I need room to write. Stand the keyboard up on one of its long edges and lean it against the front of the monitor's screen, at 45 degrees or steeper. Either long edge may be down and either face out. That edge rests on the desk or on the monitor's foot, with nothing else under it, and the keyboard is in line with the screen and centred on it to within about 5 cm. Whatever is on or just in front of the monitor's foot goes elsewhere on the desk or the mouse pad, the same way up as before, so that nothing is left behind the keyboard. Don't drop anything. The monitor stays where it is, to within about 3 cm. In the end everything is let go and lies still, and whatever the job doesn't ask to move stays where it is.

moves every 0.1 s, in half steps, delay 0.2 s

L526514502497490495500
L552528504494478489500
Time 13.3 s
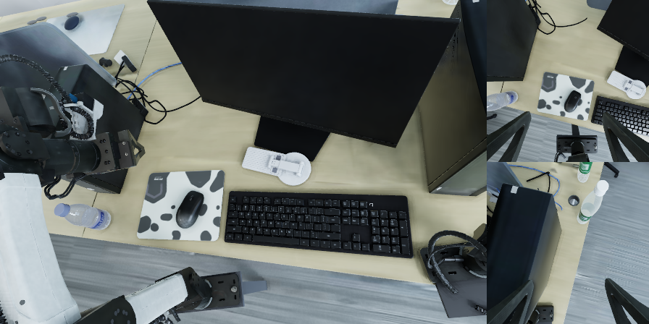C561 R611601336494587549599497516094 L405606312494589545599501513094

L562532505494474487500
L562530503496464487492
L560526505498458488492
L556522504499460490495
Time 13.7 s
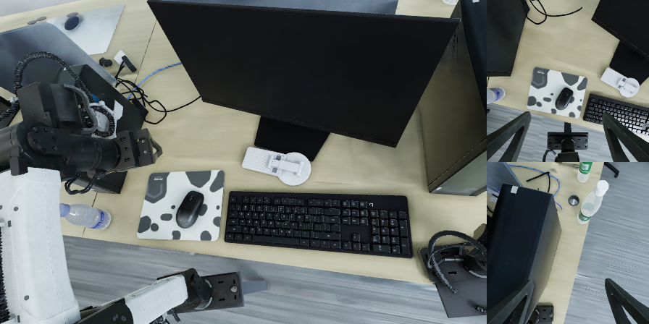C561 R611601336494587549599497516094 L415612313496592538598496519091

L556522504500456488495
L558526504500452488495
L554526506500456488500
L555530508496456487495
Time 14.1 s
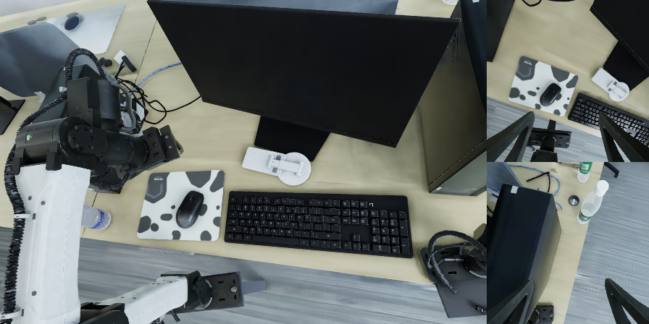C561 R611601336494587549599497516094 L427617314496594534594492533082

L557534510496452487495
L555536510494458489500
L559540509494456487495
L559538511494454487500
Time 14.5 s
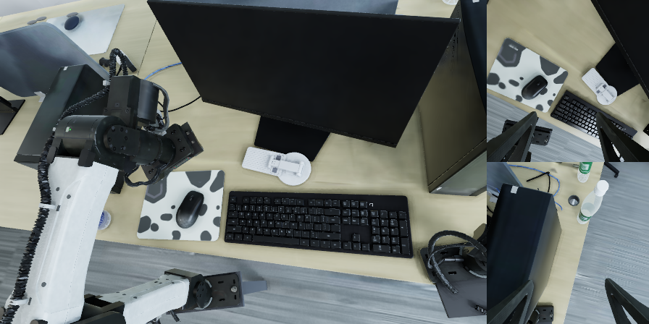C561 R611601336494587549599497516094 L436622314497595531588488546078

L555536510494458489500
L559540509494458489500
L563542509492456487500
L558538506494460489500
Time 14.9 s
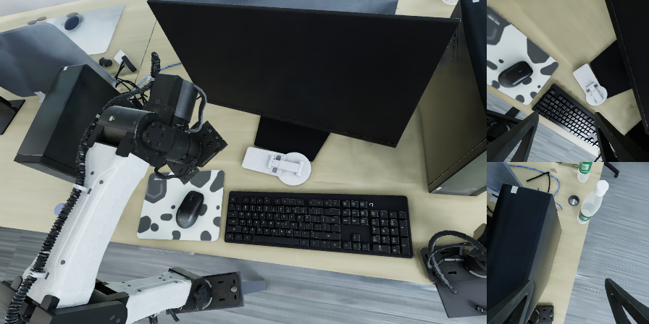C561 R611601336494587549599497516094 L447627315498596526578485560073

L562540507492458487492
L566540508492458487492
L560538505492462487495
L564544505490460484495
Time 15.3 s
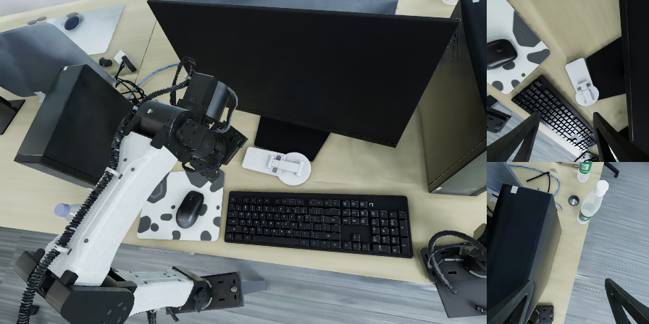C561 R611601336494587549599497516094 L458634317500597522564483575066

L568544508490456482495
L556538504490464484500
L554548506490470488495
L551552509491474491500
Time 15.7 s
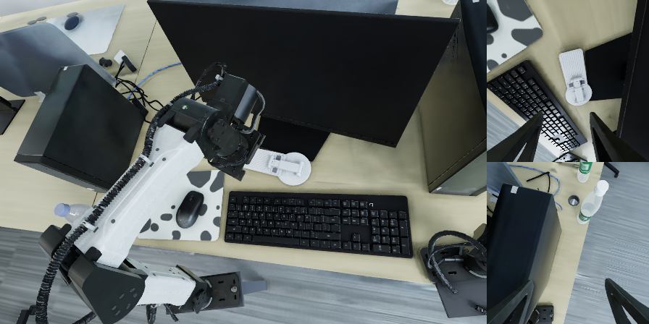C561 R611601336494587549599497516094 L467640318502598519552483584061

L553560510493478493500
L542548506493484495500
L530544504492486497495
L521540505494488497495
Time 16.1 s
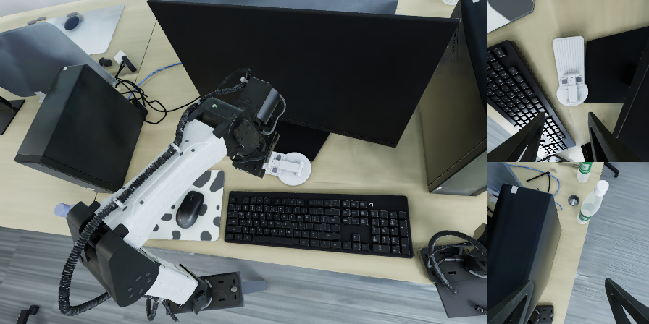C561 R611601336494587549599497516094 L475649321503598517541483590057

L520542503494490499500
L518542499492492499500
L517538496492492501500
L511532496492494501500
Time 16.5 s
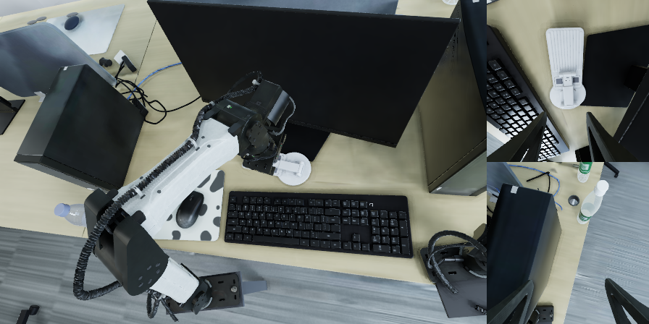C561 R611601336494587549599497516094 L478653323504598517536483592052

L511530494492494501500
L509528493492496501500
L509528491492496501500
L509528491492496501500
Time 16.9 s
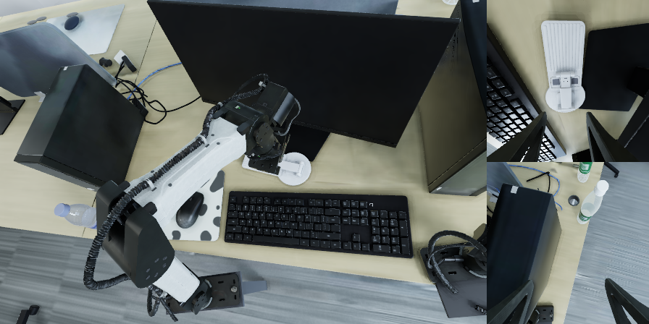C561 R611601336494587549599497516094 L479656324504599517534483593052

L506522489492496501500
L504518486493498503500
L502516486493498503500
L500514486492500503500
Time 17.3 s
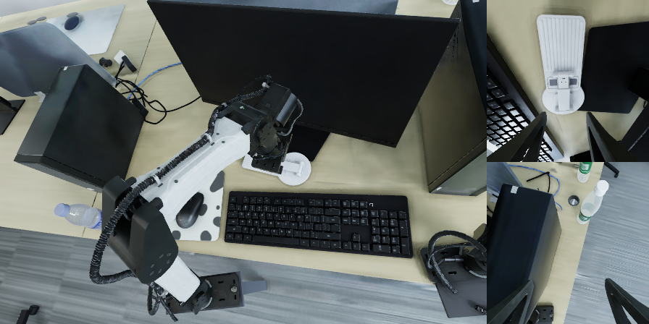C561 R611601336494587549599497516094 L480658325504599517533483593052

L498516486492498503500
L498516486492498503500
L498512488493498503500
L498508488
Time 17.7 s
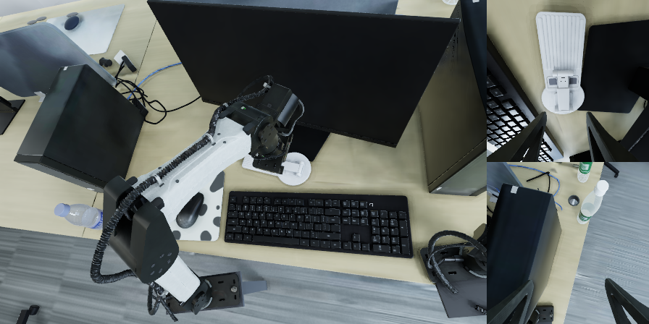C561 R611601336494587549599497516094 L481659325504599516532483593052

L497504490
L497504492
L495502493
L495502493
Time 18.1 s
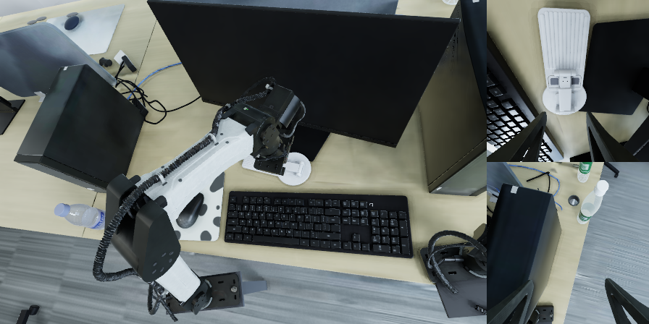C561 R611601336494587549599497516094 L481660324504599515532484594052

L495502493
L497502495
L497500495
hold
hold
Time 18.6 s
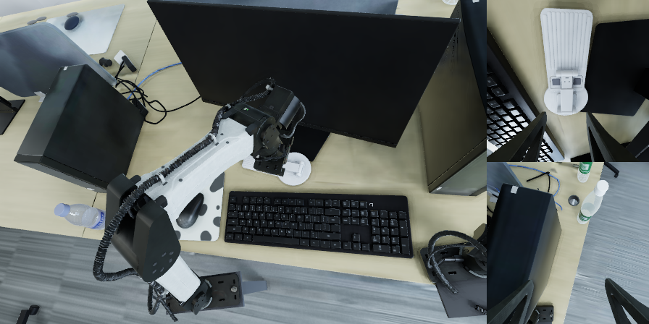C561 R611601336494587549599497516094 L481660324503599514532485594052

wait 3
L503518505
L505534509
L506552511
L511556520
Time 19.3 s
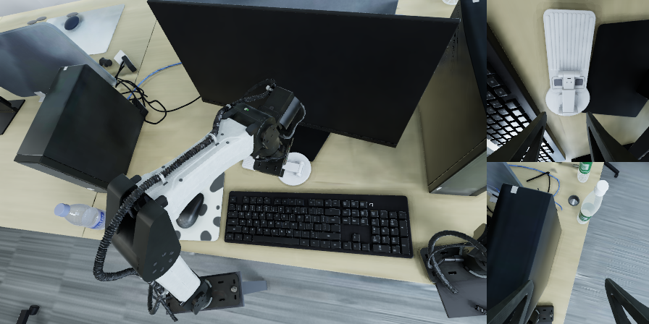C561 R611601336494587549599497516094 L480661323502599513532487594052

L516554527507502493500
L521550533509502491500
L520532531511502492494
L516516529509500493494
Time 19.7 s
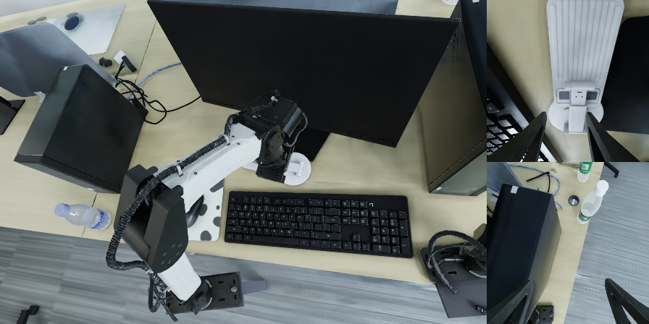C561 R611601336494587549599497516094 L480670322500600509532491594052

L511504522509500493488
L511500522509500495488
L509500520507502495488
L509500520507502495494
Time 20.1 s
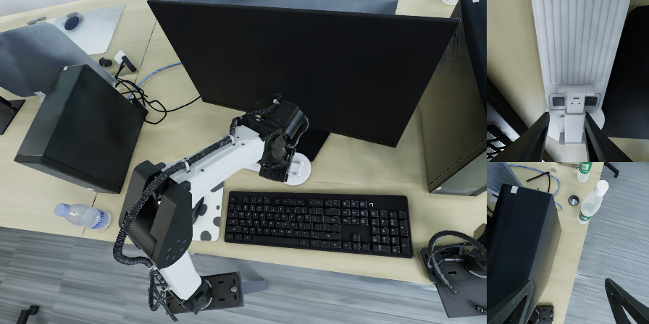C561 R611601336494587549599497516094 L481673323501599510532490594044

L508500517507500495494
L508478511507500495494
L508454503507502495504
L507434497507502495500
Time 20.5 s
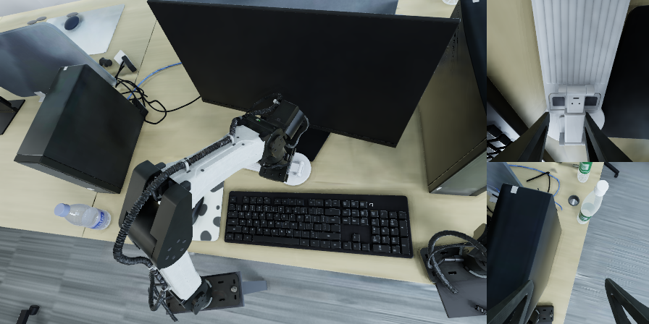C561 R611601336494587549599497516094 L481673323501599510532490594044

L505412495507500495500
L507412495507500495500
L507416495507500495500
L503428494507500495500
L499440494505500497500
L499442494505500497500
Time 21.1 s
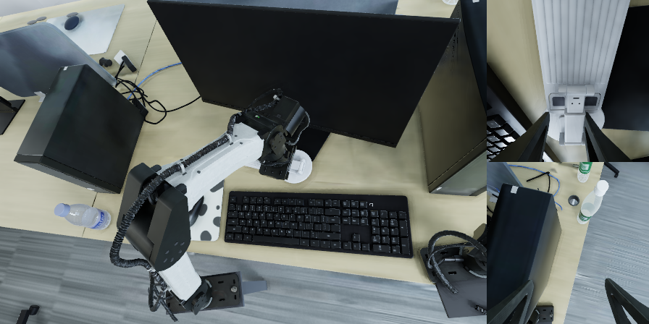C561 R611601336494587549599497516094 L482670323502599511533489594044

L501442496507500497500
L500446498507500495500
L500462498505500497500
L498484498
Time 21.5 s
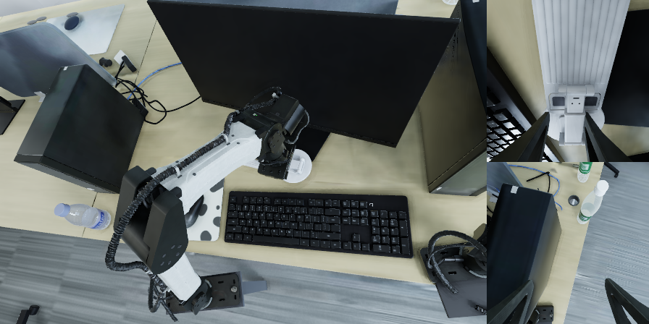C561 R611601336494587549599497516094 L482666323502599512533488594044

hold
L498508498
L500508500
L500508502
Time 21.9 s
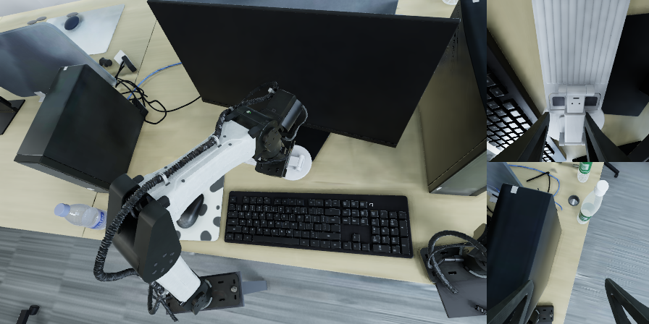C561 R611601336494587549599497516094 L482661322503599514533486593044

L500506502
L502506502
L502506502
L500506502
L502506502
L502506502
R481490479504502503488 L474510510495500503500
R462482458508504503488 L447516517493500507500
R450474442511506506493 L435518519489500508500
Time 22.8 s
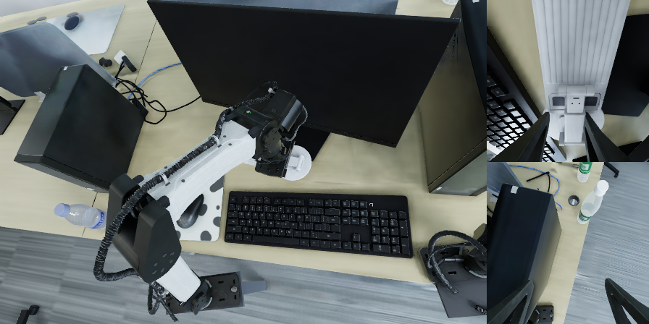C561 R611601336494587549599497516089 L482661322503599514533486594044

R437460434518508505486 L416524520486502512500
R429456433519510507487 L413526516482506514500
R428466439517508511493 L420524511482508512500
R423476444512502512488 L418520510482510510500
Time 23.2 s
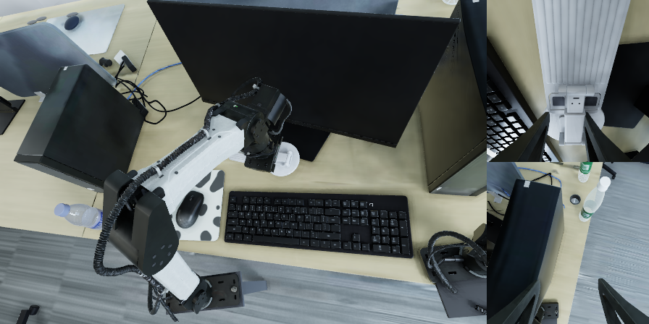C561 R605597327497584554599496513070 L471663327500599511530490595044

R417482447510498514488 L415516512484510510500
R416488449506496515494 L418516508485510508504
R412492451504490515491 L414520506485510508500
R412496453502486512491 L411522503485510506504
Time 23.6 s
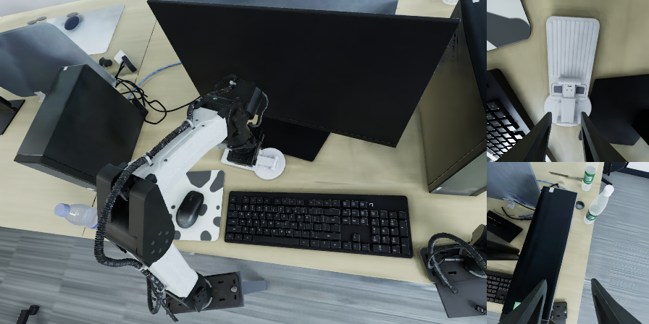C561 R596594321496580559599496513058 L460664331497600508530493595037

R413502457500484512495 L413520503487510506504
R415504457501484510491 L410520505487510504504
R417508458499484506491 L410520505487510504504
R425508461499486504495 L414520506488510502504
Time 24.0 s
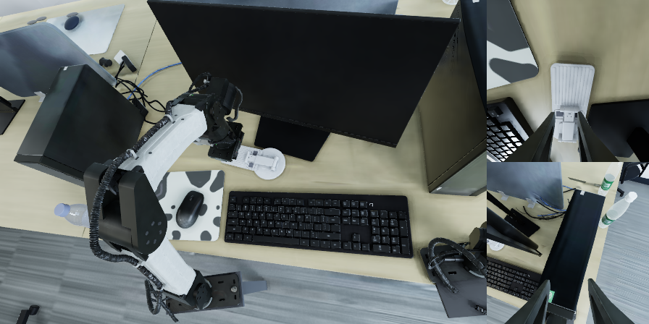C561 R582592315485578561597499525048 L447664335496600506529495595028

R431510464501488504491 L414518508490510503504
R436512468504492503491 L414518506490510501504
R441510473506494503495 L418518506490510501504
R443508477512498504491 L416518508488510500504
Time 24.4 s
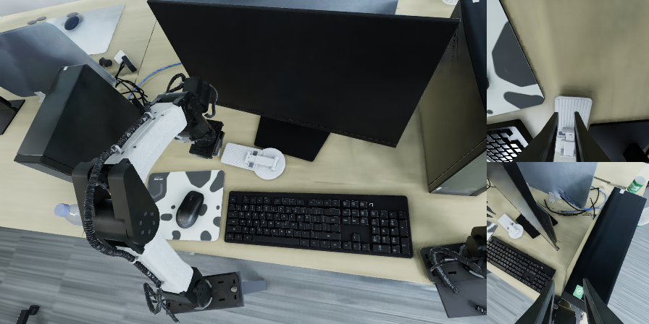C561 R565595308473579555590501543033 L432665339495600506529496596019

R448508482515504506491 L416518508488510498504
R450510485515506508495 L421518505488510498504
R453510487517512511491 L419518502488510498504
R451512489518514513492 L419518502488512498504
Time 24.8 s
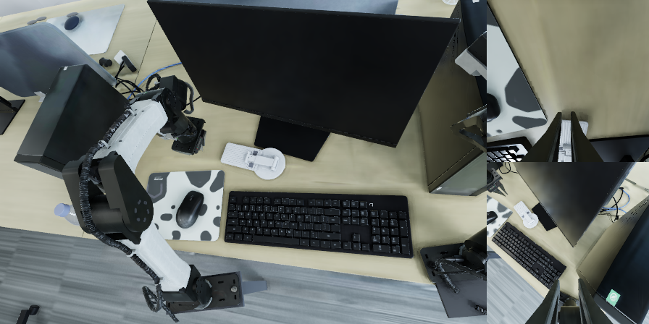C561 R554599301467580551584501555024 L420665343494600506529496596011

R453514489518516515500 L425520503488512496504
R455516487518518517493 L431530500488510496504
R455514489519520519493 L444540496488510496504
R457514490517518519500 L455546491488510496504
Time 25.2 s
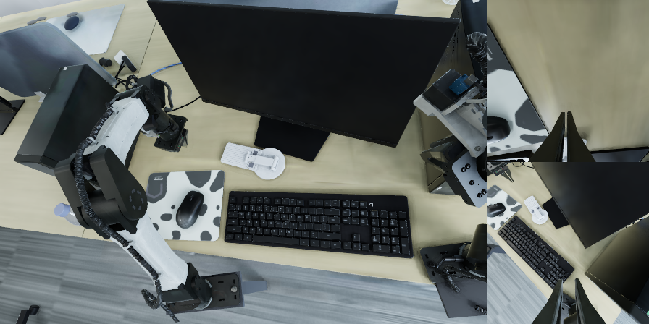C561 R543606294463578551579498561013 L404665347493600506530496595002

R473502502516520518500 L471540490488508496500
R477500505514520518491 L483534493492508497500
R477498503512516516491 L493528495494506497500
R474504498510512514500 L495528495496506497500
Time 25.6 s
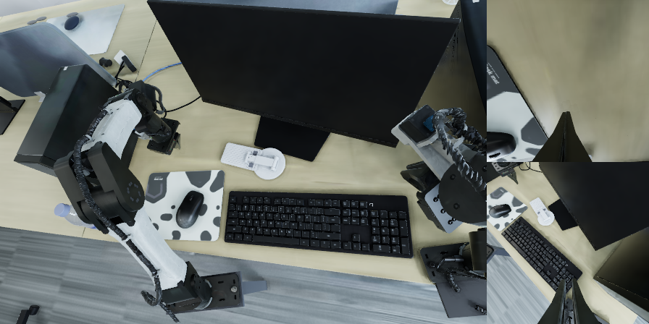C561 R537609290461574555580498560000 L399669347494600503531499595000

R478504501510510512500 L495530495496504497500
R479504503509510509500 L495532495496504497500
R483500504509508509500 L495536493494504497500
R483500504509508509500 L495536493495504495500
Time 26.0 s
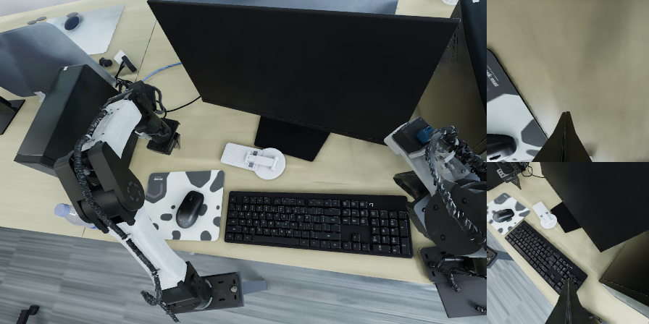C561 R533612287459572556580499560000 L399669347493600504532499595000

R486502502509506507500 L495538491495504495500
R486502502507506507500 L493538491494504497500
R487500504507506507500 L493536491494504497500
R493496507507508507500 L496536489494502497540
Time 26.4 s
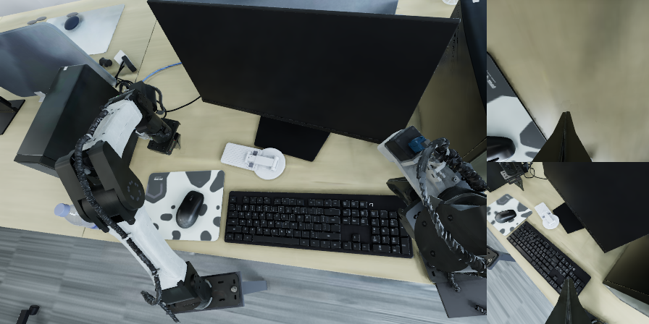C561 R531613286458571557580499560000 L399670348494600504532498595000

R497494508507508505500 L496536487492502497540
R499494510507508505500 L496534487493502495540
R499494510507506505500 L496534485493502495525
R501492510507506505500 L496532487493502495517
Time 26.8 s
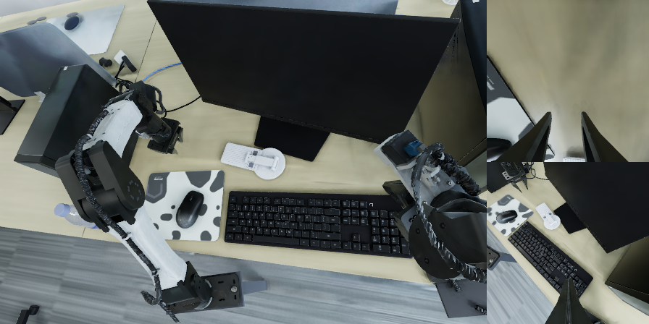C561 R530613286458570557580500559000 L399670348494600504533498595047

R499494508506504503500 L498528488494502497505
R499496506 L499520490
L503510496
L500500502
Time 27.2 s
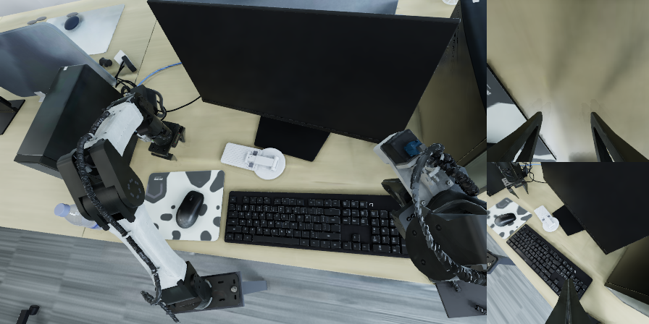C561 R530613287458568560582499558000 L398674346495600501533501594064

hold
hold
hold
hold
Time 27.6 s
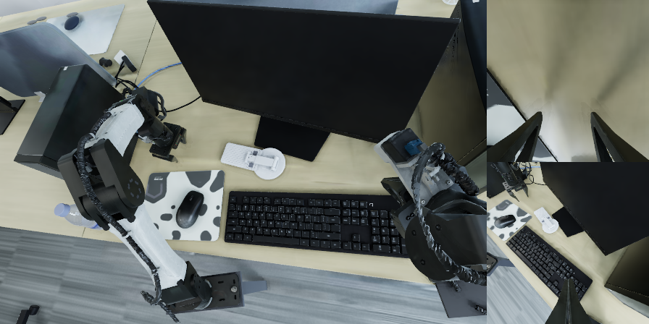C561 R530613287458568561582499557000 L398675346495600501534501594064

L527488492
L553480481
L572472476
L586452476
L592442477506498501500
L584436478508494501500
L580436475508492501500
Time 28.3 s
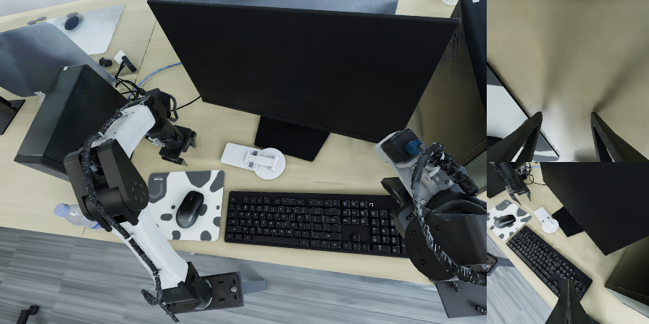C561 R530613287458568561582499557000 L410675342496600498537504593064

L583442470506490501500
L582448463502492500500
L586452462504490499496
L585456460504490499500
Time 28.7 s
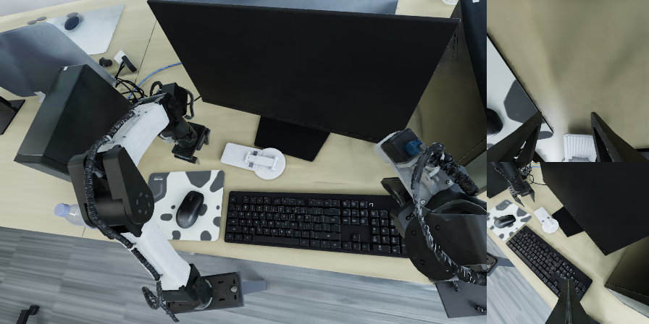C561 R530613287458568561582499557000 L421671341496600501537501593064

L582458461505488497500
L584460468507490495495
L586464468509488495495
L583466470509488493500
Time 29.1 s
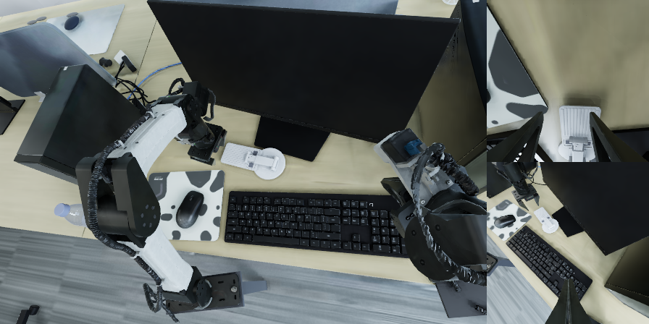C561 R530613287458568561582499557000 L435669337496600501537500593059

L588466477511488494495
L587466482515488492495
L581468486515490492500
L558466488513490494500
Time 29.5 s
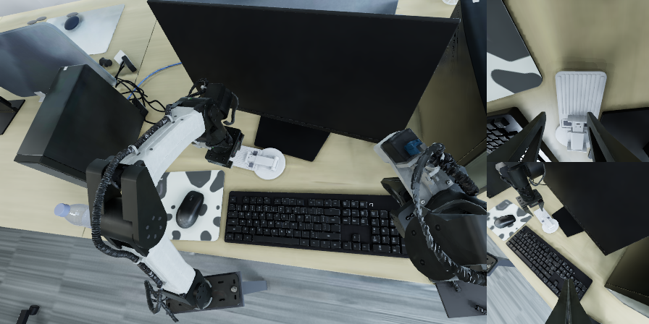C561 R530613287458568561582499557000 L448668332497600502536499593053

L548466493513490494495
L541466494513490494495
L543466494513492494500
L541466494511492494500
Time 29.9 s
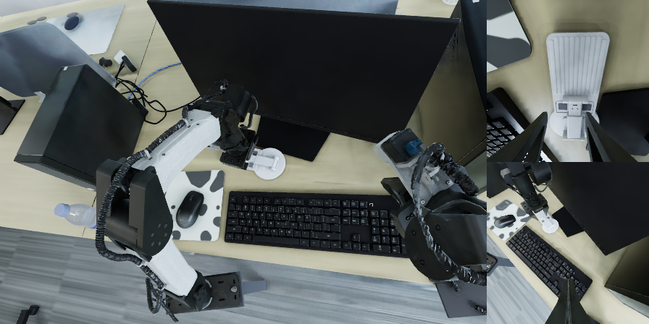C561 R530613287458568561582499557000 L457668330499600504535497594048

L533466495511492494500
L527466496511492494500
L527466496511494496500
L527466496511494496500
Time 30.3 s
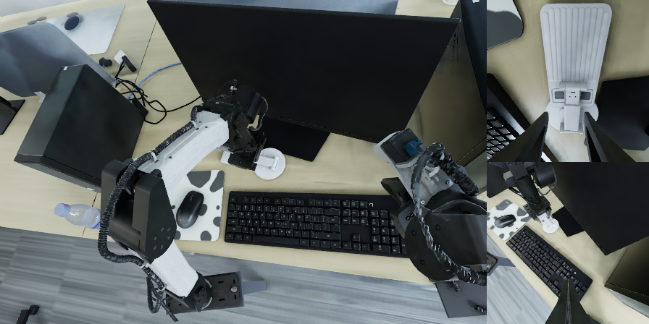C561 R530613287458568560582499558000 L462668329500600505533495594047

L527468496511496496500
L523466497511496496500
L516468500511496496500
L512468502509496495500
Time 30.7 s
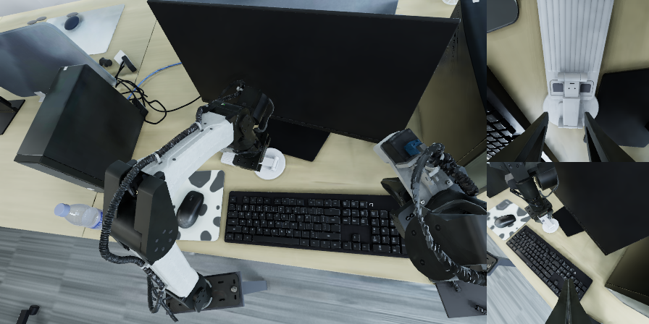C561 R530613287458568560582499558000 L466668329500600506533494594047

L508468501509496495500
L508468501508496497500
L508468501508496497500
L508468501508496497500
L506468501508496497500
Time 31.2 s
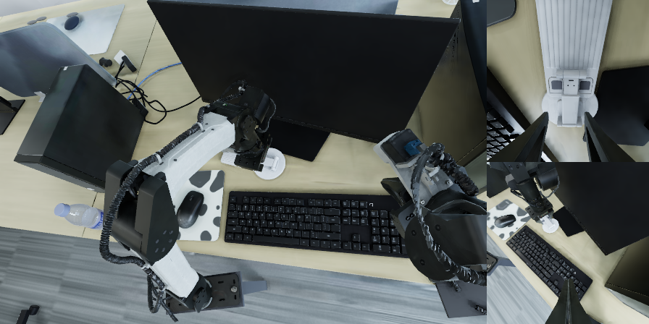C561 R530613287458568560582499558000 L466668329501600506533494594047

L504474501507498497500
L500486500
hold
L498504498
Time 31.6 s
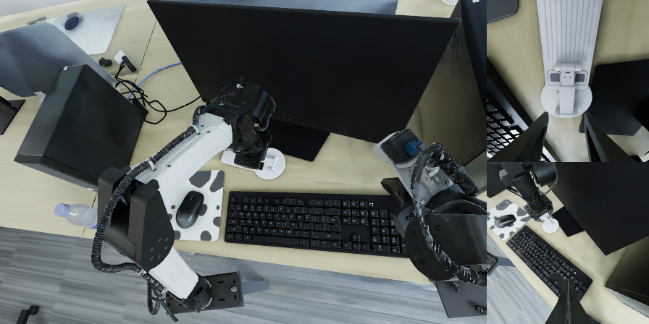C561 R530613287458568560582499558000 L468664329503599511531489594047

L498504500
L498504498
L498504498
L496504497
L498504498
L498504498
L498504498
L498504498
L498524502
L499542504
L499542504
L501552508
L502556512
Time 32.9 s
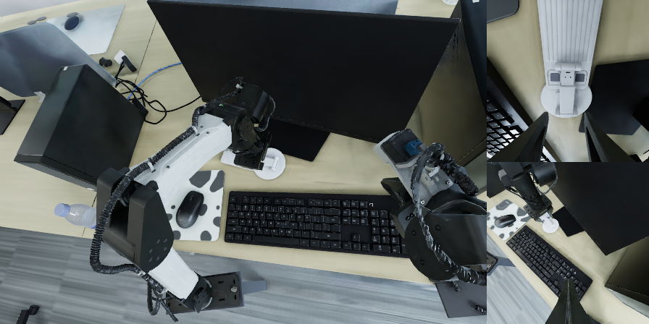C561 R530613287458568560582499558000 L467665329503599511531489595047

L502560512
L503550510
L503536510500500500493
L501526508502500500493
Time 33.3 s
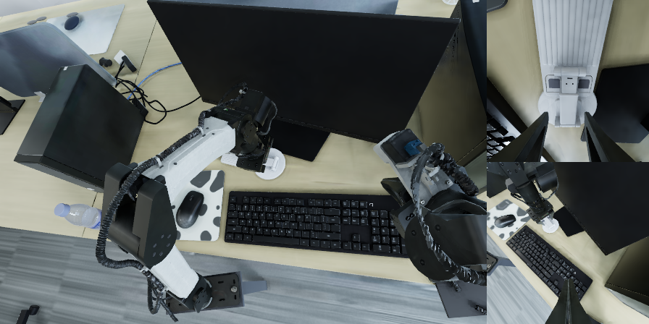C561 R530613287458568560582499558000 L468670329502599510531490595047

L501524506500500502486
L499524504500500502486
L499524504500500502486
L499522504500500502486
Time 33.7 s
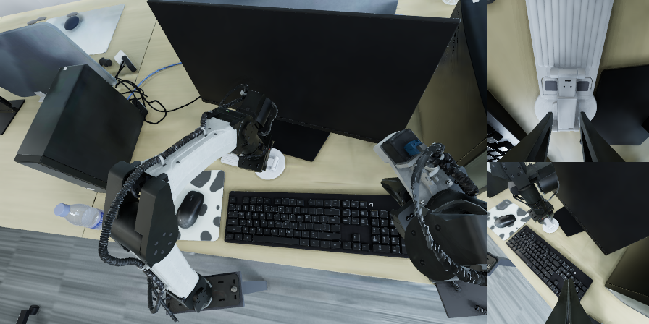C561 R530613287458568560582499558000 L468671330503599511531489595029

L498514502500500502486
L498514500498500502486
L498514500498500502493
L498514500498500502493
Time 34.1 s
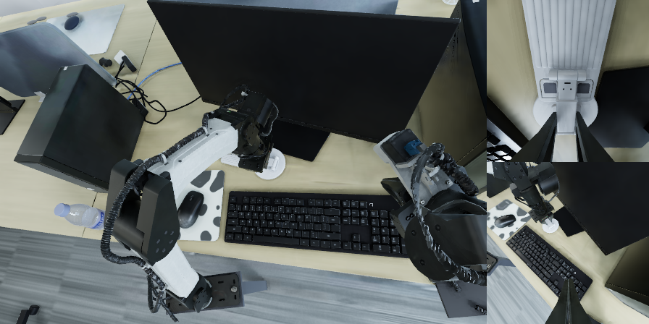C561 R530613287458568560582499558000 L468672330503599511531489595024

L492496497498500502493
L489478492
L489478494
L491478495
L493478495
L493478493
L491478495
L491478495
L493480493
L497480495
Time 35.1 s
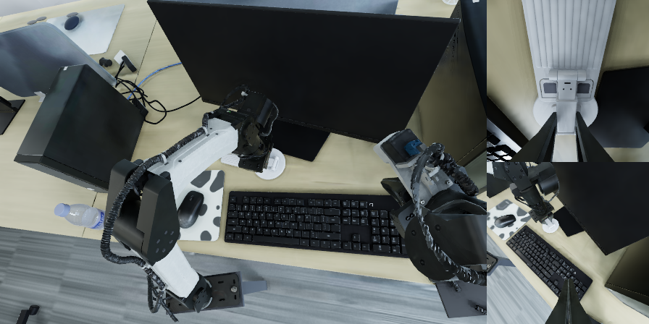C561 R530613287458568560582499558000 L468672330503599510531489595024

L500480502
L504478511508500497490
L506480515509500495490
L504486513508500497490
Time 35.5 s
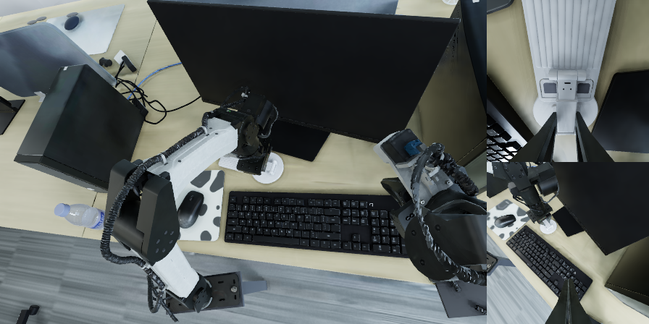C561 R530613287458568560582499558000 L466672327500600506531494595024

L504494511
L503502507
L503502507
L503502507
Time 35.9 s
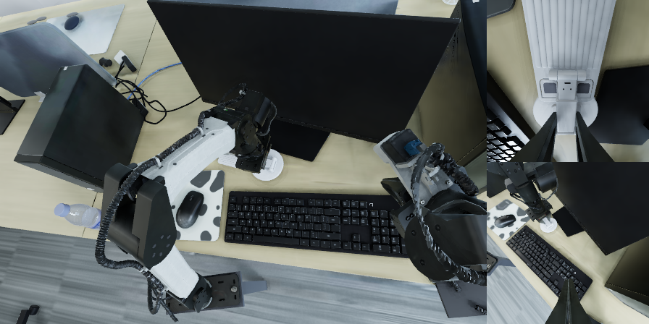C561 R530613287458568560582499558000 L467669328501600509531491595024

L503502507
L503502507
L503502505
L502504502
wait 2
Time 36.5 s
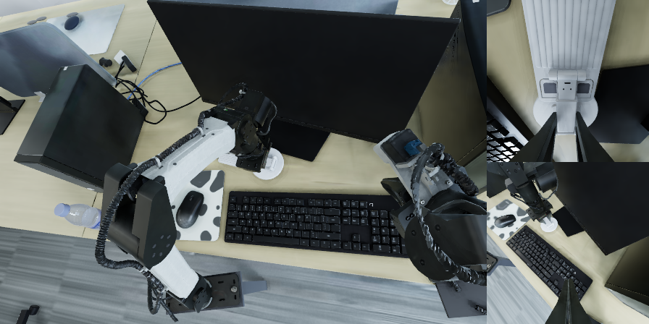C561 R530613287458568560582499558000 L467669329502599511531489594024

L498504498
L499504496
L499504496
L469502504495500503490
L440500511493500505490
L432498512493500507490
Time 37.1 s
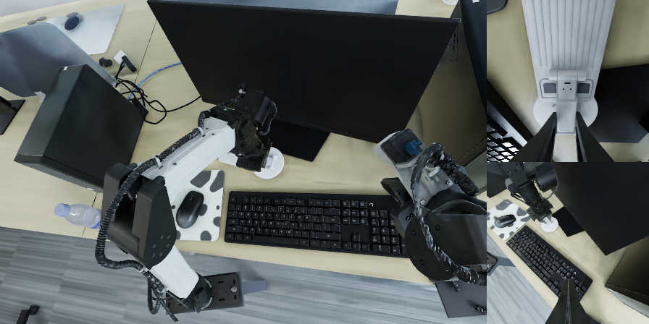C561 R530613287458568560582499558000 L467669329502599511531489594024

L421496513491502509490
L420494507488504510490
L431494504487506508490
L422496507489504508490
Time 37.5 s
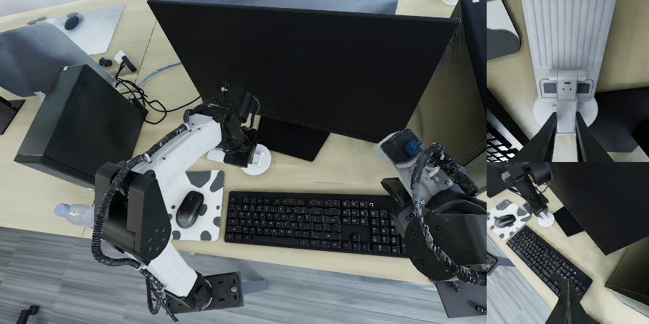C561 R530613287458568560582499558000 L457669333500599511529490595024

L419500504487504508490
L429504502487506506490
L425506503487506504490
L422510505487506504490
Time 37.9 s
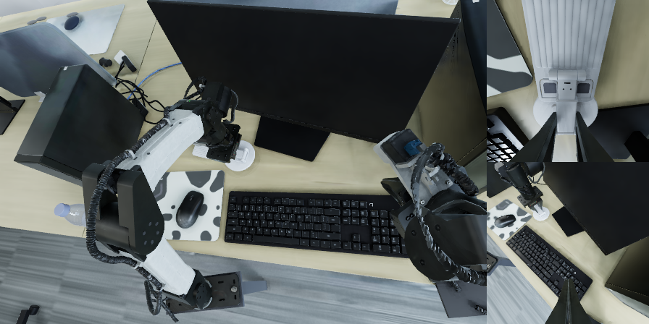C561 R530613287458568560582499558000 L445667337498599510529491595024

L433514502488506502490
L429516504486506502490
L427520503486506502490
L437520503486506500490
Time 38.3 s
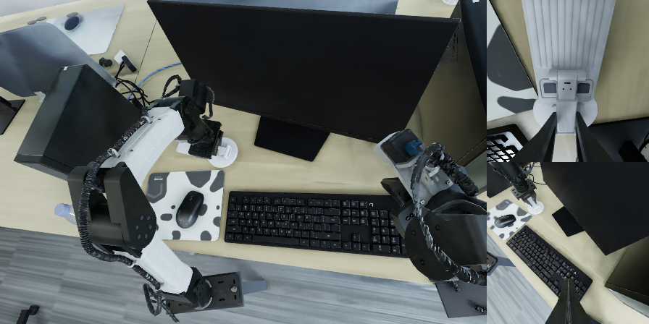C561 R530613287458568560582499558000 L432665340496599511529491595024

L431520502486504498490
L431520504486506498490
L439522503486506498490
L437522505486506496490
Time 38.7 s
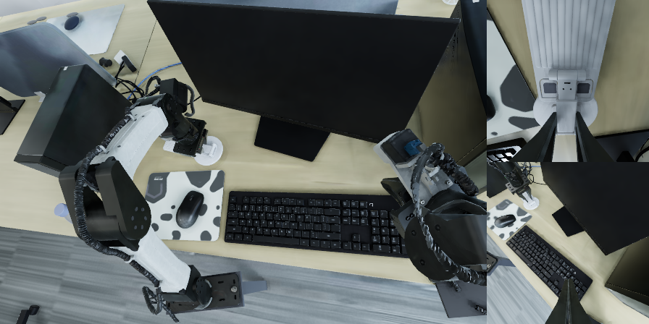C561 R530613287458568560582499558000 L420665343495599511529491595024

L441522504484506496490
L443522504487506494490
L452530499487506494490
L467536493487506492490
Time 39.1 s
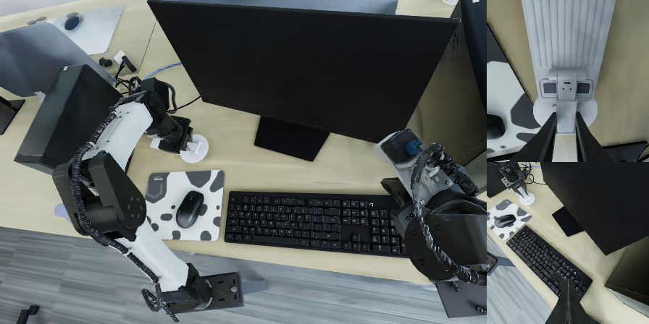C561 R530613287458568560582499558000 L409665346493599511530492595024

L479540493487506492490
L484540496487504492490
L488534498489504490490
L494530499491502491490
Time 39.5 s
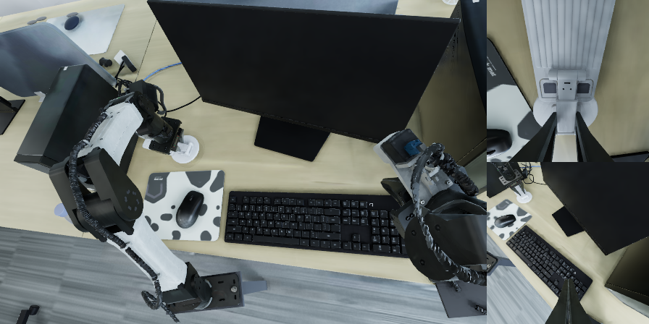C561 R530613287458568560582499558000 L402667347493599509531494595024

L501532496491502491490
L505536495491502491490
L505542495491502491490
L505546497491500491490
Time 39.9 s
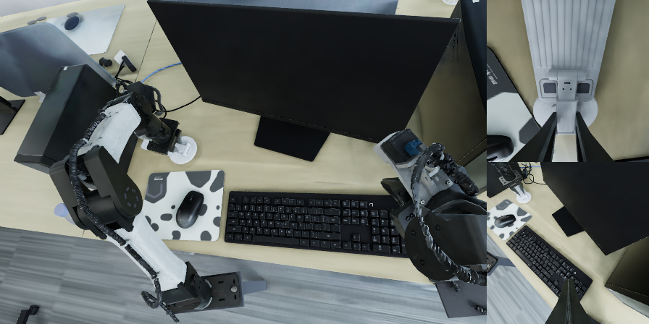C561 R530613287458568560582499558000 L400668347493599508531494595024

L505544497493500491490
L507540495493500491527
L507536495493500491527
L507536493493500491518
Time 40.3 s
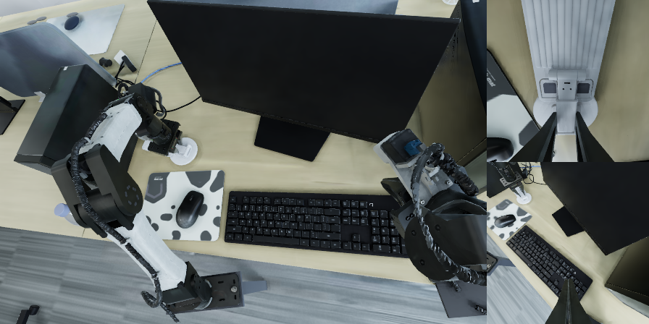C561 R530613287458568560582499558000 L399669347493599508532495595031

L507536491491500491500
L507536491491500491500
L508534489491500491500
L507526491493500493500
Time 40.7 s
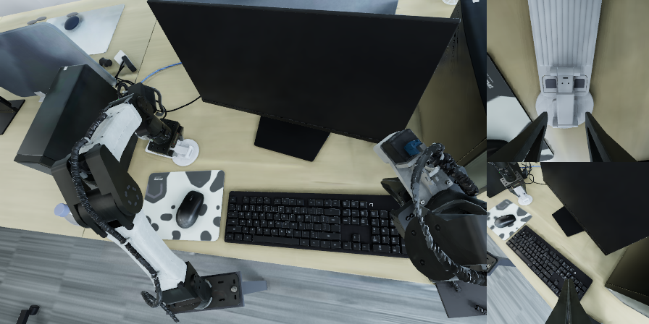C561 R530613287458568560582499558000 L399670348493599508532495595049

L505514493
L505506495
L503504496
L501502496
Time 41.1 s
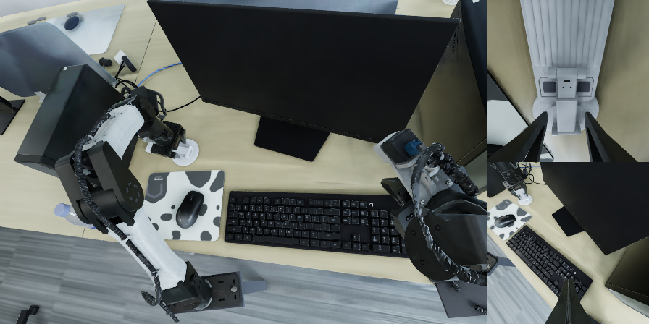C561 R530613287458568560582499558000 L400673347497600505531496595049

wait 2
R493512491502502502500 L503472494
R484524482 L507442491
R479536477506506503500 L510412487
R484522488505510507500 L509412491
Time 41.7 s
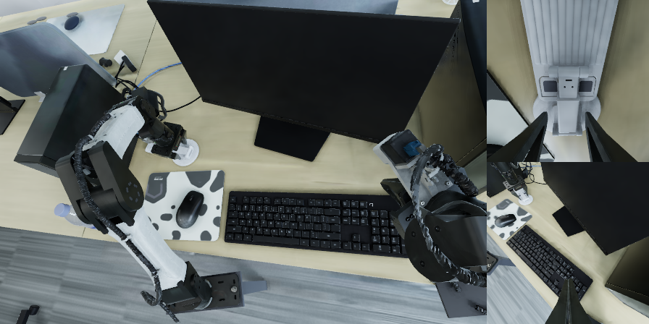C561 R529614285457568559581499559000 L400674346497600504531497595049

R481522491507512509500 L529410478504502501505
R479520489506514513500 L549414457504506499505
R476524484508512515500 L565414441505508497500
R472528482508512515500 L579430433503510494505
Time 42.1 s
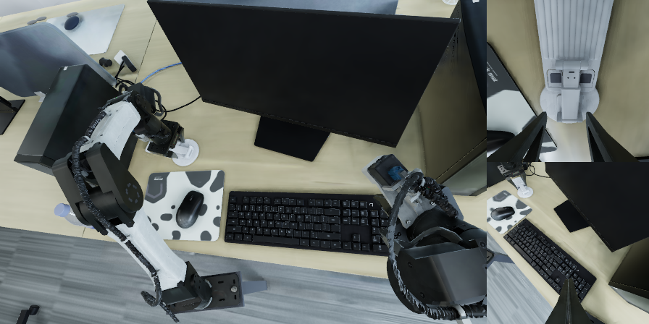C561 R527620282460569561581495559000 L401668345497600503532498595053

R472528484508514515500 L581446431503508492505
R472526484508514515500 L581462431501508492500
R477514491506512515500 L560466450503502494500
R479516489506512515500 L559464458505502495505
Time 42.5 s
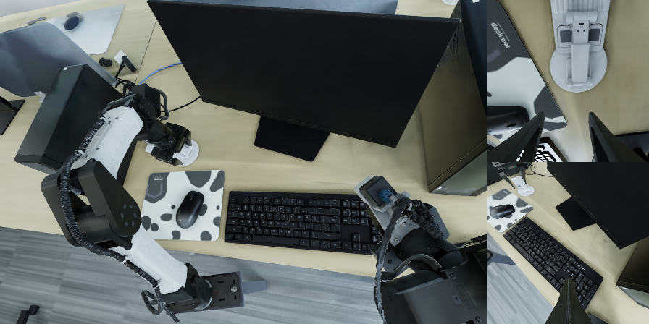C561 R524626278460566563582495557000 L412662336500600503538497592058

R478518487508512515500 L561464456507502495505
R474526482508510513500 L573464444507504493500
R481520489508510511500 L558464462509502495500
R481518489506510513500 L556464466511502494505
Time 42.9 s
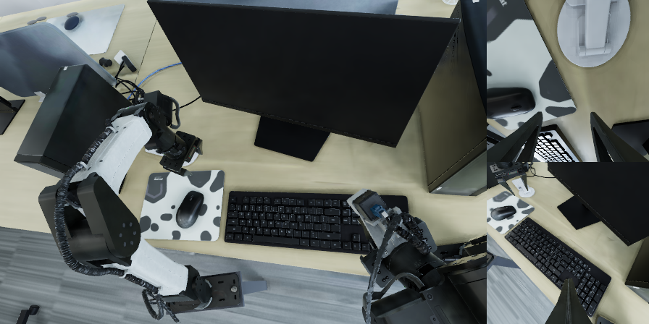C561 R520630275460564565583495555000 L421662327503600500542499591063

R480518487508510513500 L558468462511502494505
R476528482508510511500 L572470448509504493500
R481522489508508511500 L558468464511502494500
R483520489508508513500 L557468468511500494506
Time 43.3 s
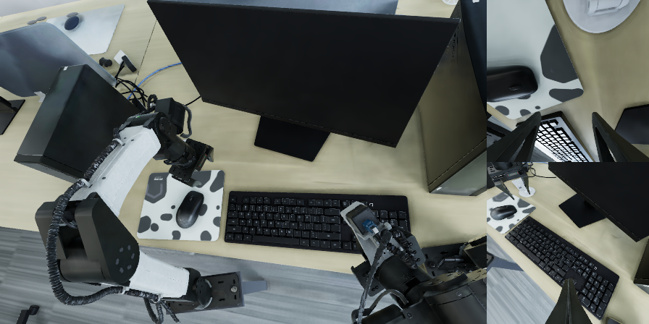C561 R517634272461562568585496553000 L430661319505600500547498588067

R482520487508508513500 L558472462509500493506
R477526480510508512500 L568474449507502491500
R482522487509508509500 L556472464509500491500
R484520488508508511500 L554472463509498491505
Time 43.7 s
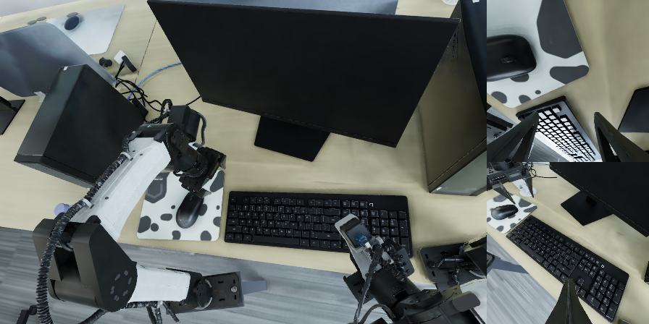C561 R514640268461560570586496551000 L440660311507600500552496586073

R482518487508508513500 L558474460509500491505
R476524482510506512500 L572474448507502491500
R482518487509506509500 L556474462507500491500
R480516487508506511500 L554474463507498491505
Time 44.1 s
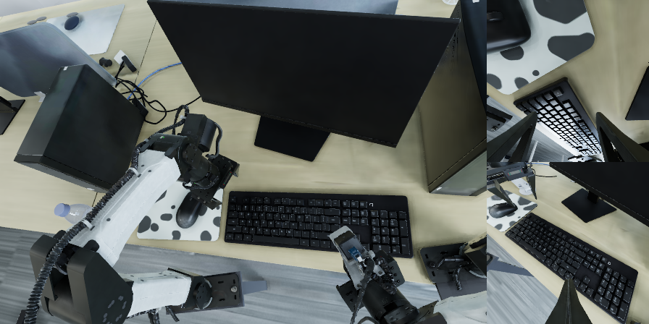C561 R512644266462558572587496549000 L448659305510600500554495584077

R478516487508506513500 L557478458507498491505
R474522482510506514500 L569478445507500491500
R476512484508504513500 L554476459507498491500
R476508486506504515500 L554476463508496489505
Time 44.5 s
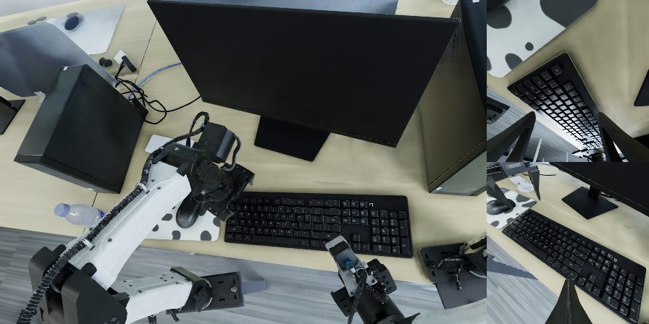C561 R510650264463556574588495547000 L457658298512599500558493581082

R474506486506506515500 L558478460506496489505
R472514484508506513500 L568478447506500489500
R478510487508504511500 L554476461506498489500
R481510491506504511500 L552478463506496487506
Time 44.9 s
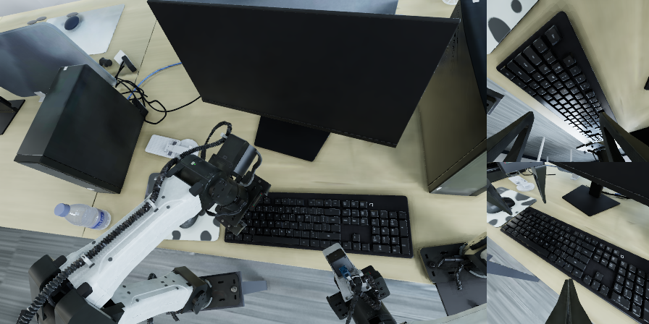C561 R508655262464554576589496545000 L466658291513599500562492578086

R481508493506504513500 L556480460506498487506
R481514493508504511500 L570480448506502487500
R483508493509502509500 L554478461506500487500
R482510495507502509500 L544498476506494489500
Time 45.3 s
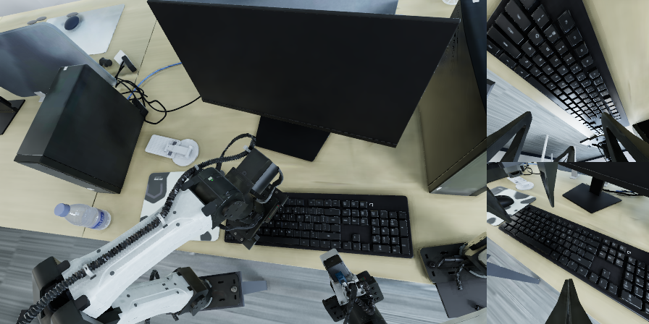C561 R506660260465552578590496543000 L476657282516599499566490575092

R482512495506502511500 L537514485506492489500
R482516495509502509500 L535524483505494491500
R484510498509502509500 L530516488505496491500
R486506498507502509500 L524516501505494493500
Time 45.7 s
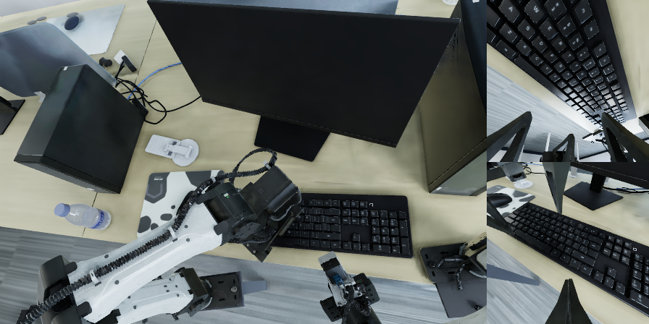C561 R505663260466551579591496542000 L481660278519598499566488574092

R486502498507502509500 L517516509505494493500
R486504498507502509500 L513520508503494494500
R488504498507502507500 L509516507503496496500
R488500500507502507500 L509512507505496497500
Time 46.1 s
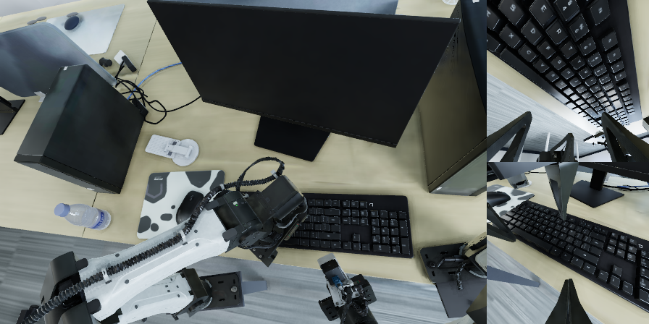C561 R505666260466550580591497541000 L483665276520598499566487574092

R488498500507502507500 L509510507505496495500
R488500500507500507500 L507510505505496497500
R488500500507500505500 L507512507503496496500
R490498501507500505500 L509506507503496496500
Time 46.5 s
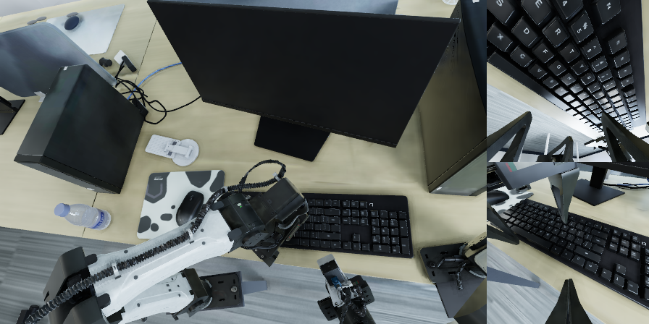C561 R504668260466550580591498540000 L483667277520598499566487574092

R492496503509500505500 L507502505503496496500
R492494503509500505500 L508494503505496497500
R493492503507502505500 L506494503
R493492503508502503500 L504494503
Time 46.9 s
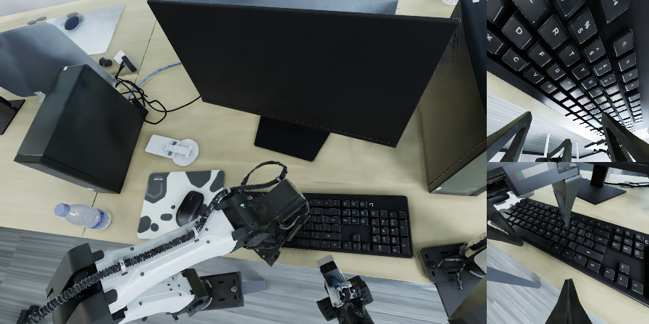C561 R504669260466549580591498540000 L484669277521598500566486574092

R494492501508500503500 L503494505
R497492504508500501500 L502494502
R501492504506500499500 L501494504
R504494503 L502494502
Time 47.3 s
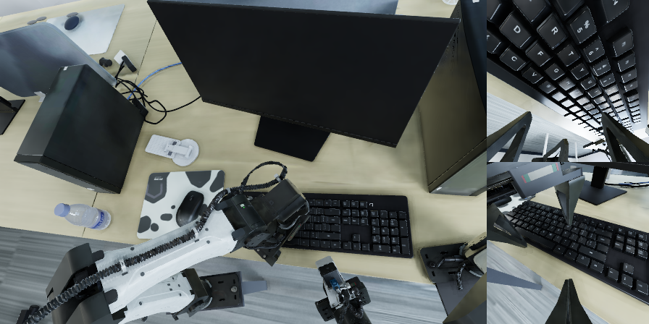C561 R502668259465547581592500540000 L484669277521598500564486575092

R504496503 L502494502
R506498503 L500494502
R506500503 L500494502
L500494502
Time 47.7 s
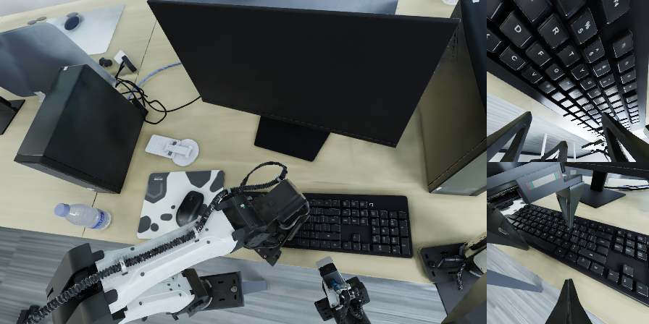C561 R502668260465546581592500540000 L484669277521598501564486576092

L500496500
hold
hold
hold
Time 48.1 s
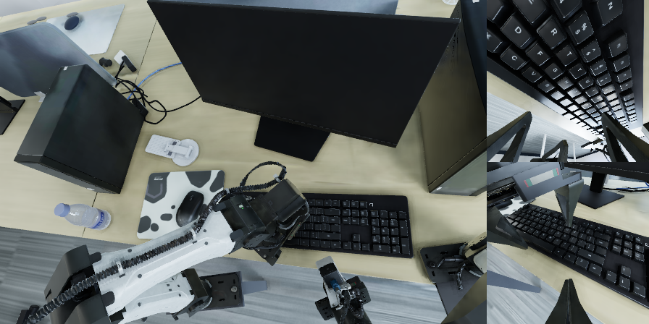C561 R503668260465546582592499540000 L484669278522598502564485576092

R500504498 L503514494495502495500
R501508496 L505528491491504491500
R501510496 L505532495491504491500
R501510496 L510524499493504491500
R501508496 L515514510495504493500
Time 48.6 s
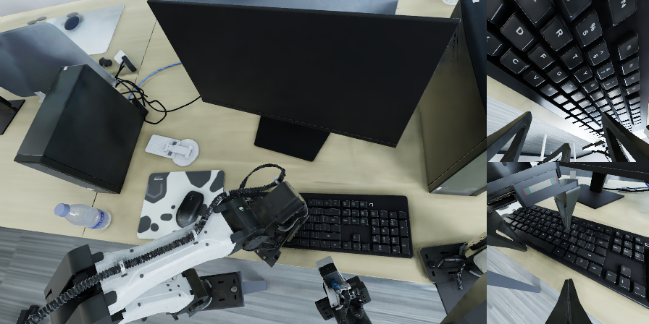C561 R503668260466546582592498540000 L483672276522598500564485576092

R499506496 L514512512495504495500
R499508496 L512512518496504497500
R499508496 L513508522499504496500
R499510496 L518500529503502494500
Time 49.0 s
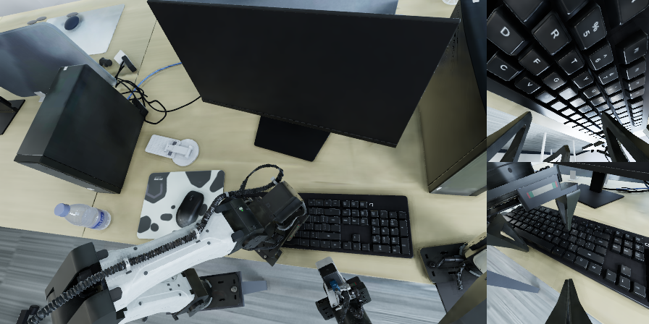C561 R503669260466546582592497540000 L484673278524597501563484576092

R499510496 L523496534507502493500
R499508496 L528492544513502492500
R498508498 L530488555518502490500
R500506500 L532486573518508490500
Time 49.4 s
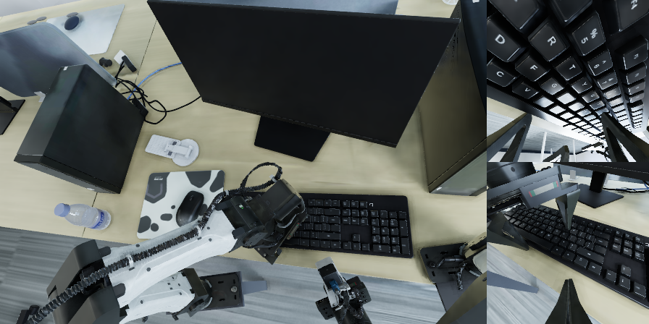C561 R503669260466545582592496540000 L484673278524597500563484576092

R502508502 L533484592520512489500
R501508504497502504500 L535482608522516489500
R503508507497504504500 L534480612522518489500
R504508511497504504500 L537482608522522489500
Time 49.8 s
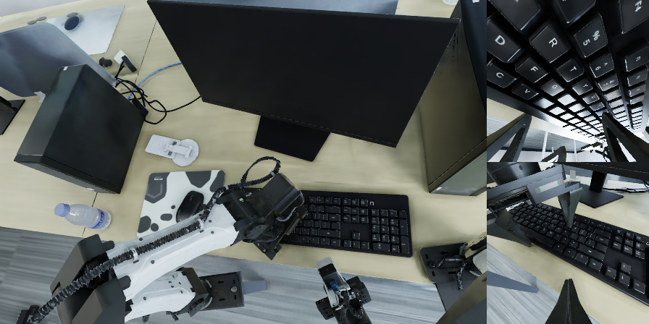C561 R503669260466545582592496540000 L484673283525597499565484574092

R506508513497504504500 L535482604520522489500
R508508513497504504500 L534486600520524489500
R508508517497504506500 L531488606520524489500
R507506519495506505500 L531490610522522489500
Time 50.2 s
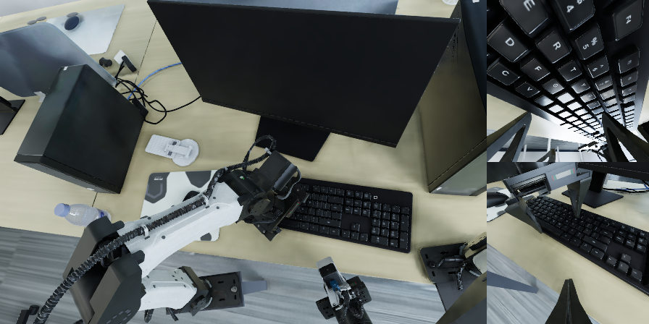C561 R504669260466545583592495540000 L485672292526596498570482569093

R505504519495506507500 L525496595517524492500
R504502517495506507500 L519502580511524496500
R504502517495506509500 L517504575507522497500
R503500519495506509500 L521506576505516497500
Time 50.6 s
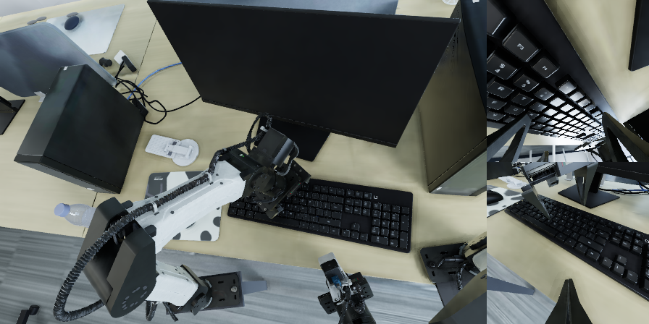C561 R505670263469545584592494538000 L488670304530595503574474562093

R503500519495506509500 L526508574504512499500
R501498518494506511500 L512506540508500497500
R501496518492506511500 L495506505511488496500
R501496518492506511500 L478512483508476499500
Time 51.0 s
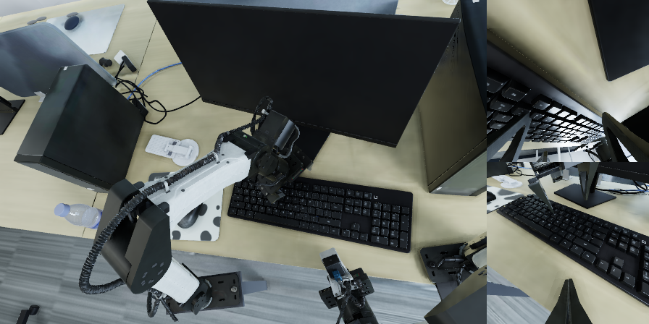C561 R507671265471545585593493536000 L490669313530595502577474558093

R500494516492504511500 L468520473501468504500
R498492512492504511500 L464526468495466509500
R497492508494502511500 L472526472491474509500
R499492510494502511500 L468526467490472513500
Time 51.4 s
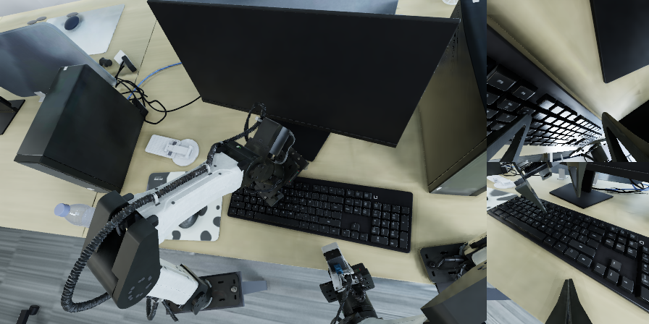C561 R508672268473545585594493533000 L488669312532594513569467564092

R500492512494502511500 L466524467490470515500
R500492514494504511500 L463524462490468515500
R495490509494502511500 L466522467488476512500
R494492511494502511500 L467518477492470515500
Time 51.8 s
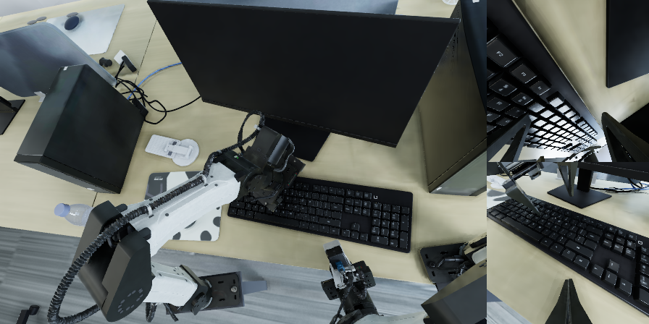C561 R509672269474545586595493532000 L486669310528594518561468572092

R498492514495502509500 L468514483493464517500
R500490514495502509500 L470514484493466517500
R500490516495504509500 L468510487493464517500
R498490516494504511500 L467508491493460519500
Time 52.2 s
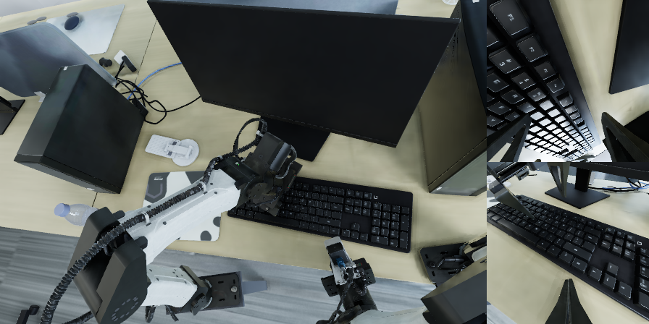C561 R509672271476545586595493531000 L484669309522595523552469579092

R498492514494504511500 L469508491493464519500
R497492510495502509500 L473508492491474517500
R495492505495500509500 L480506495492484513500
R493492503495500509500 L486504500495492509500
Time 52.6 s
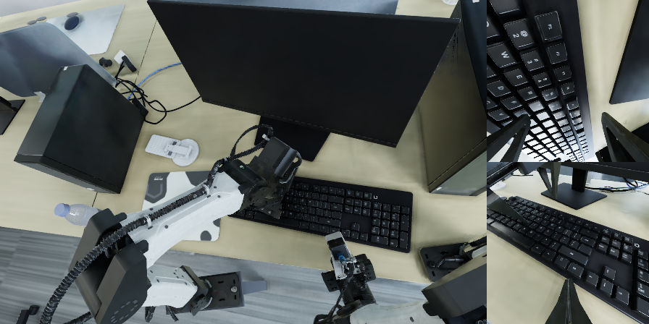C561 R510672273477545586596494529000 L481670308513596525541472587092

R493492503494500511500 L493502503495494505500
R493492503496500512500 L497500504497496506500
R493490503496500512500 L497502504497498504500
R494492501497500510500 L496506501
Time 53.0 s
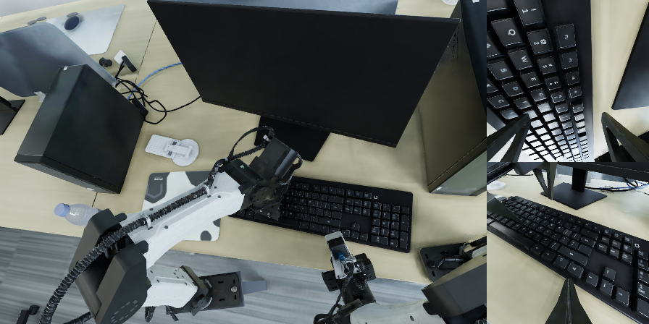C561 R510672273477545586596494529000 L480670308511596524539474588092

R494494501497500506500 L496508497
L496506497
hold
hold
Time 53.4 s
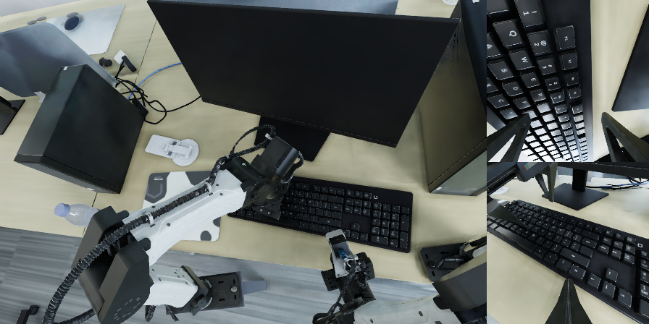C561 R509671273475546585596499529000 L479670308509597523539475589092

hold
L501478494
L500456488
L500456474494514497500
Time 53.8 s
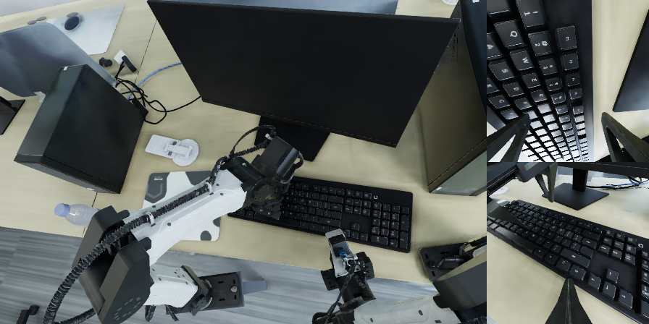C561 R509671273475546585596499529000 L479670308508597523539476589092

L502460460491528493500
L502472444487540490500
L506480434484548488500
L504490430480550487500
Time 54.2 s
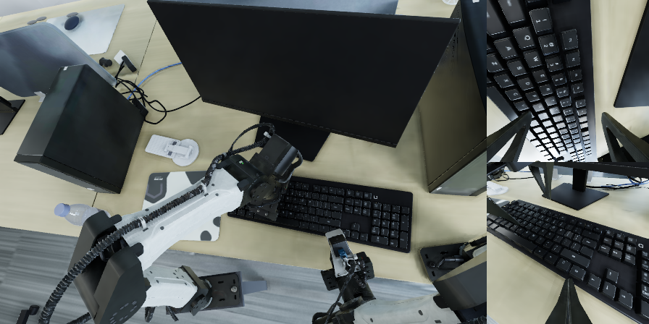C561 R509671273475546585596499529000 L478667305508598520543478588092

L500498429480546487500
L499500435481540489500
L502502444486534488500
L503502454490530488500
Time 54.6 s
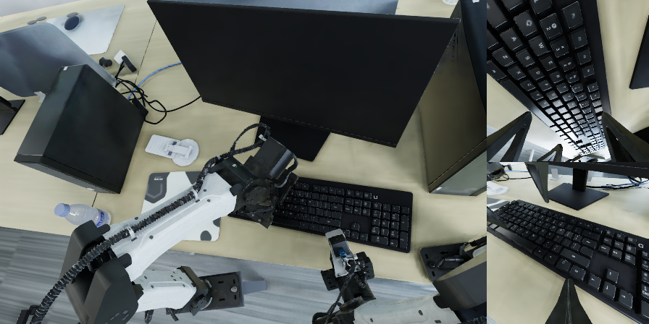C561 R509671273475546585596499529000 L479666298515598509561483578092

L502506460492526489500
L503506466492524489500
L507504469494522489500
L508504471494520487500
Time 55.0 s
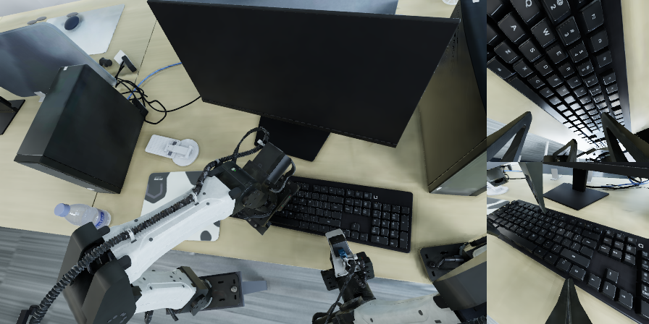C561 R509671273475546585596499529000 L479668294517599504568486572092

L506504475494516489500
L507500479496512489500
L508496485497510490500
L508496487497508490500
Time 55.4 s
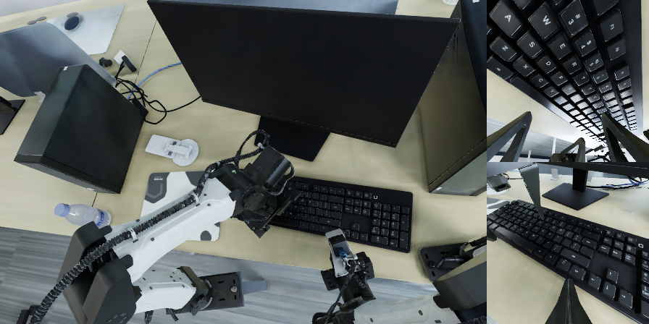C561 R509671273475546585596499529000 L479669291518598500572487568092

L508496487497506490500
L506496487497506490500
L505496491499504492500
L507494497501502492500
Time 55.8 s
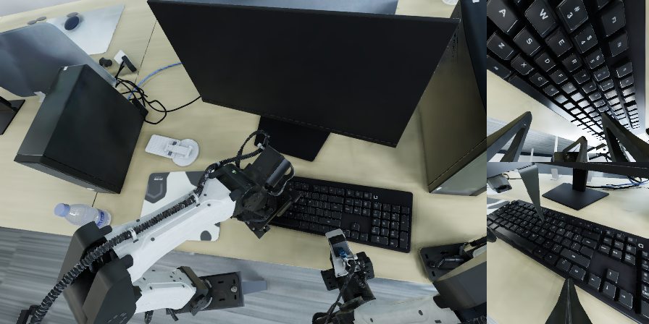C561 R509671273475546585596499529000 L479669290519598498573487567092

L508494503503502494500
L504496503
L501500504
hold
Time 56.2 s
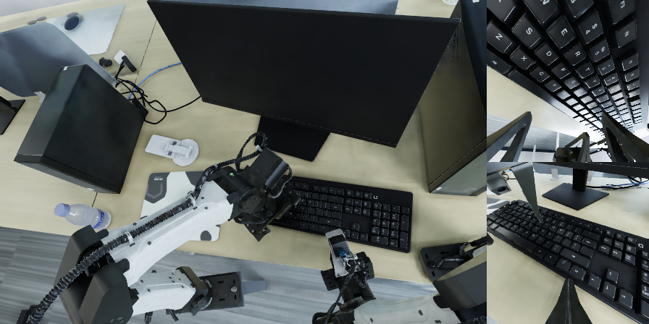C561 R509671273475546585596499529000 L480669289522598497574486565092

hold
hold
hold
hold
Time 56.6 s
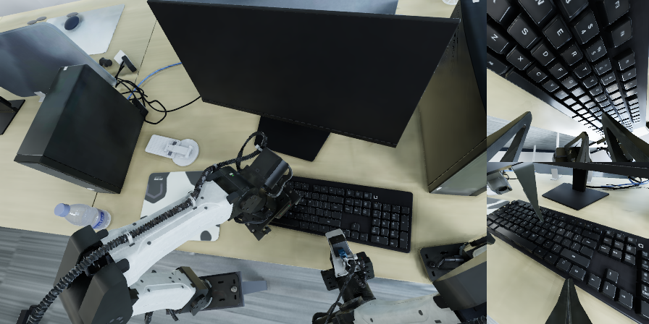C561 R509671273475546585596499529000 L480669289522597497574485565092

L498516502497498495500
L496530501493498491500
L497532504493498493500
L507528505495500493500
L515520510
R500502500 L510522512
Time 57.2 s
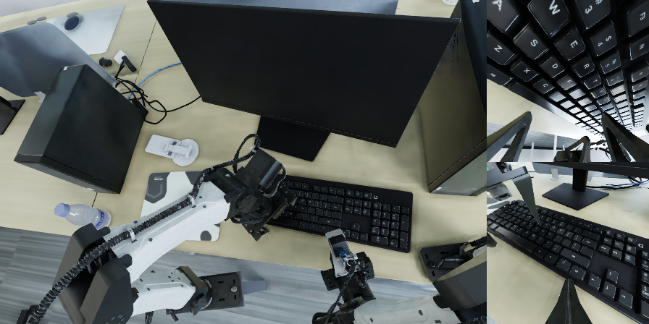C561 R509671273475546585596499529000 L478671290526597497572483567092

L508518517498502502500
R500502502 L511512522500502500500
L518504531507502497500
L524496540513500496500
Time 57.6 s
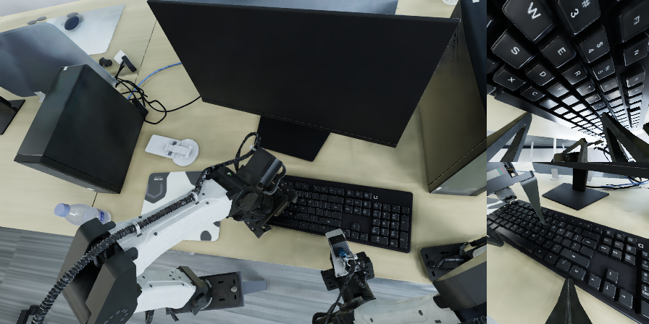C561 R509671273475546585596499529000 L479673291527596496572483567092

L526490554519502493500
L531486567524502491500
L533484582524506491500
L535484596524508491500
R498502502 L535486606524512491500
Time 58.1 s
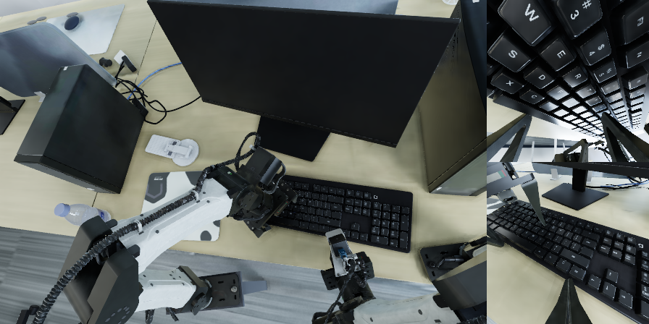C561 R509671273475546585596499529000 L479673292527596496573483566092

L533486604523514493500
L530488597521516493500
R496502499 L529490591519516495500
R496502499 L527492589517516494500
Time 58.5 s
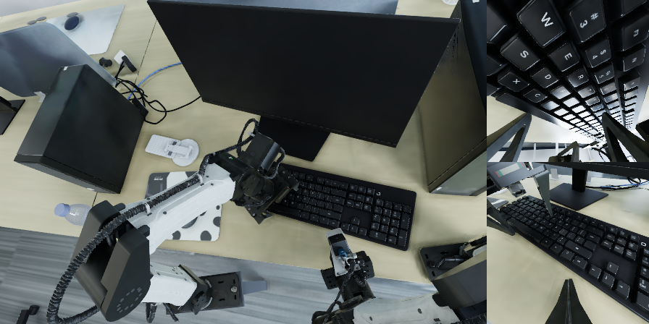C561 R509671274476546585596498529000 L481673300528596497575480563092

R496502499 L525494589517518494500
L531496595519514495500
L536498600521510495500
R498502500 L518502555518494499500
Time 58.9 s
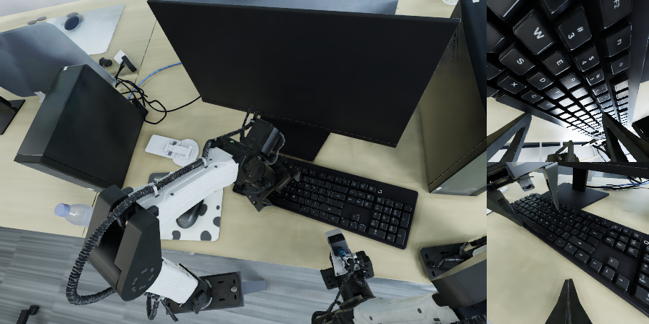C561 R509671273475546585596498529000 L483671310531595497578476558093

L496504512514480500500
R500502502 L476512484507468505500
L466518473501462508500
L464524470494462511500
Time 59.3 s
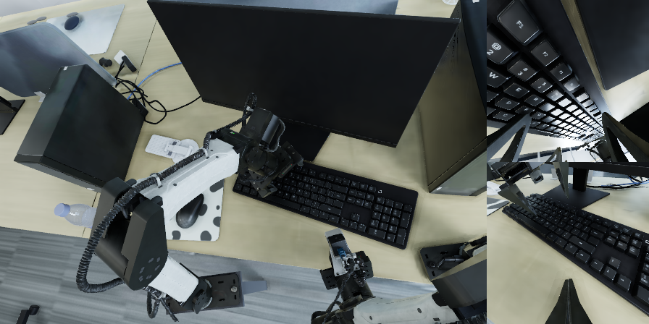C561 R509671273475546585596499529000 L485670315534594505576469557093

L472524474492470513500
L472522470494470515500
L470520467493468517500
L469520465493468517500
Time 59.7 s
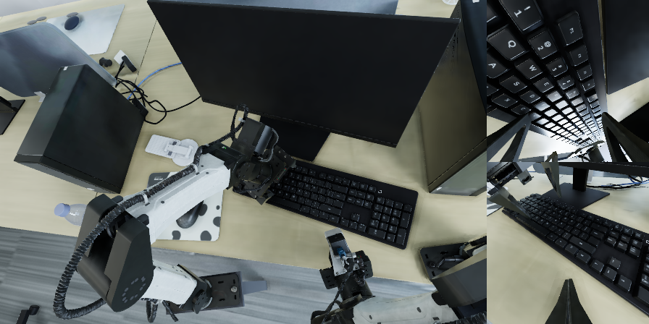C561 R508671274475546585596499529000 L481670314533594513567467567092

L472518470492472515500
L473514480495466518500
L472510486497458520500
R500502500 L475508488499464520500
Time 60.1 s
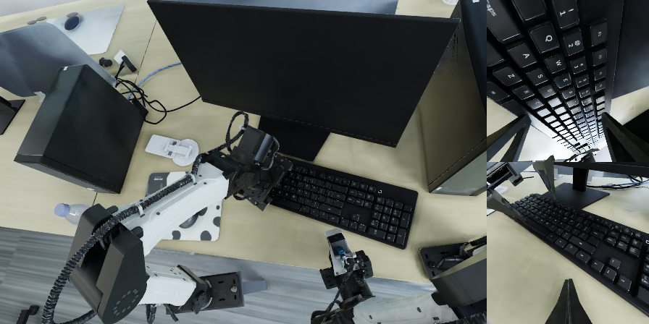C561 R509671274475546585596499529000 L478670311528595518558469575092

L473506494499458522500
L468502497499454524500
L472502498497462520500
L476502497495472518500
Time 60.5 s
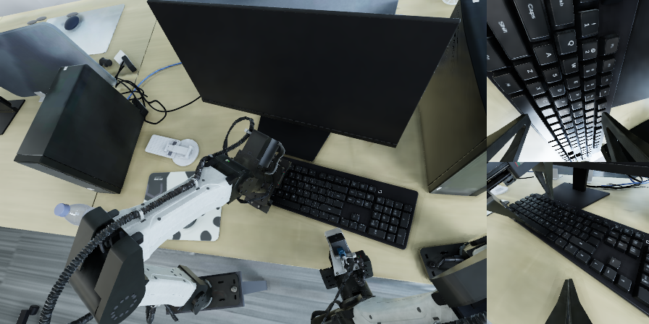C561 R509672274475546585596499529000 L477671311519596523547471583092

L484498500498484512500
L490498501499490510500
L495498503501492508500
L495496503501494508500
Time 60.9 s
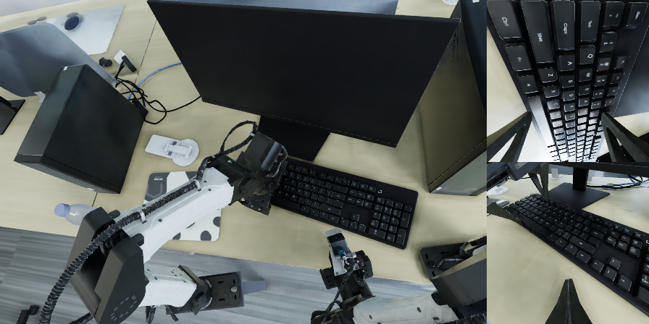C561 R508672274475546585596499529000 L474671310513597522540474588092

L497498504501496508500
L498500502499498506500
L498506500
L496510497
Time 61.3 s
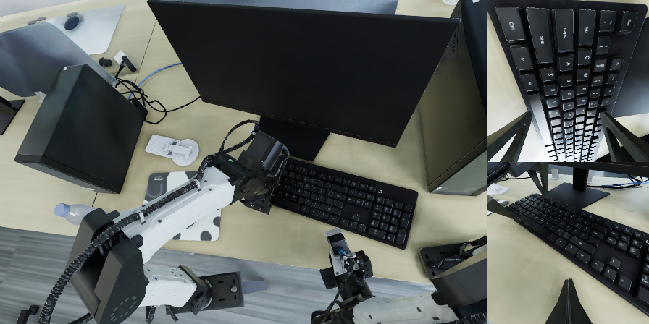C561 R508672274475546585596499529000 L474670311510597524539474588092

L498508498
hold
hold
hold
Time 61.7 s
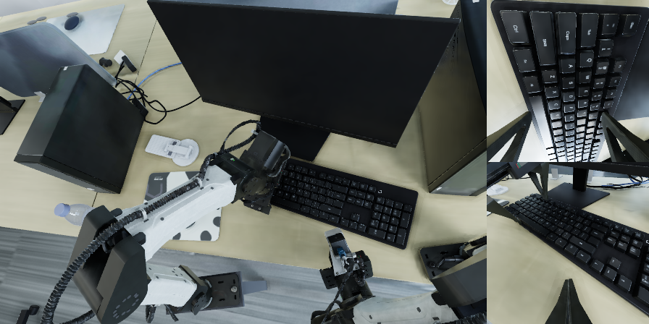C561 R509672274475546585596499529000 L473671311508597523539476589092

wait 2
L501500490
L501500480496500501500
R500502502 L505510480
L506518485
R501502504 L508518501500498498500
R501502504 L510516516
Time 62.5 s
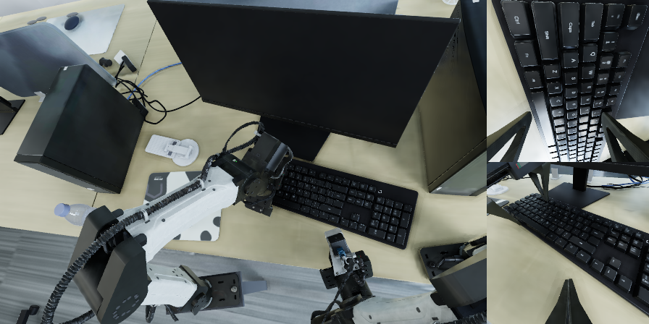C561 R508672274475546585596499529000 L475671309508597522540477589092

R501502504 L518504531509496493500
R501502504 L526492544514496490500
R501502504 L532480557518496486500
L537474568520496485500
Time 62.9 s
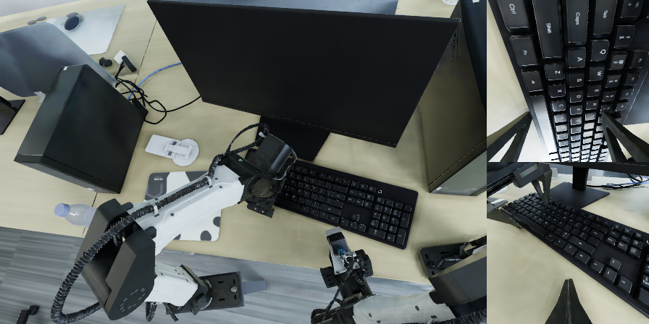C561 R509672274475546585596498529000 L475674309506598519540480589092

R500500502 L543470577523496483500
R500500502 L547466582525498481500
R501502506 L544464575523498481500
R503502508 L544458573523498481500
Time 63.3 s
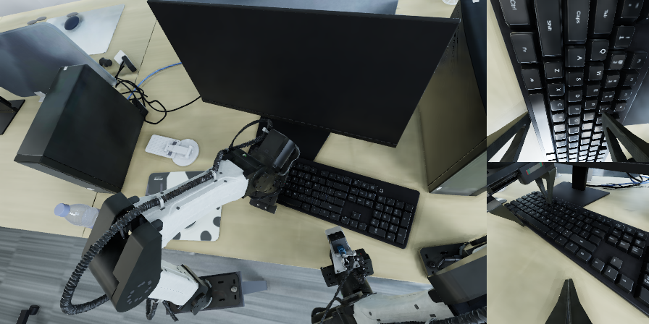C561 R509673275475546585596498529000 L477674312505598519540481589092

R501500506 L544454573525496479500
R497498504 L544448575528496478500
R496496501499502504500 L542442573528498476500
R498496502 L542438573528498476500
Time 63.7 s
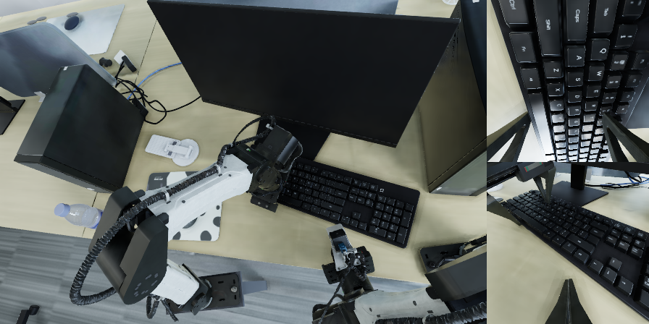C561 R510674276476546585596497529000 L477674312503599516541484590093

R499496504499504504500 L542430573528498478500
R501498506499506504500 L542422573525498479500
R504498515499508504500 L542416575525498479500
R509498524499510504500 L541418577523498479500
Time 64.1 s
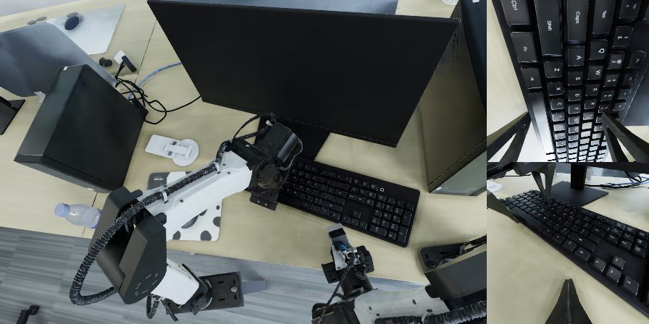C561 R510674277476546586596497528000 L477671312502599514541487590093

R515498537499510504500 L541424579523498479500
R520498543499508504500 L543430579523498479500
R516494541497504504500 L541442577525498481500
R505490533495502507500 L541450577525500481500
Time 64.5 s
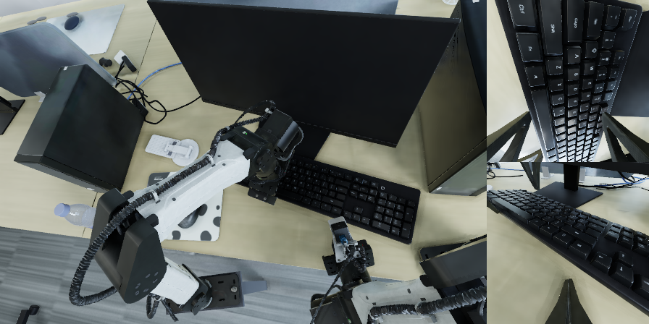C561 R514675283482545588597495522000 L477663313501599511540489591093

R497492520495500509500 L530464555518500484500
R489494508495500509500 L517476533512500488500
R484496498495500509500 L505490505510500487500
R483496491495500509500 L491500478508500489500
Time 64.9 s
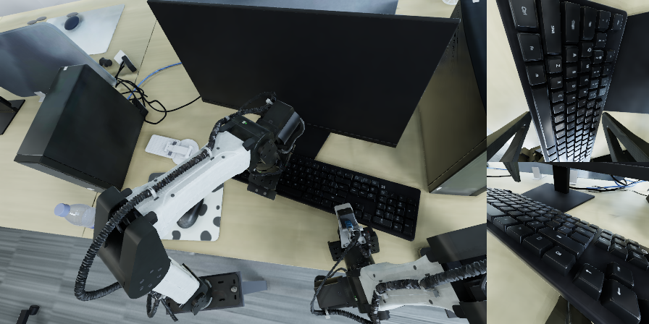C561 R516675288484545588598494520000 L478660314500599510540491591093

R486498488495500509500 L481506461505500491500
R485498490495500509500 L511508455512504490500
R485498490495500509500 L546508460516506486500
R487498492495500509500 L570512466520506485500
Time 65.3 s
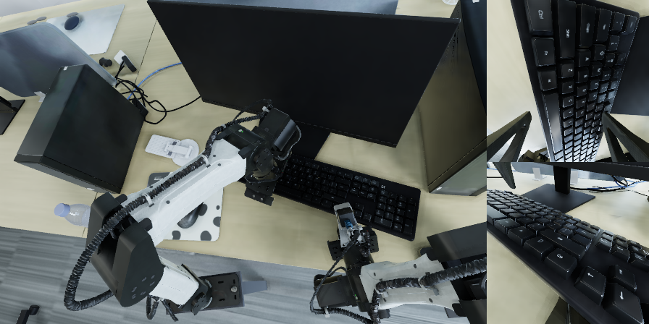C561 R516675288484545588598494521000 L475663310500599510540490591093

R487498492495500509500 L555506480518502486500
R487498492495502509500 L543502494518498486500
R487498492495502509500 L538498502516496488500
R487498492495500509500 L536500499514496490500
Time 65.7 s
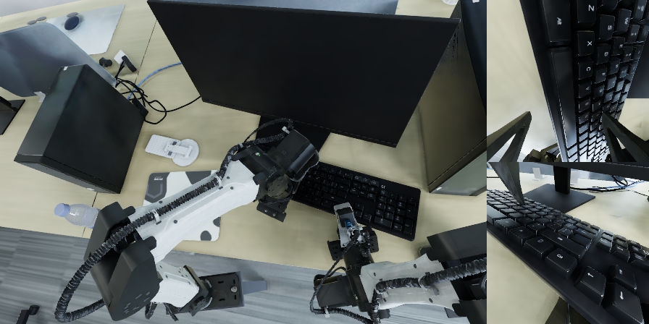C561 R516675288484545588598494521000 L485665303505599515546484587093

R487498492495500507500 L533502497511498492500
R487498492495500507500 L527506498509498493500
R487498492495500507500 L520508501507498493500
R491498495495500505500 L520510501507498495500
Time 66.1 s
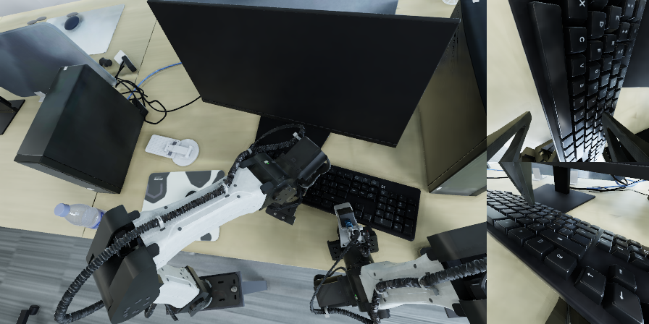C561 R516675288484545588598496520000 L490665302508598520546479586093

R494498497 L518512501507498495500
L518514499507498497500
L516514500505498497500
L510514501
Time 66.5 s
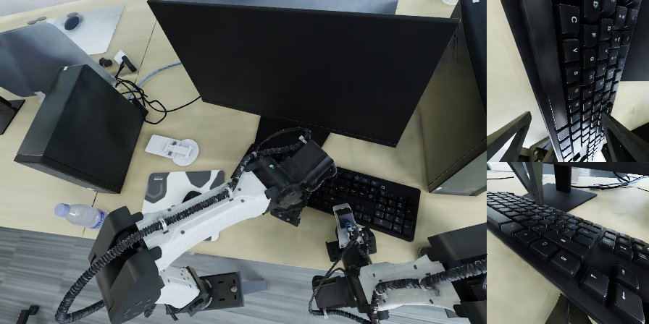C561 R515675287483546587598498520000 L493665302509597522546477586093

L505512505
L503508505
L503508505
L503508505
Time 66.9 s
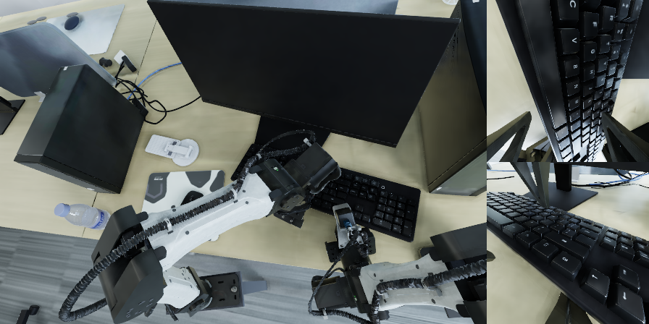C561 R514675287483547587598499520000 L494666301509597522546476586093

L503508505
L502508502
L498508500
L496508497
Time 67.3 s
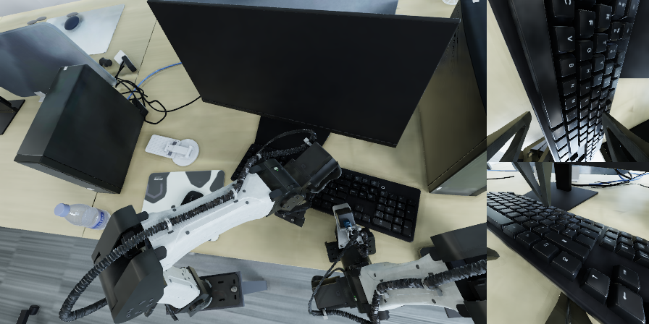C561 R514675287482547587598499520000 L495666302511597523545475586093

L498504498
hold
hold
hold
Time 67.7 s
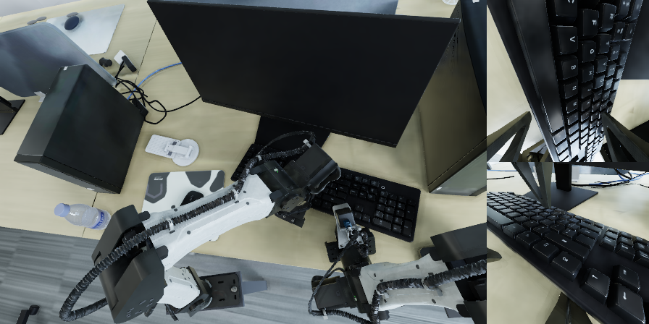C561 R514675287482547587598499520000 L495667302510597523545474586093

L501506506513500494492
L502510512524500487492
L507492519537500479481
L521452533547500468485
R500494498 L523422534545500470478
R499490494 L525396536543498470485
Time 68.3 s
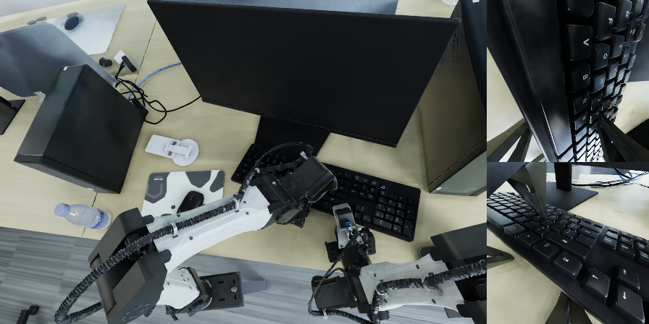C561 R514675287482547587598499520000 L494671302514594533544465583075

R500470472500494498500 L530388541539498471481
R505452452501486496500 L525396538534496477488
R514448443499484494500 L524404540529496478493
R524442449497484490519 L529402553527492480500
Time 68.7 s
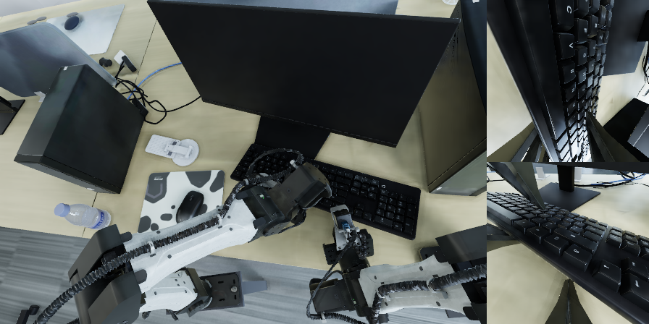C561 R511671283478547585597502524000 L494664304520587545541451577046

R530440458494486485519 L533392563527490480500
R532442462492486483514 L537386568527488480500
R533438466490486482539 L535404562519490483483
R535436471489484478538 L527432552506492489483
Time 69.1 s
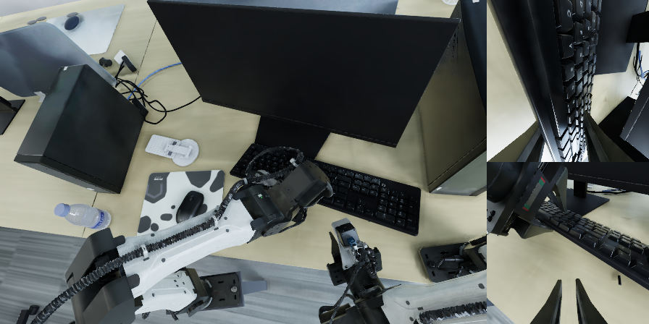C561 R511661275468549582594505534018 L495660306520585548540448576046

R534440477489484476520 L517460539497492495490
R533444481492484475538 L510478526494496499483
R531456482494484473538 L504486513492498501483
R531468484496484473520 L503484508494500499491
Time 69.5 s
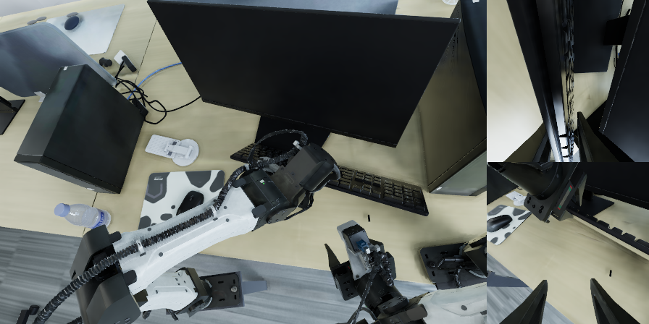C561 R512648269462554575591509540065 L499653312520583551536445575025

R528476488498486473500 L506478511495498495500
R524482489497488477500 L506478513497498493500
R522488491499490480500 L506476513497498493500
R519496493501492482500 L506478513499500494500
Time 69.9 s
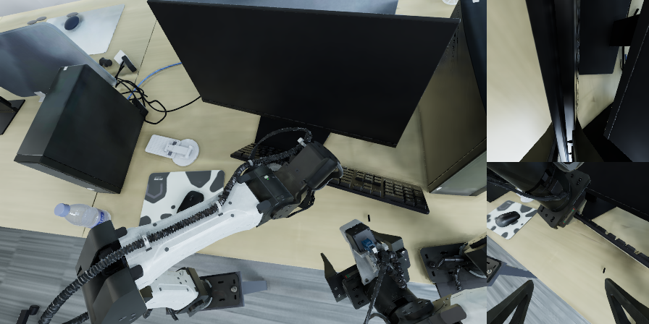C561 R514640267459558570588507546094 L498654311517586548537449578013

R517504494500494484500 L506478513499500494487
R515508496500496484500 L506478513499500494487
R512508498500498486500 L507480507498504498491
R510508497500498488500 L505484505498504500491
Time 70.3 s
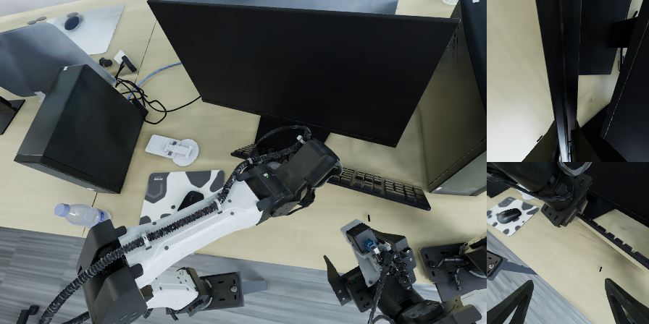C561 R515638266459560569587504549094 L499653312518585549533448579010

R510508497501498490500 L503484505498504500491
R508508497501498490500 L502480500
R506508499501498492500 L503476496
R502506498 L503472496
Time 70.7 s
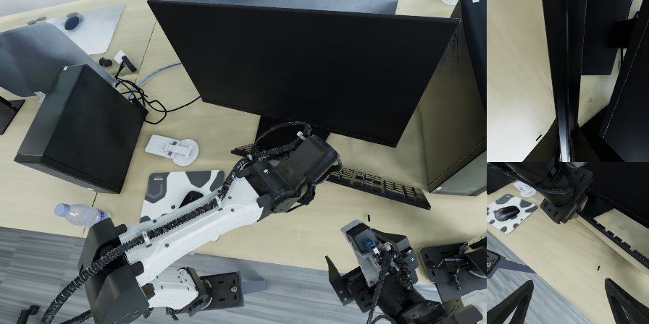C561 R516638266460561568587502549094 L499653313518587547534450579009

R500504500 L503466496505502497491
L502464498507502497491
L502464500507502495491
L504466503509502495491
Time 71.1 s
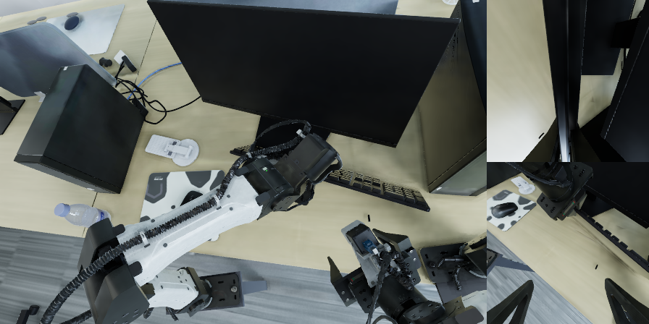C561 R517639266461562568587500550094 L498653312517588545535452581009

L504466503509502495491
L506464503509502495491
L503466505509502495491
L503466505509500495491
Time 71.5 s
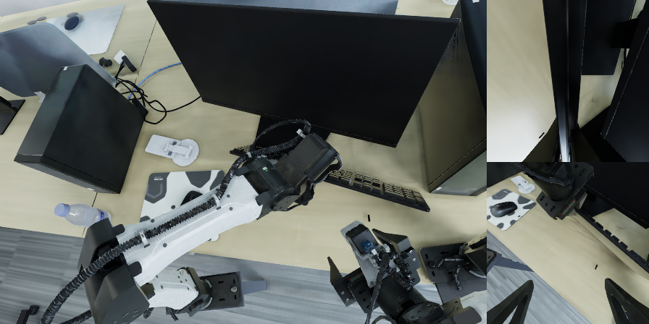C561 R517639266462562568587499550094 L498653312517588545535452581009

L503470505509500493491
L505472507509500493491
L509476509509498491491
L512482512507496491491
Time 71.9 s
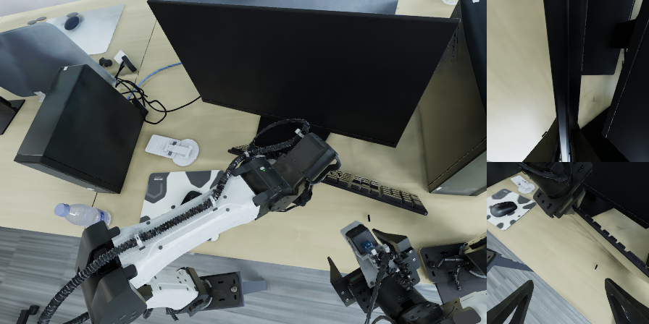C561 R517639266462562568587499550094 L497651311516588544537453580009

L512486512507496491491
L512488512505496493491
L513488510505496493491
L513490510505496493491
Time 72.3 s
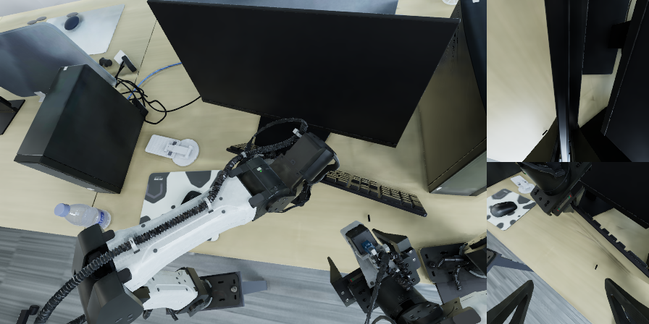C561 R517639266462562568587499550094 L496650311516588545538452579009

L513490510505498493491
L511492508503498492491
L505494505
L502496502
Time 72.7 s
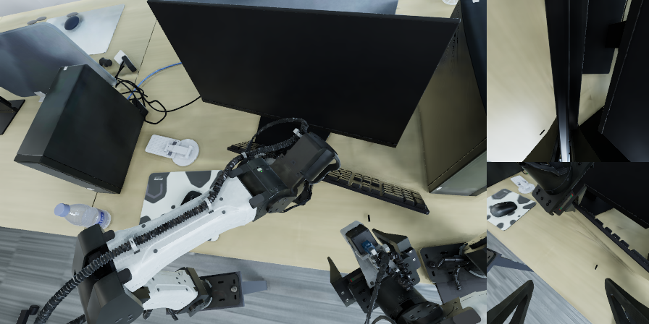C561 R517639266462562568587499550094 L498649312518586547536450579009

hold
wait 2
L474500510
L448500521498500502491
L429502528
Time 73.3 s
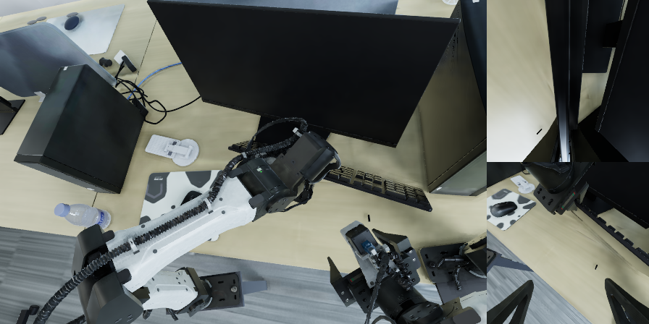C561 R517639266462562568587499550094 L498648312519586548535449578009

L413514530493504507492
L414528522489508508491
L421536515486512510491
L424538509485514508492
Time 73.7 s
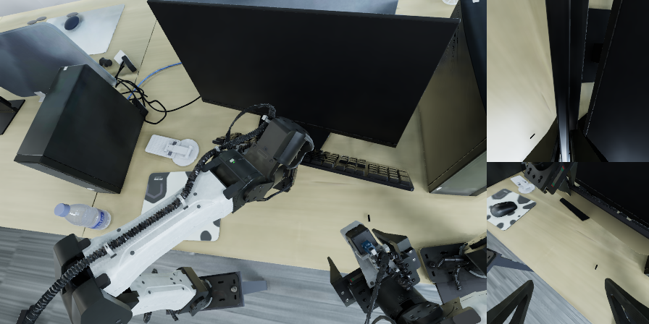C561 R517639266462562568587499550094 L488644319519584551529446579009

L426534507485516508492
L437538503485516506492
L448544496485516506492
L472558484485518504492
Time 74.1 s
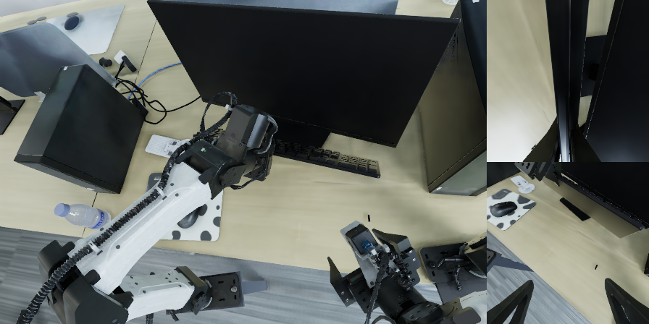C561 R517639266462562568587499550094 L473644327516585550529447580009

L493566479486518502492
L505556479488516500514
L511540483490514499512
L510532487492512497509
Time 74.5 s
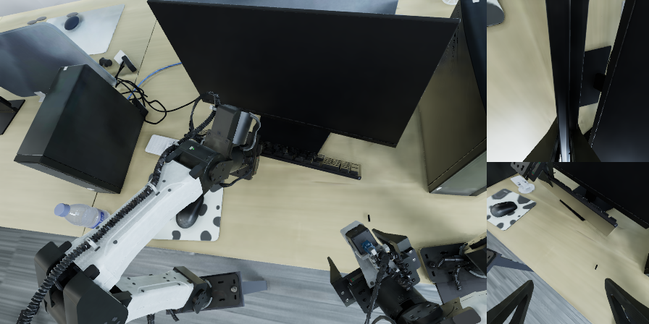C561 R517639266462562568587499550094 L468648327514587548532450581010

L503544476486512502500
L498554469481512505500
L495560465477512507500
L501544482490510503520
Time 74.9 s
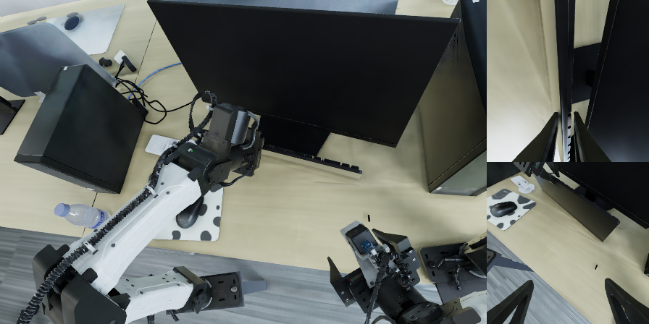C561 R517639266462562568587499550094 L470644329519583553530444577021

L506522501502506498520
L508502513513502494514
L511482524524500491500
L517478539517500492500
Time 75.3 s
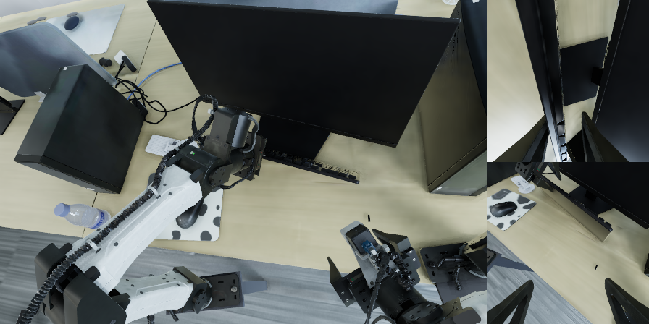C561 R517639266462562568587499550094 L471648328522584550533445577040

L521476552510500497500
L527480565508500497500
L530486573506500499500
L527500565508500497500
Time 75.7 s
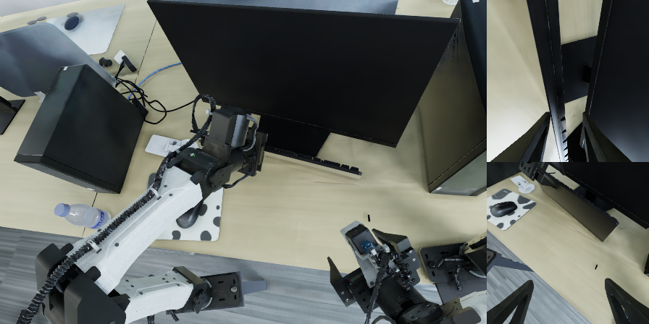C561 R517639266462562568587499550094 L473645332525579556531438572043

L524510556510500497500
L521514548513500496500
L519512547513500496500
L516510541513500496500
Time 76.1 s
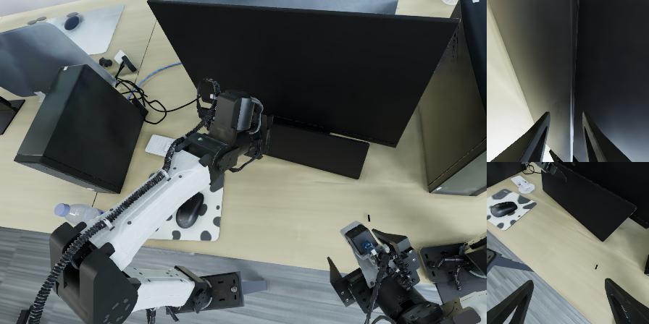C561 R516639266462562568587499550094 L478642341527574561529433568043

L513512536508500497500
L508504527506498499500
L507500523506498499500
L504486517504498501505
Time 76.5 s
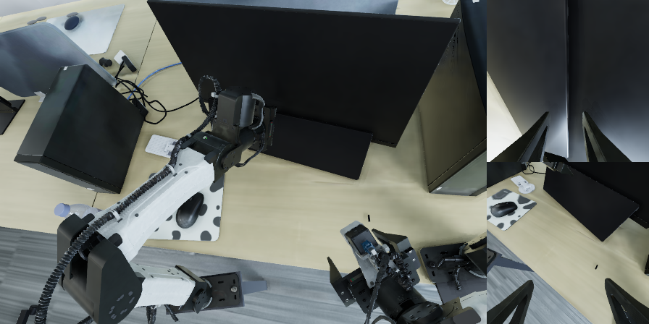C561 R516639266462562568587499550094 L480640346530567567527426562043

L502472514504498501505
L497458504502498502507
L491452493497498504505
L488470486493498505500
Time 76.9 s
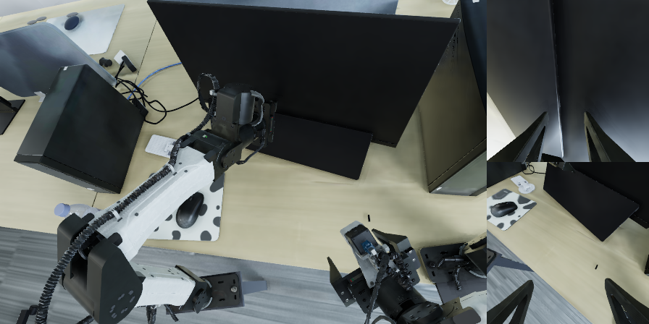C561 R516639266462562568587499550094 L481636348532564570525423559048

L488484484493498507500
L490498488493498507500
L489506490493498507500
L491504493493498505500
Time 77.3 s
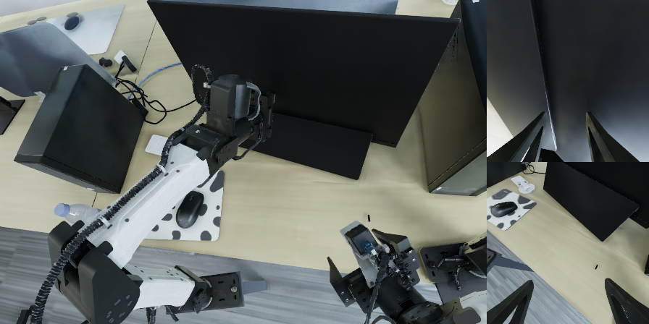C561 R516639266462562568587499550094 L481631348532564570525423559052

L493502493495498505500
L493498495
L494498497
L496498499
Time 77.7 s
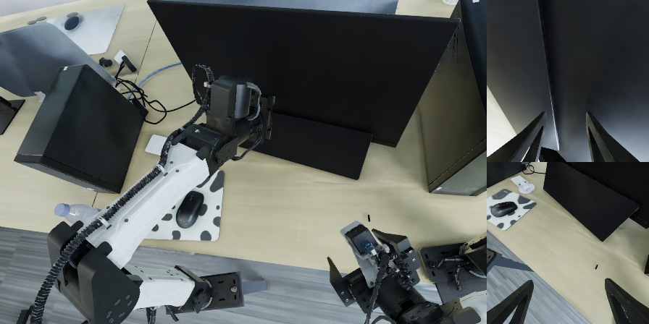C561 R516639266462562568587499550094 L481632347531566569526425560052

hold
L498496502
hold
hold
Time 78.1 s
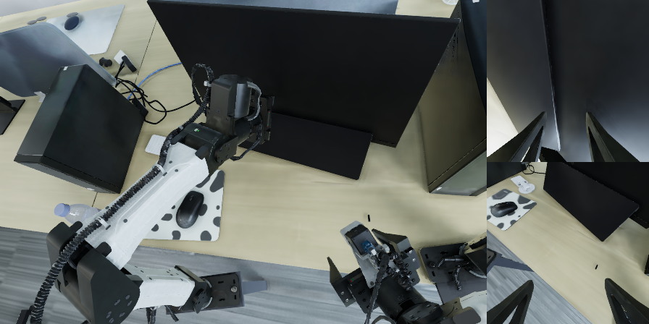C561 R516639266462562568587499550094 L480632347530567568526425561052

hold
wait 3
L485490478496500501511
L468480455492502503511
L462478444489502504506
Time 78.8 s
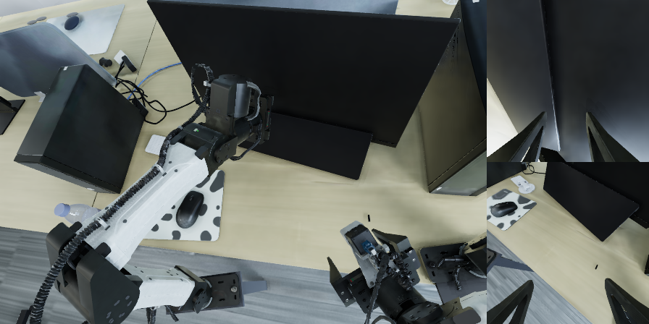C561 R516639266462562568587499550094 L480631347529567569527425561056

L453484435485500506511
L450500428476502509511
L453514433474502510506
L452512428472502510511
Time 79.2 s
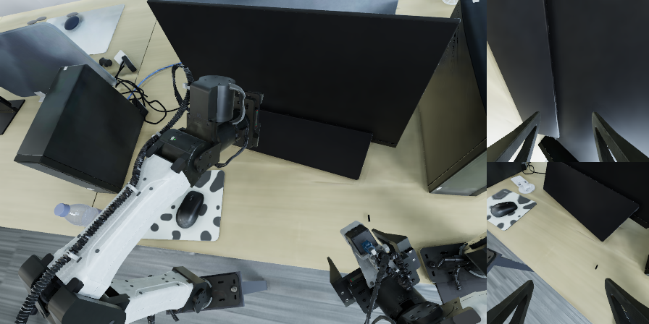C561 R516639266462562568587499550094 L474623340529566569526425561070

L456508429475504508511
L460502429477504507506
L473508448479504503500
L480512455479504503511
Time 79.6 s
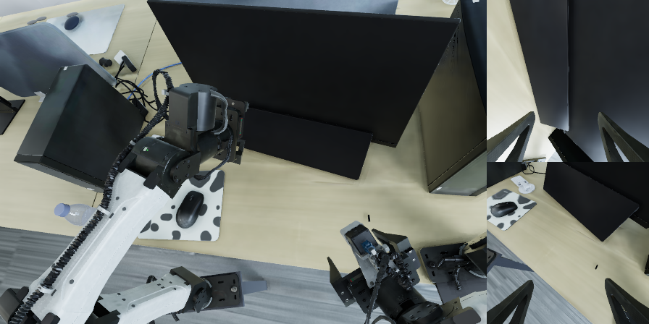C561 R516639266462562568587499550094 L465620330524573564529432567083

L483516461479504503511
L483514461481504503506
L485510463486504502500
L488508468486504500500
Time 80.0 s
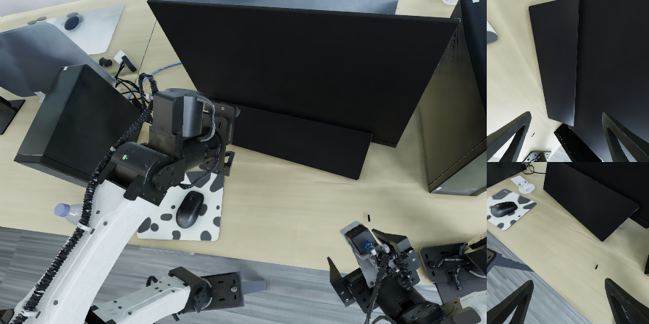C561 R516639266462562568587499550094 L462619325522577560531436570093

L492510473486504500500
L494512475486504500500
L494512475488504500500
L494510475488504498500
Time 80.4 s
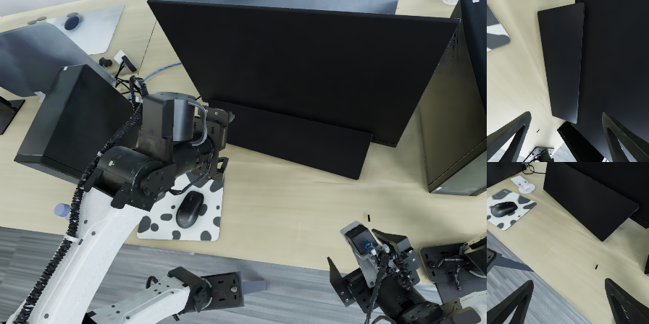C561 R516639266462562568587499550094 L460617321522578558532438572093

L495510481488504498500
L500512486490504499500
L503516490490504499500
L505516491490502499500
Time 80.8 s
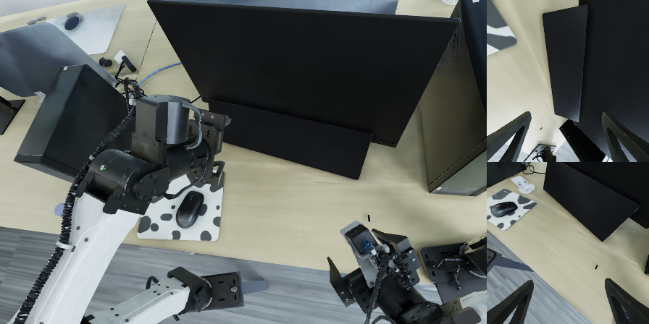C561 R516639266462562568587499550094 L458617320521579557532439572093

L505516491490502497500
L505516493490502497500
L505514495492502497500
L503514496494502499500
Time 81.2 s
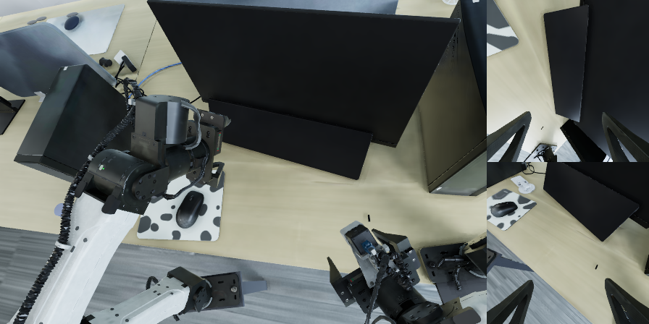C561 R516639266462562568587499550094 L458617319522580556533440573093

L502512498
L500510500
L500510500
L500510502
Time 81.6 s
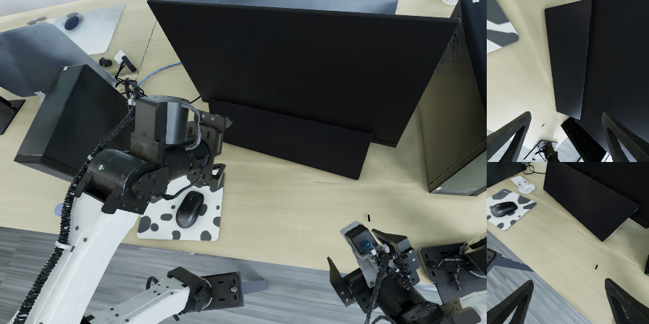C561 R516639266462562568587499550094 L459617318524580555533440573093

L500510502
L500510502
L500508500
L500508500
L500506500
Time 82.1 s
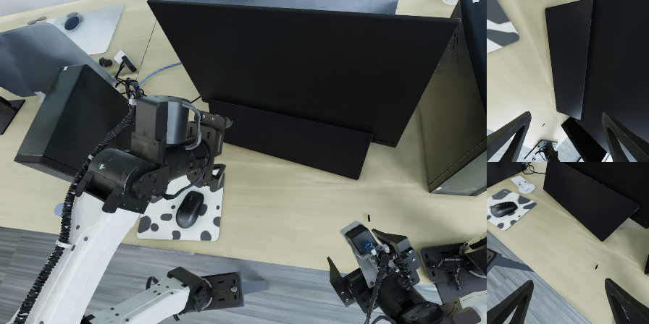C561 R516639266462562568587499550094 L459618318523581554533441574093

L500506500
L500506500
hold
hold
hold
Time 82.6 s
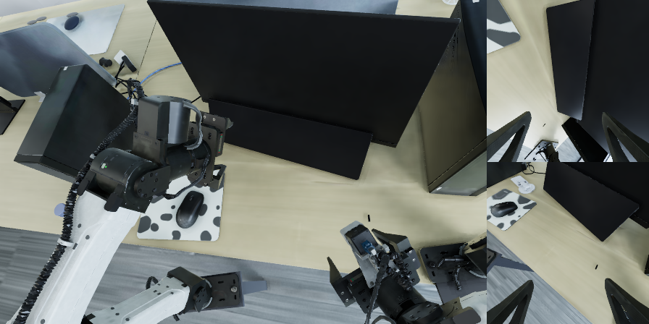C561 R516639266462562568587499550094 L459619318523581554533442574093

hold
hold
hold
hold
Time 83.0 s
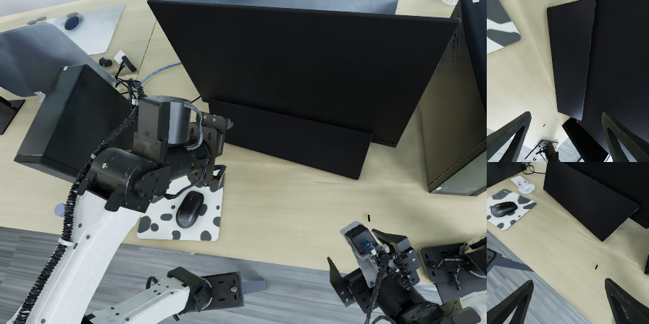C561 R516639266462562568587499550094 L459619318523581554533442574093

hold
hold
hold
hold
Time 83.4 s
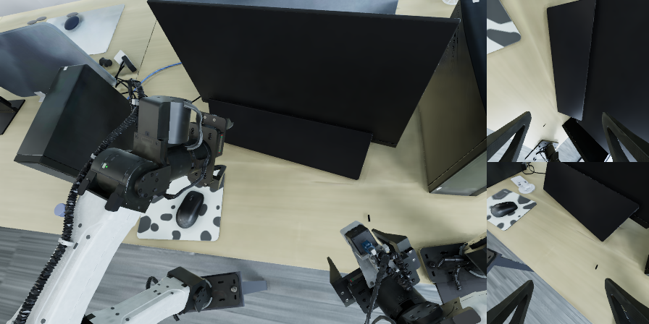C561 R516639266462562568587499550094 L459619318523581554533442574093

hold
hold
hold
hold
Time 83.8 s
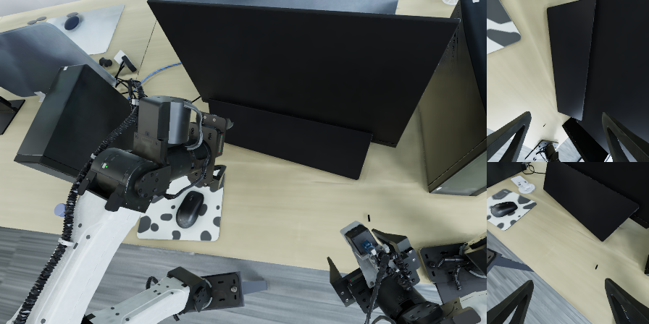C561 R516639266462562568587499550094 L459619318523581554533442574093

done
